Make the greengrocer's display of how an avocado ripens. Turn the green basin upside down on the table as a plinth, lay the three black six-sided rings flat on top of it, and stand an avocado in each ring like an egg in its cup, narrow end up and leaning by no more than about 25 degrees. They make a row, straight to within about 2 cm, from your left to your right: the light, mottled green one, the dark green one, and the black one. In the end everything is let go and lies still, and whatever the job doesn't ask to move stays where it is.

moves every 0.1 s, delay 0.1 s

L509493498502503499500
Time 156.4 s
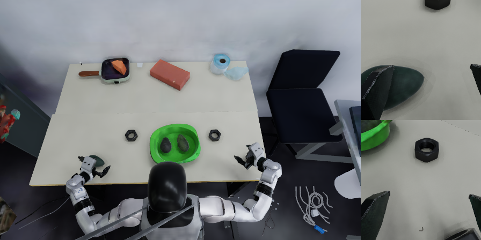C561 R569739340443551564577506564082e568717272 L401750330537556575589501455082e414722259

L519485495503505498500
L539469492506510495500
L553456491508513493500
L563451493507514492495
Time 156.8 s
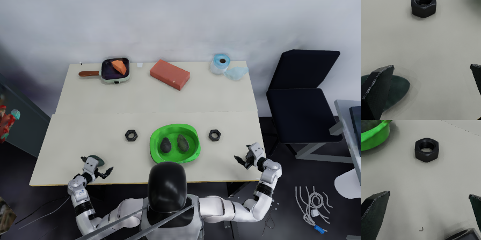C561 R569739340443551564577506564082e568717272 L409744328543553573586500449082e414721256

L566451496504514492495
L569457500501513493500
L570463502498512495500
L570476506495509496500
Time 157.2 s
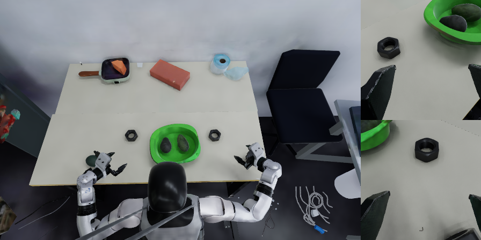C561 R569739340443551564577506564082e568717272 L432727328558545568576498436078e413719256

L569486508492506496500
L565503510490501495500
L562517510487498495500
L559528512486493495500
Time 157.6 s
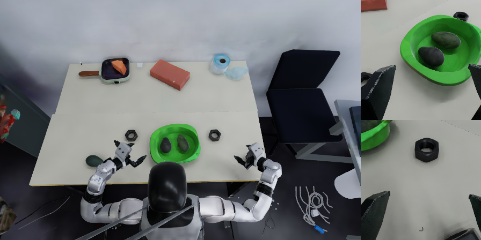C561 R569739340443551564577506564082e568717272 L455719335563542565574495433078e412719273

L559533514486489494500
L560538514484483492500
L559538516484477493500e542526542
L558542512483472496500
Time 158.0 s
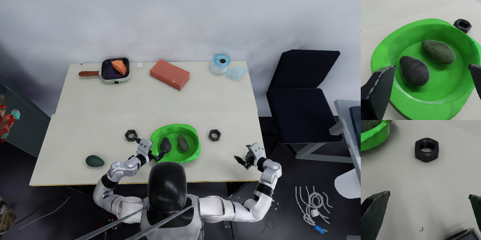C561 R569739340443551564577506564082e568717272 L475728342556545570582480447078e420724289

L555544510483468499500
L545544510486467502500
L535541511490468505500
L520530512495478506500
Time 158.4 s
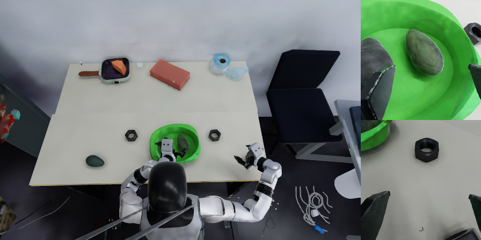C561 R569739340443551564577506564082e568717272 L494742346532558575594468486078e442735298

L513520511500489504500
L504508508502496503500
L507500503
L507496500
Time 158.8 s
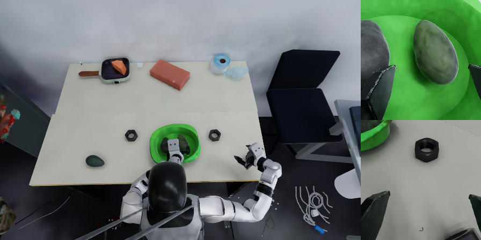C561 R569739340443551564577506564082e568717272 L496751350515562577596472503078e451737298

L507495499502502500500
L508494499502503499500
L508494499502503499500
L506496499
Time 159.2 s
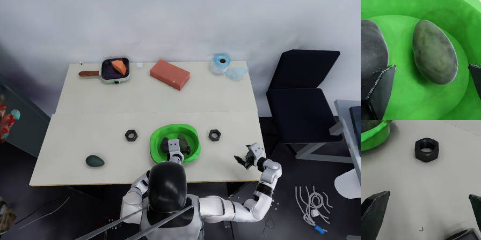C561 R569739340443551564577506564082e568717272 L497751350516562577596472503078e452737298

L503497499
L502498500
L501498500
hold
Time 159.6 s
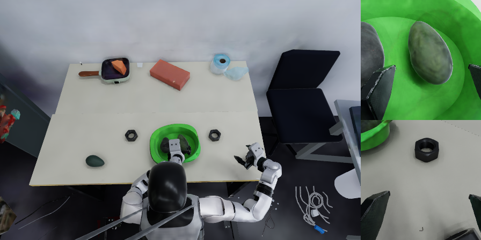C561 R569739340443551564577506564082e568717272 L498750350517561577596472501078e452737299

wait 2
L502502502497500501500
L503504504494500501500
L505513511489501501500
L506520516487501501500
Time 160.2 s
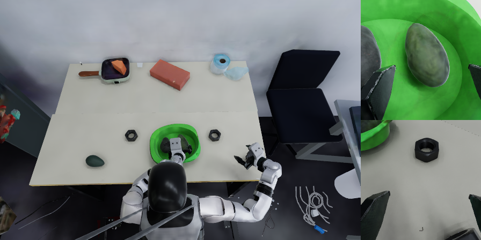C561 R569739340443551564577506564082e568717272 L499750352517563576596473501078e453736300

L506524518490500501500
L505524517494500500500
L502518512
Re502494498 L500510509
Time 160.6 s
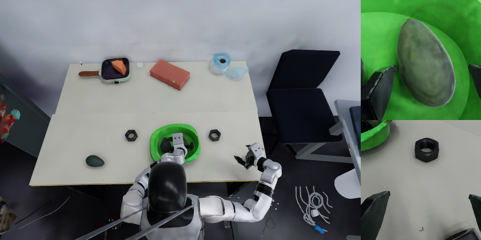C561 R569739340443551564577506564082e568717272 L501757357518571568596473502078e456733303

Re502494498 L501504504500499500492
L500501503500499500492
L499500502500499500460
L499500501501500500460
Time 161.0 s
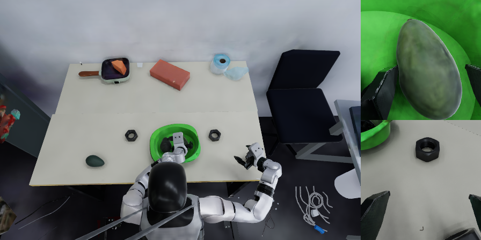C561 R569739340442551563576506564082e568716271 L501759359517571568596473503065e456732304

R489497499503499503500 L499499501501500500460
R478495497505497506500 L499499502501500500460
R456488494509495512495 L499493500501499500460
R441482493511493516495 L498487500503499500490
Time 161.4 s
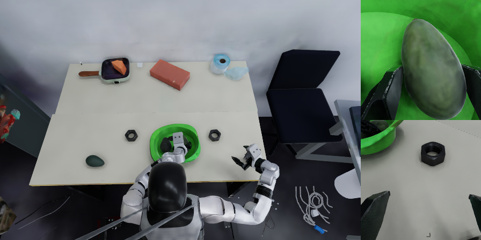C561 R564738339439546564575508566081e567718269 L501759359517571569596474503060e456732304

R431476492509494517500 L492471497507498500490
R429472493506495516500 L488458496511498499490
R427476493500497515500 L477452499514500498490
R426481494496498513500 L468454504515502499490e475500499
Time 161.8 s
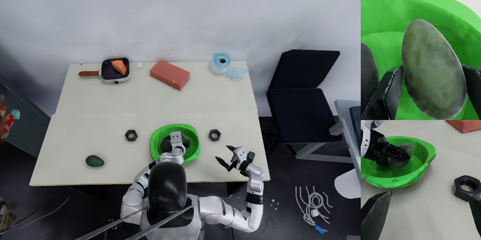C561 R541731337428527565569516570078e563725264 L498748358515563576597474503060e453732304

R426491499491500509500 L453465516515507500490e458496497
R425502501487500506500 L446474524514511500490
R430517505484502502500e485517539 L437485527510512502490
R433528507483502498500e480515542 L440490523505513501490
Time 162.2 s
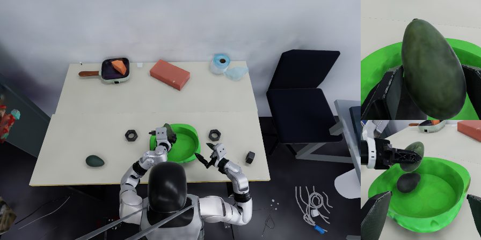C561 R517726339428523566569528567078e558732272 L480737364520549585597477491060e438730302

R438537512482505493500 L435497518500510501490
R438542513481505489500 L433503514497508500490
R444547514481506485500 L431506507494506500490
R448550514482506483500 L424507505493504502490
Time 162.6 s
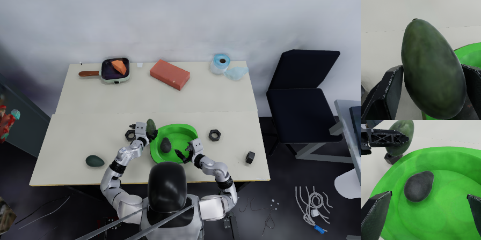C561 R496735345436539566577533555078e547737288 L457738369529551581595480478060e422721296

R465541511488505487500 L426509497491503501490
R479532508493503491500 L423511493490501502490
R491517504498501495500 L425514486488500501490
R492505502 L426519481487499502490
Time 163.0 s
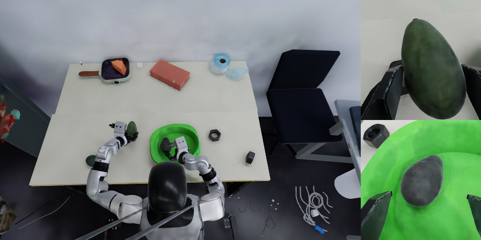C561 R485748349446557562584529546078e536739295 L432742367532561573595480475060e414712291

R493499499 L434522480488499501490
R494498498 L439528479488498502490
R494497498 L458525485492498502490
R493497498 L473520490496498502490
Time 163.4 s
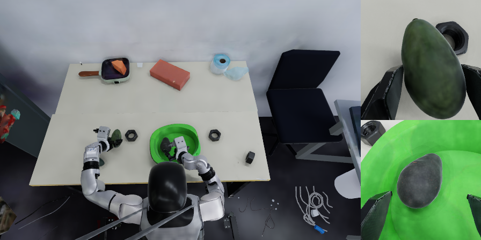C561 R485749349447558562584528546078e535739296 L413751360532571562595477477059e413708291

R495498499 L487510496
R497498499 L490502498
L492499499
L493497499
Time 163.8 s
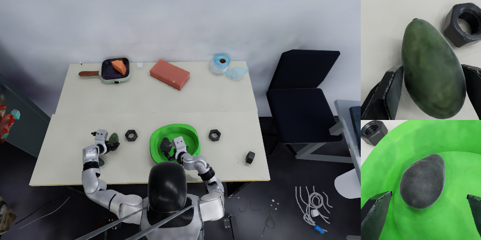C561 R484749349447557563584527547078e535739296 L409755358532573560595477477059e414709292

L493497499
L493497499
L494497500
L496498500
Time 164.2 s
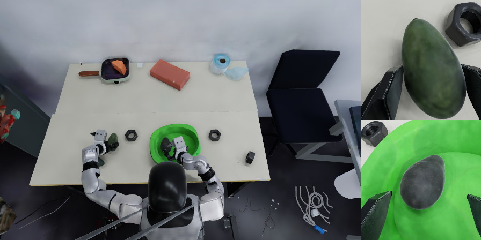C561 R484748349447557563584527547078e535739296 L408755358531573561595478478059e413709292

L497499500
hold
hold
hold
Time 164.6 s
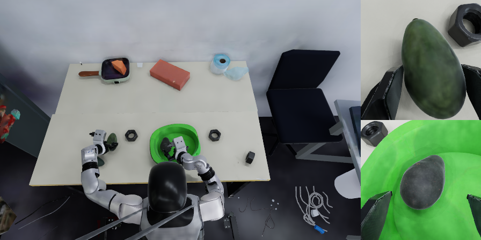C561 R484748349447557563584527547078e535738296 L407755358531573561595478479059e413709292

hold
R498503501497498499500 L500502500
R496506501494497498500 L500505500499500500490
R491514505491496497500 L500509500
R487520509490496496500 L500513500
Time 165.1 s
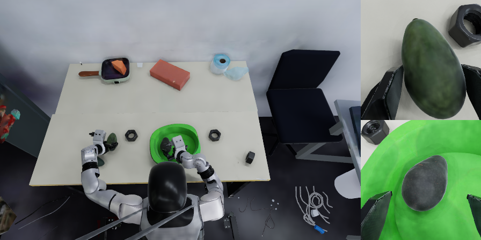C561 R482749350446561558583527548078e533737299 L407756358531573561595477480059e414709292

R486523512493498497500 L499510500
R488524514496500498500 L500508500
R493517512 L501504500
R496510509 L502504500
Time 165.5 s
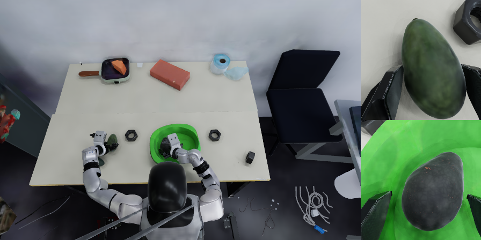C561 R477756353445565552582529549078e530735302 L407758358531573561595477480059e414710293

R499504505 L501502500499500500514
R500502503 L501502499499500500507
R501500503501500500460 L501502499499500500515
R501499502501500500460 L502502499499500500509
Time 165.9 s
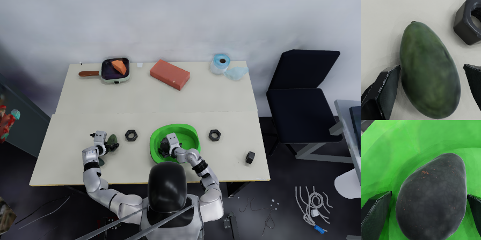C561 R476758354446566552582529549071e530735302 L407758358531573561595477480069e414710293

R501499502501500500460 L499498497499500500506
R500499502500501500460 L498494494
R502493501502501500460 L494480486
R504488501503501501460 L494468480
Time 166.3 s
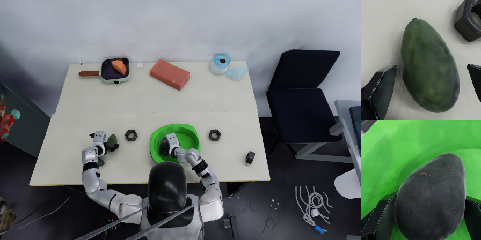C561 R477757354447566553583528549061e530735302 L405756356530574560596478480075e413708291

R509473498506502504490 L503463476497501490500
R514463495507503505490 L519467476494502481500
R526456494510501507490 L534477477491503471478
R534455494512499508490 L542483477489503466478
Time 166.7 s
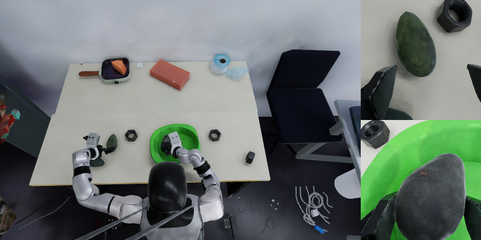C561 R479748354445559559582528549061e533735301 L407746348539573556592466480071e410703286

R548465493510495508490 L550493480487504463482
R554473492508491508490 L552497482486504463493
R563482491505490506490 L552501484486504464500
R564486488503490504490 L550501486486504464500
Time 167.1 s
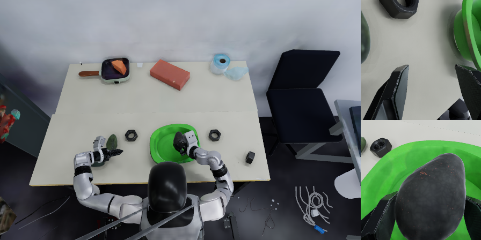C561 R497738352436548560577530557061e547732296 L425744341570557543568429484049e410704286

R565490484499491502490 L548501488486503464500
R565492481498491502490 L546503489486503464500
R566497478496492500490 L545503493488502467500
R565500476496492498490 L542506495488502470500
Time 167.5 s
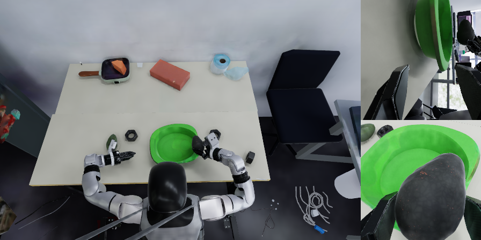C561 R520737345428549550568534565061e563722284 L443745338591528532531405494049e413712290

R560509473495491496490 L532505498491501479500
R558518471495491495490 L522506500494500488500
R546529472495492495490 L510501502498499495500
R538535474496492494490 L505500502
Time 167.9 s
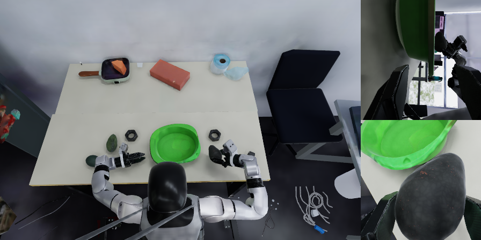C561 R539743335425555536562538569061e569714274 L453748337595510529509400502049e418719293

R523530483497494495490 L501499501
R515525489498498496490
R508513495 L502498500
R506505498 L501498500
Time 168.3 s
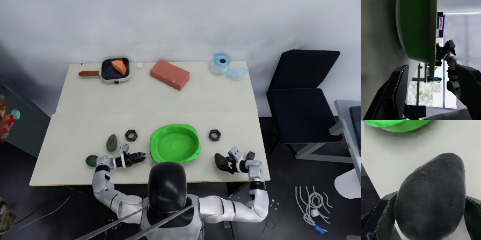C561 R546753330425559530558537572061e569714272 L454748337595509529509400503049e418719293

R506502499 L501498500
R505501499
R505500499
R505500499
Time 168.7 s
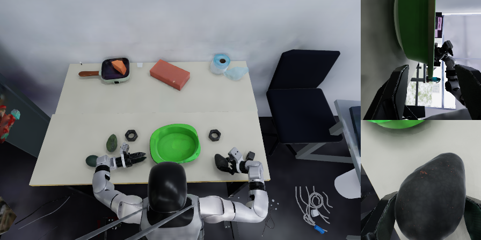C561 R546754329425560530558537572061e568715272 L454748337595508529508400503049e418719293

R504499500
R503499501
R502499500
hold
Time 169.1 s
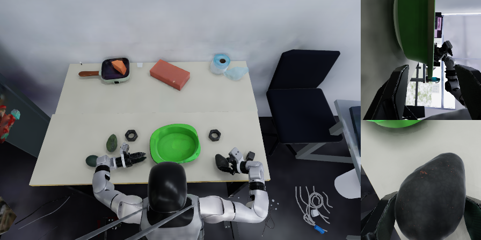C561 R547754329426560530559537572061e568715272 L454748337595508529507400503049e418719293

hold
hold
hold
R500503500 L505501502
R500506500499500500490 L510501503
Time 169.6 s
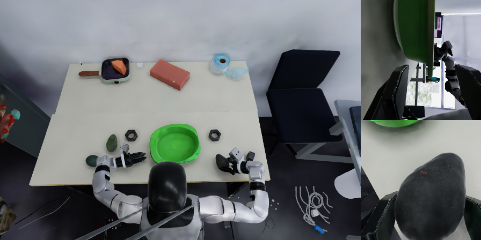C561 R547754329426560531560537571061e568715272 L454748337595508529507400503049e418720293

R500512499498500500490 L519502505
R500517498497500500490 L526501507
R499515498 L527500508501501500500
R499511499 L523499508
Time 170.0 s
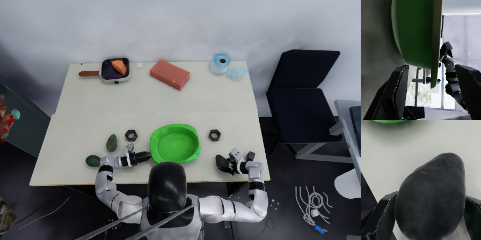C561 R548757329427561530560537571061e568716272 L461749339595508529507400504049e420722293

R499507499 L515500506
R499504499 L511498504
R499502499499499501514 L505498503501500500467
R498502499499500501507 L503497502502500500467
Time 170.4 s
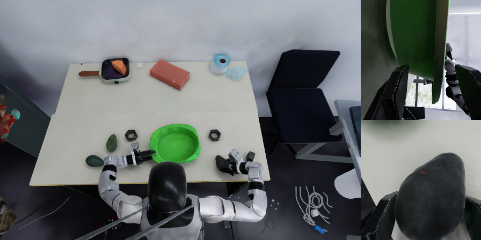C561 R548758329427561530560538571061e568717273 L466749341595508529508400504043e422724294

R499502499499500500515 L501499501501500500465
R498503499499500500510 L501499501501500500481
R502499498499500500506 L500502501500500501492
R505496497 L500502501500500501492
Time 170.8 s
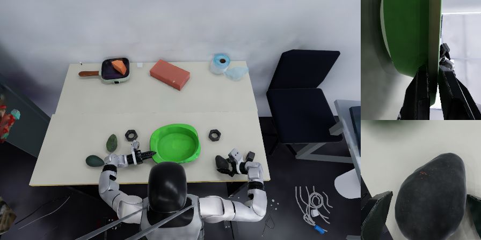C561 R547758329426561529560538571077e568716273 L467748341595507529506400503009e422724294

R515484494 L500502500500500501492
R524473492
R524468506507503499505 L500496500
R521469521512505499505 L500490500
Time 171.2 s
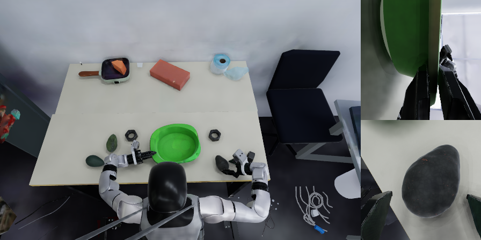C561 R553754327427562528560539570078e569713272 L467748341595507529506400502009e421724294

R510479544518508497500 L497482503508499503492
R503489558521510495500 L493476506516497504492
R493504563520510494500 L490475512527496506492
R490515560517511493500 L489475516535495507492
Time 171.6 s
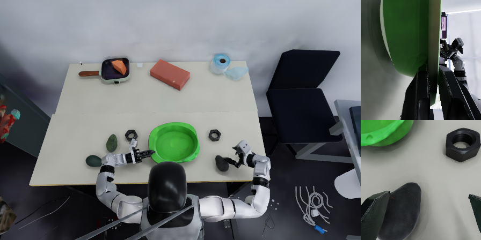C561 R555746343432555549567521571081e568715278 L465745342594511531514401493009e419723291

R487520554514510493500 L487480515538495509492e494503486
R485525548512509493500 L484482514539494511492e495505484
R488521533507505494500 L484483513539493513492
R491517521503502496500 L483483511539492515492
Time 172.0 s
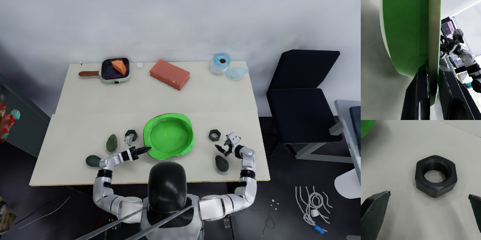C561 R549753361441548564575505565081e562723287 L460741347590509542529415456009e417724286

R497509509 L484484508538492517492
R497504504 L485483508538492518492
R498499502 L488484506536491519492
R497498502 L489484504535491520492
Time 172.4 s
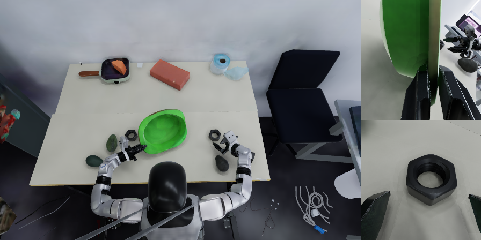C561 R548757365443549566577503564081e559725290 L454738349583509555550447432009e416725279

R497498502 L492485503535492521492
R497498502 L493487502534492523492
R497498502 L496489503533493525492
R498498501 L498491503531493526492
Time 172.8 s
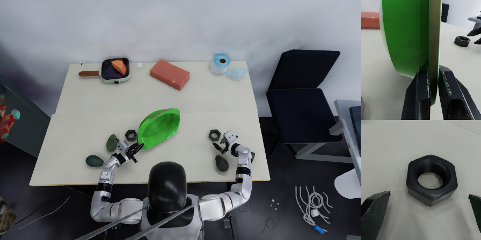C561 R547757365443549566576502564081e559725290 L451736350574508566567490426009e416727273

R499499501 L502495505530495528492
L505499506529497529493
L511504507528500530493
L514506509527501530493
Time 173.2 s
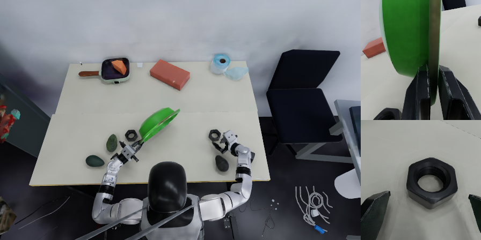C561 R547756365443549566576502565081e559725290 L452735353567508574567537435009e417729273

L518508508526505530493
L520510506526507530493
L521511499525511529493
L520511494525514527493
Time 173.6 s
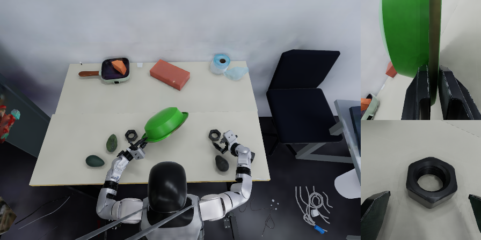C561 R547756365443549566576502565081e559725290 L457737356568509573543576451009e420731277

L518509485524519525493
L516507479523522524493
L512507470521526523493
L508506466519529521493
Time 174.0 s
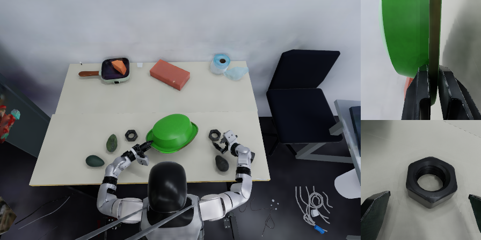C561 R547756365443549566576502565081e559725290 L464740352580513559507595470008e419729282

L504510467514528519493
L501514470510525517493
L499517480504516511493
L498517490502508506493
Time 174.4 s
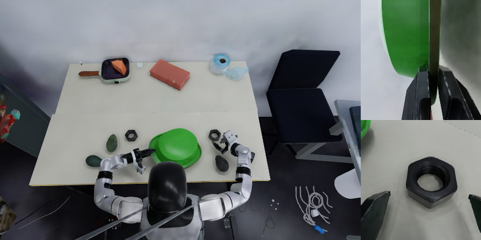C561 R547756365443549566576502565081e559725290 L466743341591524534478597489008e418725286

L498509498
L499503500
L499498502
L499498502
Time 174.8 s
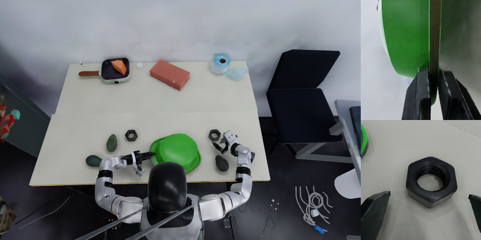C561 R547756365443549566576502565081e559725290 L465747339591527530474596491008e418725287

L499498502
L499497502
L499497501
L500498501
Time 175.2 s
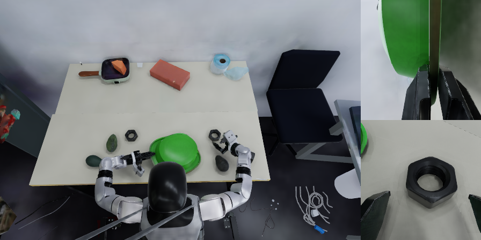C561 R547756365443549566576502565081e559725290 L465747339591527530474596491008e418725287

L500498501
hold
hold
hold
hold
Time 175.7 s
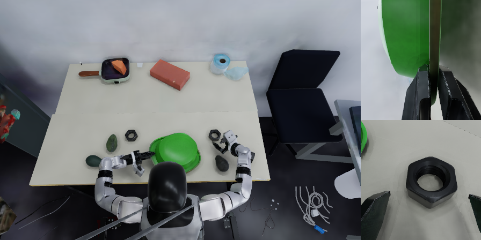C561 R547756365443549566576502565081e559725291 L465747339591527530475596491008e418725287

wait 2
R497503505 L500502500
R494506510501501500500 L500504500
R490511517 L499509501
R488515520 L499513501
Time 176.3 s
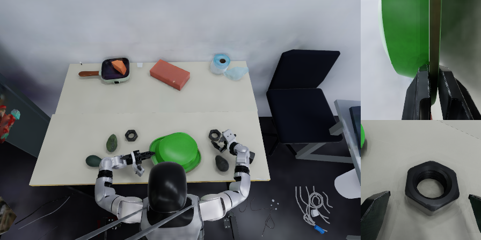C561 R545757368443548566576502565081e557726293 L465746339592525531476597492008e418725287

R492514515 L500513500
R496513507 L500510499
R500507502499501498487 L500507499
R498503501499500498487 L500506499
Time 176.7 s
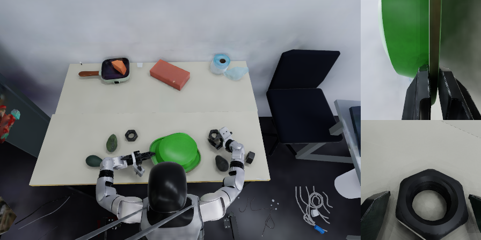C561 R542761372444548567577502564079e553726298 L465749340592525531477597492008e419726288

R498501500500500499460 L500508499498500504520
R499502499499500499460 L500510500497500507520e497494502
R499501500500500500460 L500509499496500509540e496493502
R500501499500500500460 L501508498496501510530
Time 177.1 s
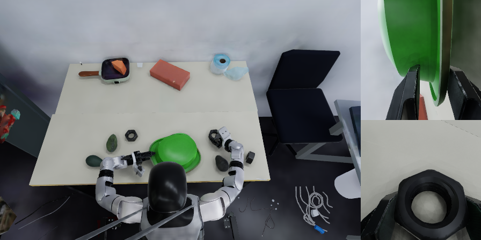C561 R542761373444549567577501564060e553726298 L465750340590530531472595490031e419725288

R499496499500499500460 L502508498496501509540
R499490499 L501508499496501510530
R490477496500497501490 L500506500497500507517
R481465494500495501490 L500504500499500504500
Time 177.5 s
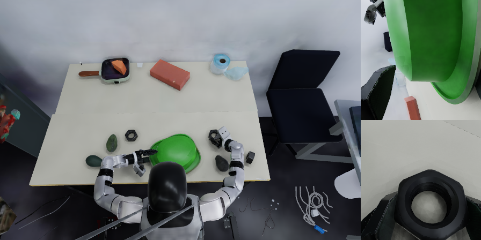C561 R541760372444550566576501564060e553726298 L465752340587540529462592486079e418723288

R462459489501491502490 L495502498
R449458486501488503490 L490501496
R440464479501486503490 L479501492
R439467476501487503490 L470501490
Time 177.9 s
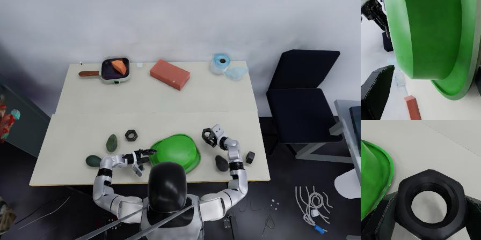C561 R528748368436549559569502573060e557725295 L463752339587541529462591486081e417722288

R438472472501487502490 L468499489498496498500
R438474471501488501490 L470497490497493494500
R437478468501488501490 L476494493494485486500
R438482465501488500490 L480491498493479480500e492499475
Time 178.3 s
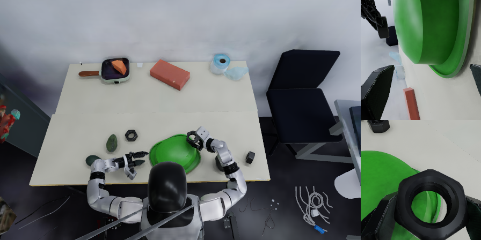C561 R507738358427547549557502582060e555726295 L454750335587536533468593482081e414720283

R446494466500490498490 L485486503492475474500e495502474
R453503468499491497490e475515510 L486484507492474473500
R473510480499495497490e483513503 L488488509490475471500
R488511491 L487490511489475471500
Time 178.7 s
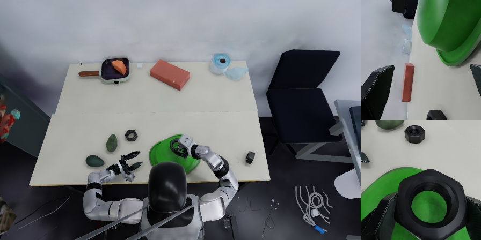C561 R488736346421548539546502589060e549729299 L448746335582514555504595469081e412721274

R499508500 L487493515488475471500
R498503501 L487496516487475471500
R498499502 L487500518487475471500
L488504519487475471500
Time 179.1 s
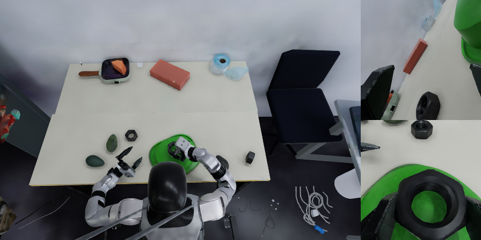C561 R487739345422550538545501589060e547731298 L443742341563495578548581467081e414724268

L489508520486475472500
R500499502 L491511520486475473500
L492513519486475474500
L494515519486475475500
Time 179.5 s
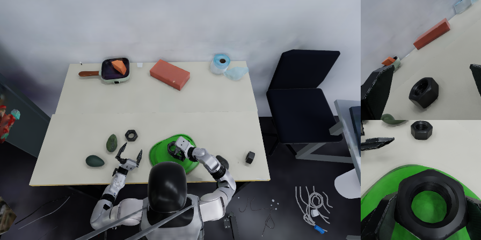C561 R486739345422549539545501589060e547731298 L439743349532489594582554479081e418729266

L496516518485474477500
L497516518484474478500
L499515515484473479500e527522511
L500515513483473480500e532522517
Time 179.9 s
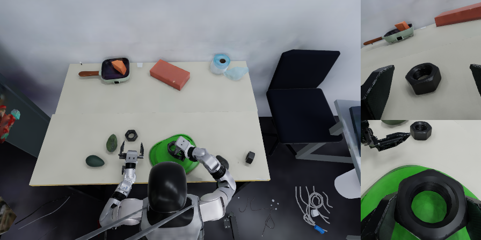C561 R486739345422549539545501589060e547731298 L436748357492503600598520507081e426737270

L500514511482472482500
L499512509481472484500
L498515508481475486500
L497517508481477488500
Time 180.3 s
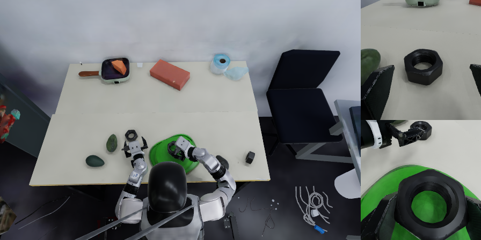C561 R487739345422549539545501589060e547731298 L435750362465524590593502536081e436742278

L494519507486485493500
L494517507491492497500
L496511504496498501500
L502503503
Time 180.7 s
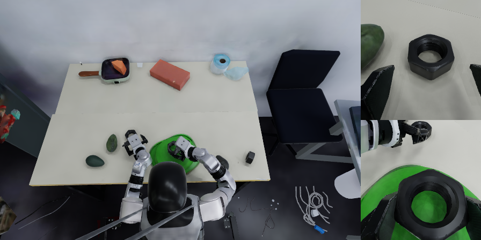C561 R487739345422549539545501589060e547731298 L432756364452541578585500553081e443742286

L504499502
L505497502
L505497502
L504497502
L504497502
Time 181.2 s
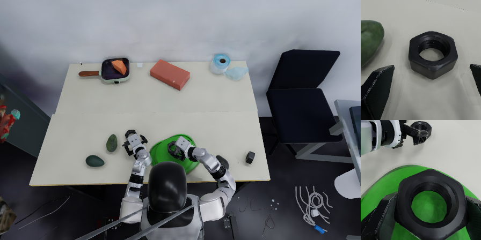C561 R487739345422549539545501589060e547731298 L432757365452542577585500553081e443742287

L502497501
L501498500
hold
hold
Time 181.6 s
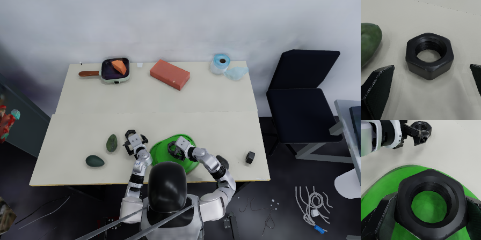C561 R487739345422549539545501589060e547731298 L433757365453541578586501552081e443742287

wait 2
R499503499 L497504506
R499506499500501499490 L493508511
R499510498499501498490 L487513519
R498514497 L482516523
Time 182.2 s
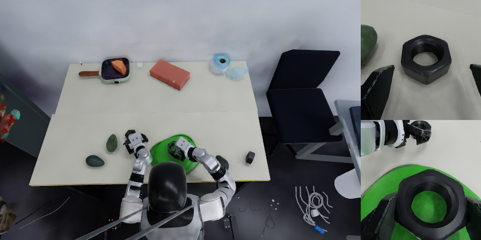C561 R487740345423549540546501589060e547732298 L432758368454541579586500551081e443741289

R498512497 L485513518
R498508499 L488510511
R499504500 L493505504499499499487
R499503499 L495502502500499499487
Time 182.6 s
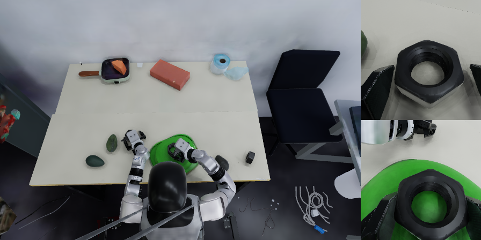C561 R486743345423550540547501588060e547733296 L429762373453541578586500551079e443739293

R499502498500499499514 L497500501500499500460
R499501499500499499507 L498499501500499500460
R499501499500499499516 L498499501500500500460
R499501499500500499510 L499499501500500500460
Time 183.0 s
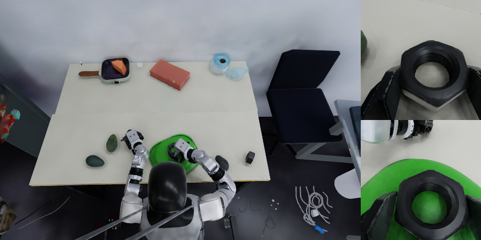C561 R486743345423550540547501588069e547733296 L428762374453541578586500552060e443739293

R503497498500500499506 L499493500500500500460
R507493495 L499487500
R520482490500499498500 L506478500502509499490
R530474486501498497500 L513473499502518499490
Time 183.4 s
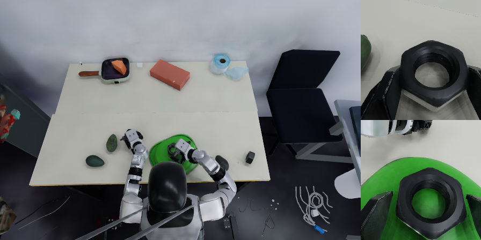C561 R488742344424551540547500588076e549731296 L428760373454541578586501551060e441738293

R548474484501495490500 L524471494503529499490
R556476484502492486500 L537476490502536499490
R566479488501492479494 L544477484502540499490
R566480489501492478494 L547478481502541498490
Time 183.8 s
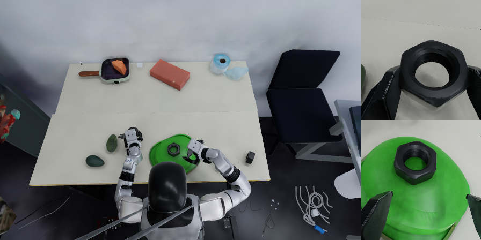C561 R506734340431562537541491591075e560720292 L434751371481539590598501520060e432737288

R569483493500496474500 L550479476501541498490
R571485497501499472500 L549479473500540498490
R573490499501503470500 L549478469499539498490
R575496501501506469500 L548479466498539498490
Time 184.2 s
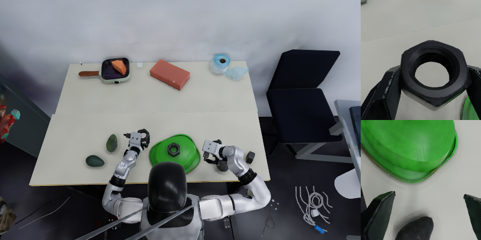C561 R530731336453583531530482594071e569702282 L451743364527538589596502471060e423732283

R575502502502510468500 L545481462498539499490
R575505503504513467500 L543483460498539499490
R573513500504518467500 L536489464498536499490
R571517498505520467500 L530496468497532500490
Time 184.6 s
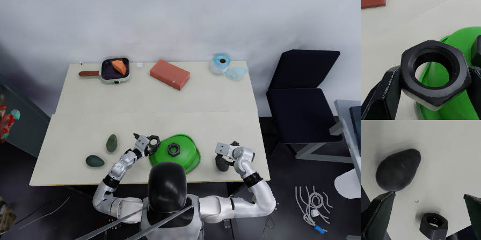C561 R558736335496594534532469590071e570697276 L469737349568541561567500426060e417724283

R563522496505521469500 L516505481498520500490
R555527494503519472500 L505510492499509501490
R539525495501514481500 L499507499
R527522496499509489500 L498503501
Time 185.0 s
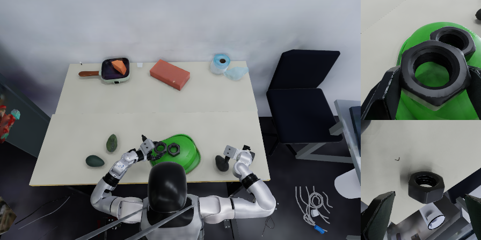C561 R574743335528588537537454581071e570698276 L475739344578542546551499414060e416722284

R517516494498505494500 L497500503
R511507496499503496500 L496499503
R508500498500502497500 L496499503
R506499499 L497498503
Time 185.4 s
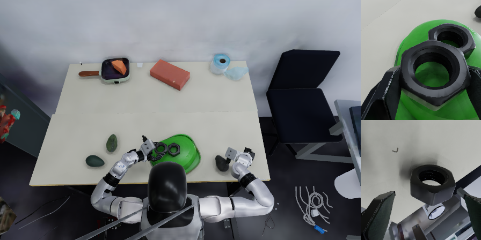C561 R578748334535587535537453580071e570699277 L475740344578543545551499414060e416723284

R506498500 L497498503
R505498500 L498499502
R504497500
R503498500
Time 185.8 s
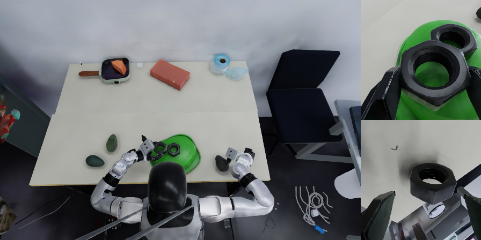C561 R578748334536587535537452580071e570699277 L474740344578542546552499414060e416723284

R502499500
R502498501
hold
hold
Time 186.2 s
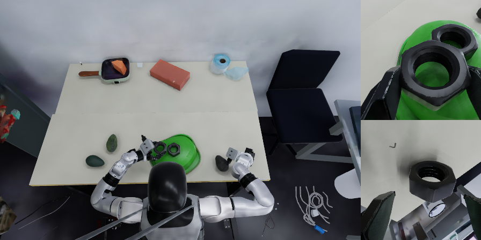C561 R579748334537586535538452579071e570699277 L474739344578542547552499414060e416723284

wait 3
R502504502 L500502500499500498490
R504507503 L501505500499500496490
R509516507 L502510500498500495490
R512524509499501500500 L502513500499500496490
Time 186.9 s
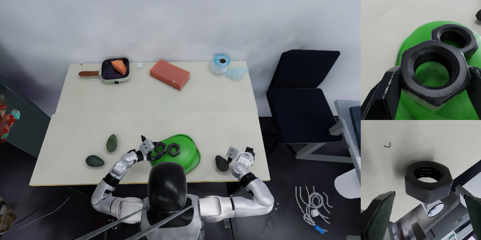C561 R580749335537586535537451579071e570700278 L474740344579540546552496415060e416724284

R513524509 L501512500
R512524505 L500508500
R508517503 L500504500
R504511503 L501503499
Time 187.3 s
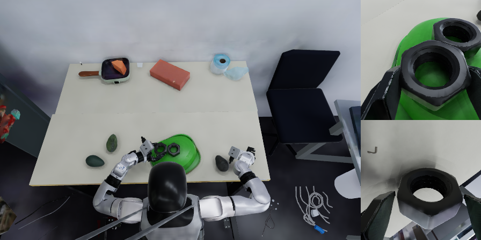C561 R584756338538586534539452579071e569706280 L474744345580538547552494415060e417726282

R501505502 L501502499500500500514
R499503501 L501501498500500500507
R498501501500500501460 L501501499500500500516
R497501501500500501460 L501501499500501500509
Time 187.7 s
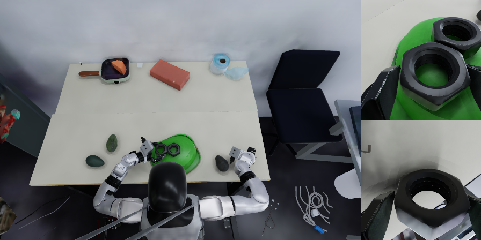C561 R586758339539586534538452579060e569707281 L474744344580537546552494415070e417726282

R497502501500500501460 L496497497500501500506
R497502501500500501460 L491493495
R498496501500500501460 L477485489501502504500
R498491500 L467478484502505506500
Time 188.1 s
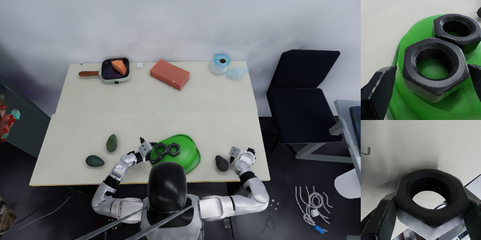C561 R585758339538586534539452579060e569707281 L472744343580539546552495415076e416724281

R487480504502498507490 L454481486506510516506
R477470509504497513490 L449485491509515522506
R456471514506494524490 L442493496510517529500
R442474517507492531490 L437499497509516532500
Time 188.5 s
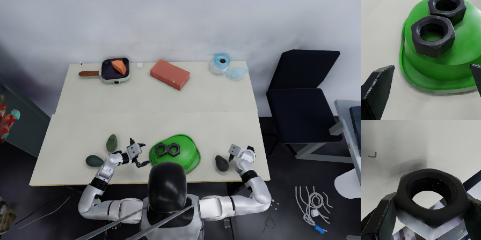C561 R580752340529589536542455579060e570704280 L456739338576554538539509408081e409712276

R432479516508490535490 L434503496508516534500
R429479516510489536490 L432504496507515535500
R428481513510488536490 L431504496506515537500
R430481510510488534490 L430504496505514538500
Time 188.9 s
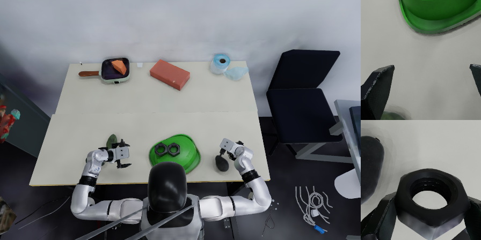C561 R558745345488589544550467580060e569706280 L434740335555578529512527404081e408703275

R432480507510488533490 L430503495505514538500
R431480505510488534490 L430503494504514538500
R433480503510489534490 L432504494502514538500
R434479501510490534490 L433505494500514538500
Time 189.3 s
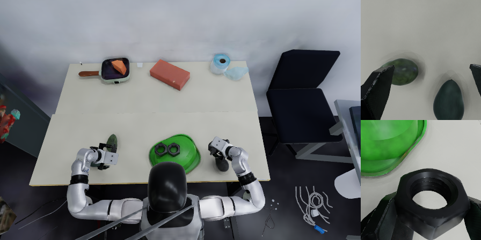C561 R535740347449571548551480584060e567716281 L411742333520594527480531407081e408698275

R437480498510491534490 L439510495499513535500
R437482496509491535490 L444516494498512532500
R448490495507493531490 L462518496498508521500
R455499494505494527490 L477518498498504512500
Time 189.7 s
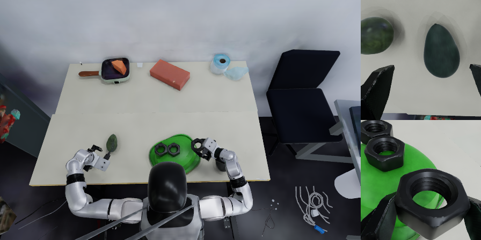C561 R514735346421538548549493587060e560729281 L392745332487596526455518413081e408698277

R472507495502495517490 L489511499499500504500
R484508496502497509490 L492504499
R492506497501498503490 L494499499
R493502496501498502490 L496499499
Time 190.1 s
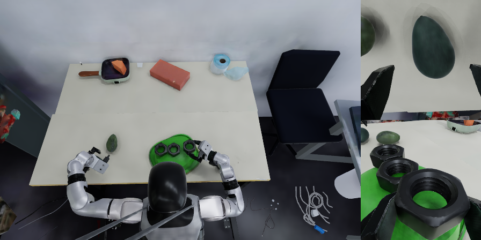C561 R506738346415522547548500588060e554735279 L389749332483595525451514414081e408701278

R494498496501497502490 L496499498
R494497496501497502490 L497499499
R494498497 L497498500
R494498497 L498498500
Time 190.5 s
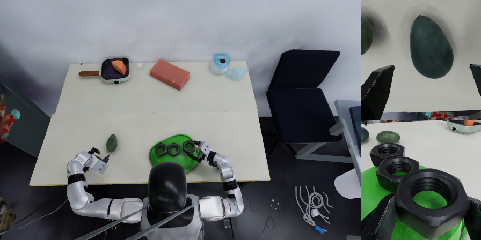C561 R506739346414521547548499588060e553736279 L389750331482595525452513413081e408701278

R495498497 L498499500
R497497498
R498498498
R498499499
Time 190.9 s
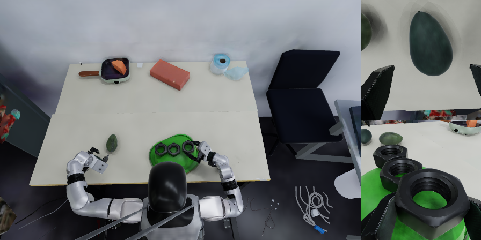C561 R505738345413520546547500588060e553736279 L388749331482595525452513413081e408700278

hold
hold
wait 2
R499503500499501500490 L499504501
R497506500498500500490 L498509502
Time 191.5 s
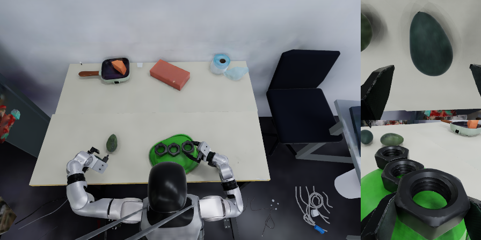C561 R505738345413520545546500589060e553736279 L388749332482595525452514413081e408701278

R496512500 L495519503500500501500
R496517500497500499490 L492527504499500502500
R498514501 L491527504
R500512500 L492525503
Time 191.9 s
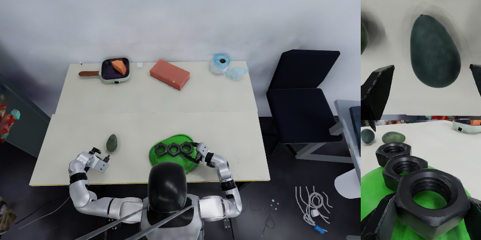C561 R503741344412520544545502589060e552737279 L387756334482595526452515414081e409704280

R501508500 L493518500
R501505500 L495512499
R501503500499501499514 L497505498499500502488
R501503500499501500507 L499503499500500501488
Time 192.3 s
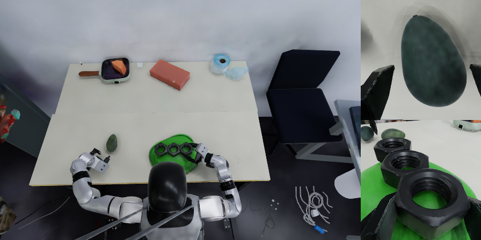C561 R503743344413521544545502589060e551737278 L385761334481595525452513413079e410707283

R501502500499501500516 L500501500500500501460
R501502500499500500510 L500499501500500500460
R505500498499500499506 L500500500500500500460
R510498496 L500500500500500500460
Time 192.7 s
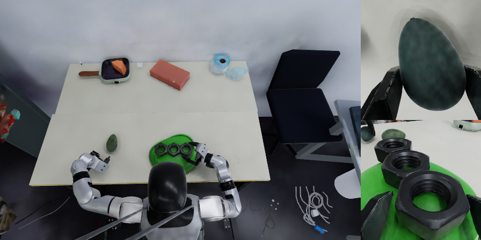C561 R503743344413521544546503589076e552737278 L385761334480595525452513413058e410708283

R520488491498500497500 L501494500500500500460
R526479488496499496500 L501487500500500500460
R525475493487499488506 L517476503504498491490
R520476500480499482506 L532468506507496482490
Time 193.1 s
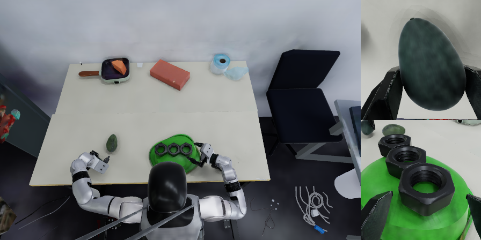C561 R510740342414528543546504589077e556732278 L385759334480595524453512413057e409707282

R516483506475502476500 L555466512510494471490
R516492508473505474500 L570467517511493464490
R518504507472507472500 L579470518510493461490
R524513506471509470500 L581469519509493461490
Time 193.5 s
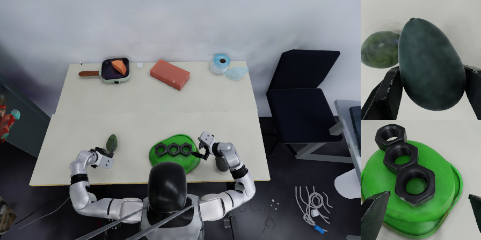C561 R514730346430564531548510587081e561714295 L406749338512593534469536412057e408705278

R530517502472510470500 L580471516506493461490e502516498
R537521499472512469500 L581473514505493461490e503522500
R546521492473512471500 L578473511503492462490
R553521487472512472500 L576471509503492463490
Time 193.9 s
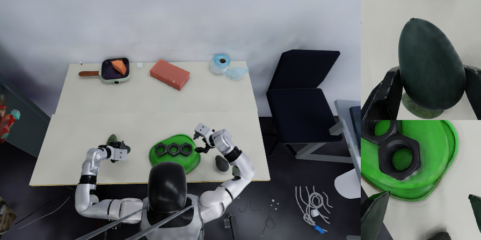C561 R521733346456589514557515581081e558700305 L430742343544580542494549413057e409710277

R562521478472513476500 L577472506501492462490
R566521471472513480500 L576471505501492462490
R560521467474511487500 L575473502499491463490
R550520468477510492500 L574475499497491463490
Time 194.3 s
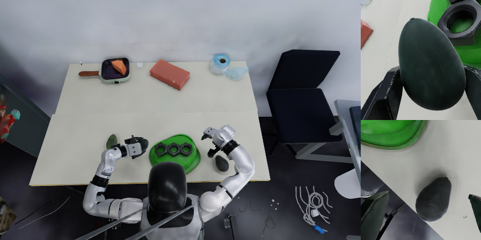C561 R540741338482597486571522567081e556691306 L457732347569551551526548416057e413719280

R530517479486506496500e502497497 L570476496495490464490
R517514489494504498500e500498499 L568480493493489465490
R505507497499503500500 L557490491491489470490
R503503501 L549499491490489474490
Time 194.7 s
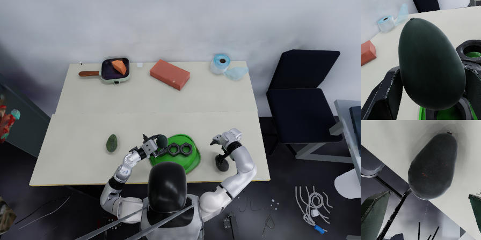C561 R550747331487594470575529559081e557691305 L481724347577520560555526421057e423732284

R503499503 L531507493493493484490
R503498503 L518512494496497492490
R503498504 L507507496
R503498504 L506500497
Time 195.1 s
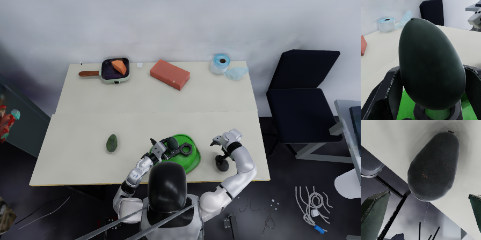C561 R550748330487594470576529558081e557691305 L490727346574512566566508425057e433739283

R503498503 L505496497
R501498502 L505496497
R500498502 L505496497
R500499502 L505496497
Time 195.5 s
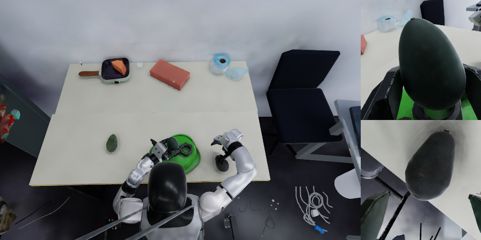C561 R551748331487595471577529558081e557691305 L491728346574511566566508425057e433740282

L503497498
L502497499
L501498499
hold
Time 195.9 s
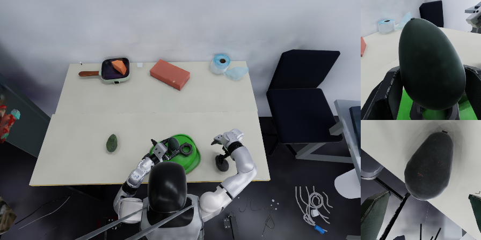C561 R551747331486595471577528557081e557691305 L491727346575510566565508425057e433740282

hold
hold
hold
R499504499501500501500 L500505500
R498509497502501502500 L499509500501500499490
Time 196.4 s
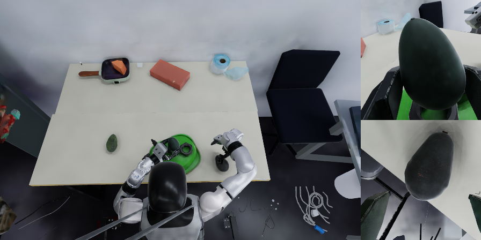C561 R551748331487595471577528558081e557691305 L492727345575510566565508424057e433740282

R495518494504502504500 L498515501
R494525493505503504500 L498518501502500498490
R493524494505503504500 L499514501
R492520497505502504500 L499510501
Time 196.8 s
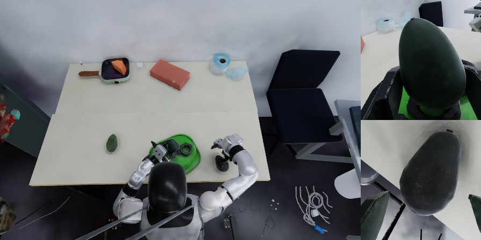C561 R550755329483595475577529557081e559694303 L491732345575508566565508425057e433741279

R494512499504501503500 L500504501
R496507500 L500503500
R498502501501500501488 L500502500499500500508
R500501499500500500488
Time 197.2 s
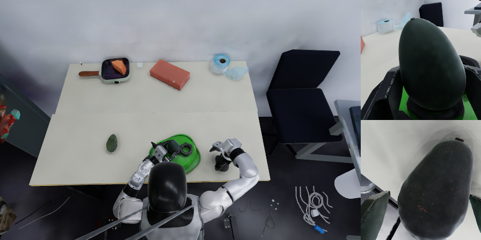C561 R549759328481596478577529557079e561697302 L491733346575507566565508425057e433741278

R500501499500500500460 L500502499499500500514
R500500499500500500460
R500501499500500500460
R500501499499500500460 L500501500500500500496
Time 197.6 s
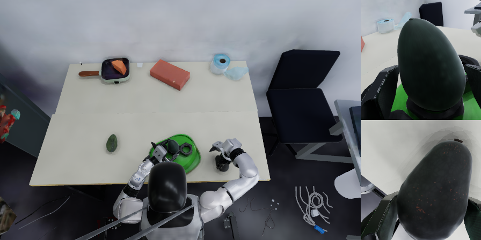C561 R549759328481596478577528557059e561697302 L491733346575507566565508425070e433741277

R500495499500500500460 L496499497500500500504
R499489499500500500460 L492497493500500500506
R490479508506499502490 L479491485499499500505
R482472516512499504490 L469486479499499501500
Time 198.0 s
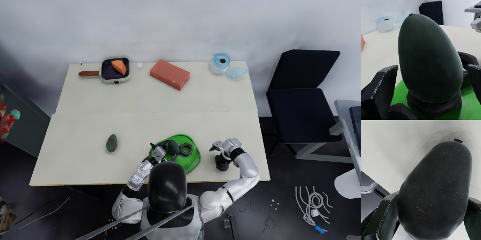C561 R548757329480596479577528558058e561696301 L489733344575508566565508425073e431740276

R467468528521498508490 L454489488494497505500
R456467536526497512490 L445494500490496508500
R449465537530495516490e503495494 L436502516484492512508
R449464535531494519490e505496491 L432508523481489514508
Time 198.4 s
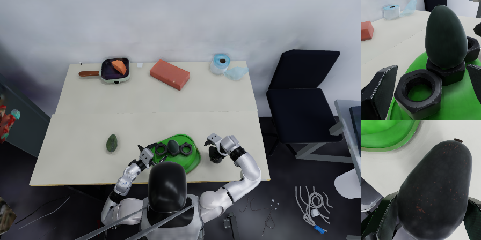C561 R537747338471596502573521565058e562694300 L473732340571520567567507426075e423734271

R451463529532493522490 L429511527478485515505
R453463526532493523490 L428512527477483514500
R457463520532493524490 L427511523476480514500
R457462518533492525490 L425511521476478514500
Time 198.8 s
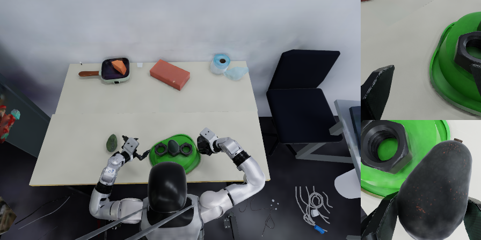C561 R522738346448580530564513576058e564694295 L450736349554550568577504436081e414723278

R462465511533493525490 L426511514476476515500
R462465508533492526490 L425513509474474515500
R468467502534494526490 L427514503474471516500
R472470498534494526490 L431516498474469516500
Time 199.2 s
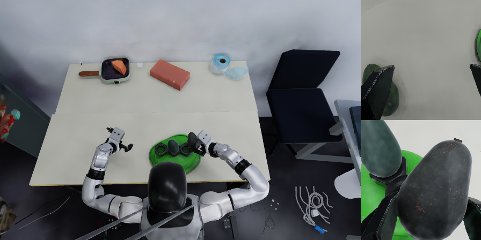C561 R510730348426548547555505583058e567697289 L426738354526575560590503457081e412711287

R479479492530496524490 L444522495477472515500
R484487489527496521490 L452526493478474515500
R492497492519498513490 L469524496486483510500
R496502495512499507490e498523497 L476518498493489507500
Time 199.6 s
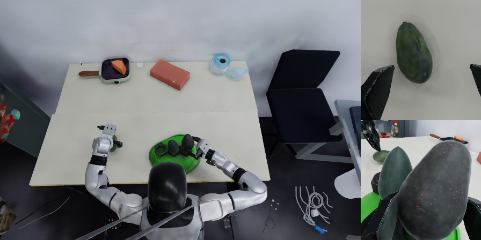C561 R503726346416510553553494585058e568705287 L411746354499591541598509482081e415705296

R499502498505500502490 L485508499498494504500
L490500502501497502500
R500495500 L493496502502498501500
R500497499 L494495502502498501500
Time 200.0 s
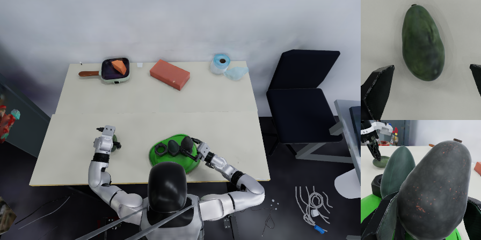C561 R503727345416503554553491584058e567710287 L408750353493593536598512486081e417706299

R500497499 L494494502502498501500
R499498499 L494494502502498501500
L495495502
L497496502
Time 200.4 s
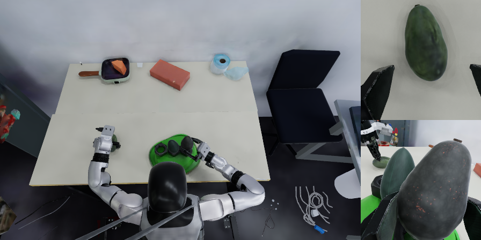C561 R503727345415502553553490584058e567710286 L407750353492593537598513487081e417706298

L498497501
hold
hold
hold
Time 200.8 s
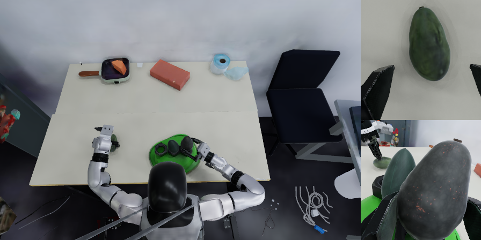C561 R503727345415502553553490584058e567710287 L406749353492592538598513488081e417706299

hold
R500504500 L500505502500498498500
R499508501 L500509504500496496500
R499515501 L498519507499492492500
R498520501501501500490 L497526510499490490500
R499518500 L496527509499491491500
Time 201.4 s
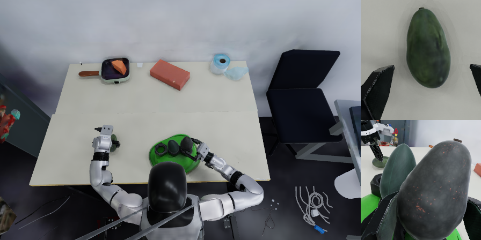C561 R502730345416501554553490584058e566712287 L407754356497593538600505496081e419708301

R500513500 L495525507499493494500
R500507500 L496517504499496497500
R499504499 L499512502
R499503499499499499508 L498506500499500501484
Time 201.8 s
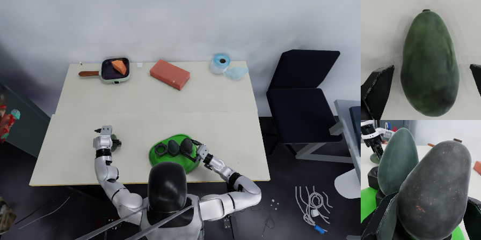C561 R502733346416501554554489583058e565715287 L406760358501593537600498502081e423709305

R499502499 L500503500499501501484
R499502499499499500514 L501501500499501501460
R499502499 L501501500499501501460
L501501500499501501460
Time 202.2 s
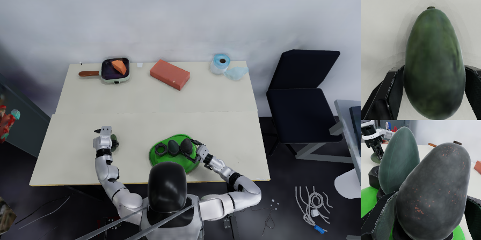C561 R502733345416502554553489584067e565715287 L405761358500593537600499502056e423709305

R499501500500500500496 L501501500499501501460
R504499497500500500504 L501495500500501500460
R508498495500500500506 L502490500
R520494486500500500505 L507480502504504495490
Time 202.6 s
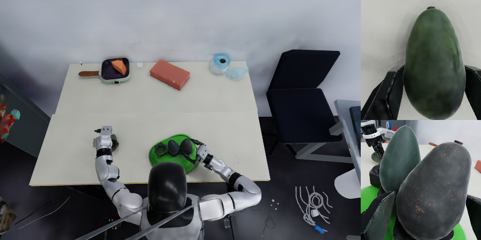C561 R503733345416502554553488584072e566714286 L405761358500593536600500501056e423708305

R529489480 L511473505509507491490
R538484476500500502507 L523472508516513484490
R541481477501500502507 L533474510520517480490
R534484483502500502500 L543472511523520477490
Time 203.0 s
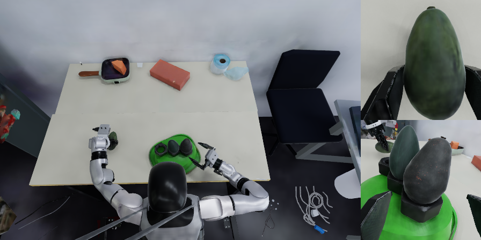C561 R514732338416505554553489584079e569706281 L408754358513588545599490492056e419708300

R526487490502501503500 L549469512525521476490
R515492496 L552466509527521476490
R509497499 L554464507529521476490
R504501500 L556461503530520475490
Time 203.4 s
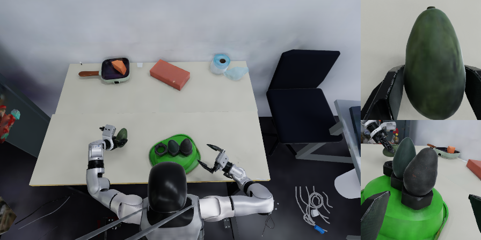C561 R522727334416501554553489584081e570699278 L424747361546567558589471464056e415713293

R503503500 L556460499530519475490
R503503500 L554459493530518476490
R502502500 L554458490531517476490
R502502500 L551459484531515476490
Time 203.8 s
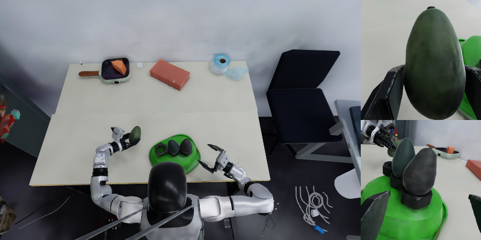C561 R522727334416501554554489584081e570699278 L444738360574531560568466435056e417722287

L549461481530514476490
L547462476530512476490
L547465473530511475490
L540478472527509477490
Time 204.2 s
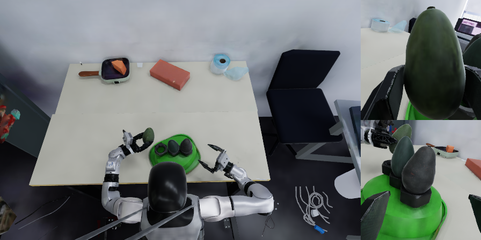C561 R523728334416502555554489583081e570699278 L463727353586488550546476415056e424733284

L533488474524507481490
L519501482515504489490
L509509490508502494490
L502508495503500498490
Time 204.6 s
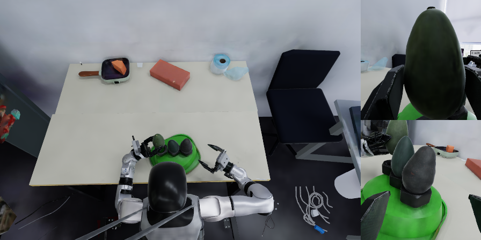C561 R523728334416502555554489583081e570699278 L474723346584460536536490407056e434740283

L501504497
L501499497
L501499498
L501499498
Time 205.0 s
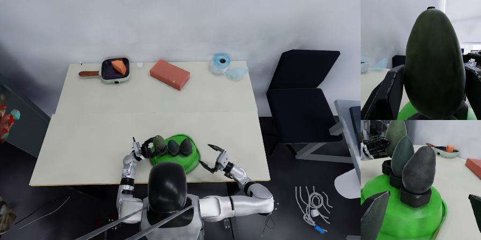C561 R523728334416502555554489583081e570699278 L475725346584458536536492407056e436741283

hold
hold
hold
hold
hold
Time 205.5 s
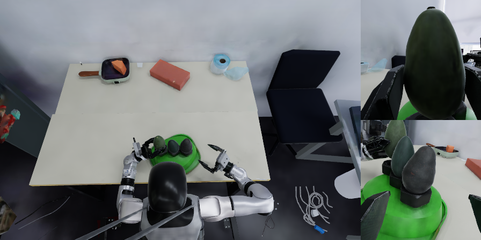C561 R523728334416502555554489583081e570699278 L475725345584458536536492407056e436741282

L499504500
L500508500500500498490
L500515500500500497490
L501520500501500496490
L501516500
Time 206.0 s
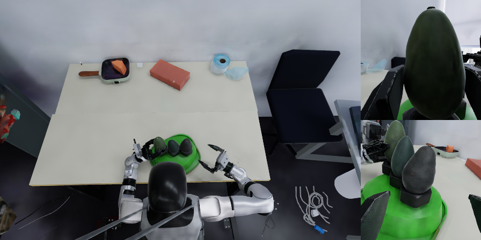C561 R523728334416502555554489583081e570699278 L475728345582455535535491407056e438742282

L500512501
L500506500
L501503500
L501503501499501501508
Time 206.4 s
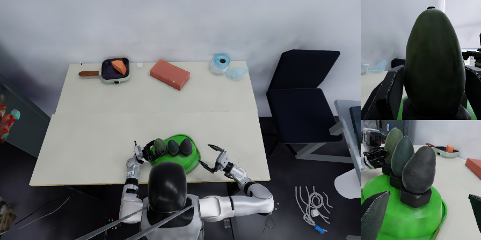C561 R523728334416502555554489583081e570699278 L475731345581453535535491407056e440742284

L501502501
L501503500499500501514
L501503501
L500502500
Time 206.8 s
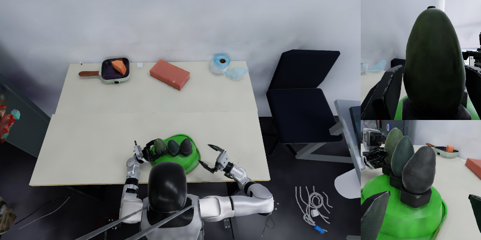C561 R523728334416502555554489583081e570699278 L475731345581453535535491407064e440742284

hold
L496501498500501501505
L492502496500501501505
L478504492
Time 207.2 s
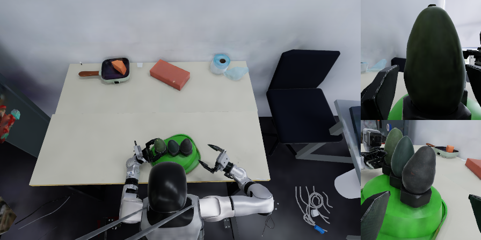C561 R523728334416502555554489583081e570699278 L474732345582454535535491407072e439742283

L467506488
L456502486500499498509
L453497486500499498509
L461493490500499498505e478490493
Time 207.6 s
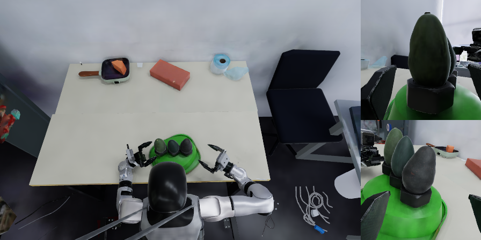C561 R523728334416502555554489583081e570699278 L464734340583455534534491406079e435741281

L471493494e482491496
L485495496
L493498498
L496499499
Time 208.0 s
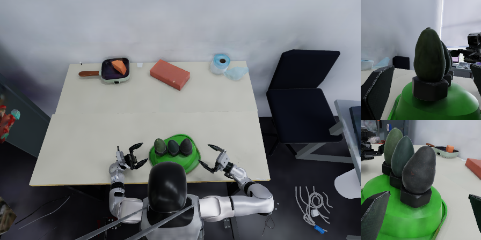C561 R523728334416502555554489583081e570699278 L455732338582455535534491406081e429738279

L497499500
L497499500
L497499500
L498500500
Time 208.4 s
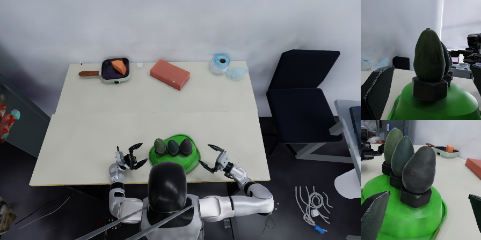C561 R523728334416502555554489583081e570699278 L455732338582454535534491407081e429738279

hold
hold
hold
hold
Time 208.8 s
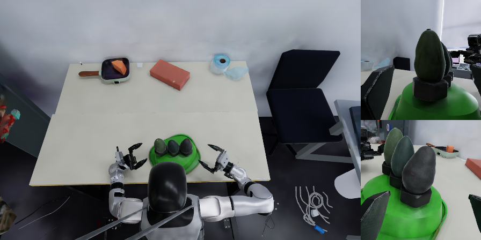C561 R523728334416502555554489583081e570699278 L455732338582454535535491407081e429738279

hold
hold
hold
hold
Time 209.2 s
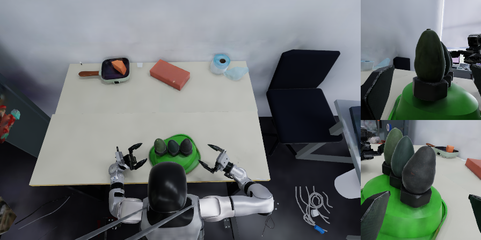C561 R523728334416502555554489583081e570699278 L455732338582454535535491407081e429738279

hold
hold
hold
hold
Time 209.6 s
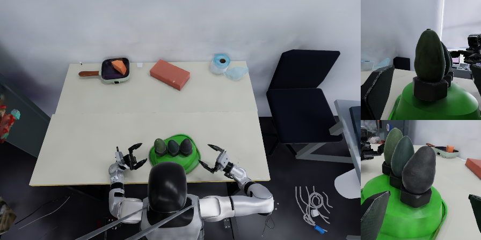C561 R523728334416502555554489583081e570699278 L455732338582454535535491407081e429738279

hold
hold
hold
hold
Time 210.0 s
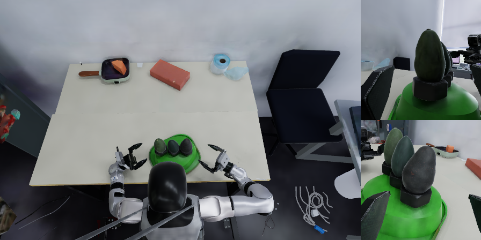C561 R523728334416502555554489583081e570699278 L455732338582454535535491407081e429738279

done
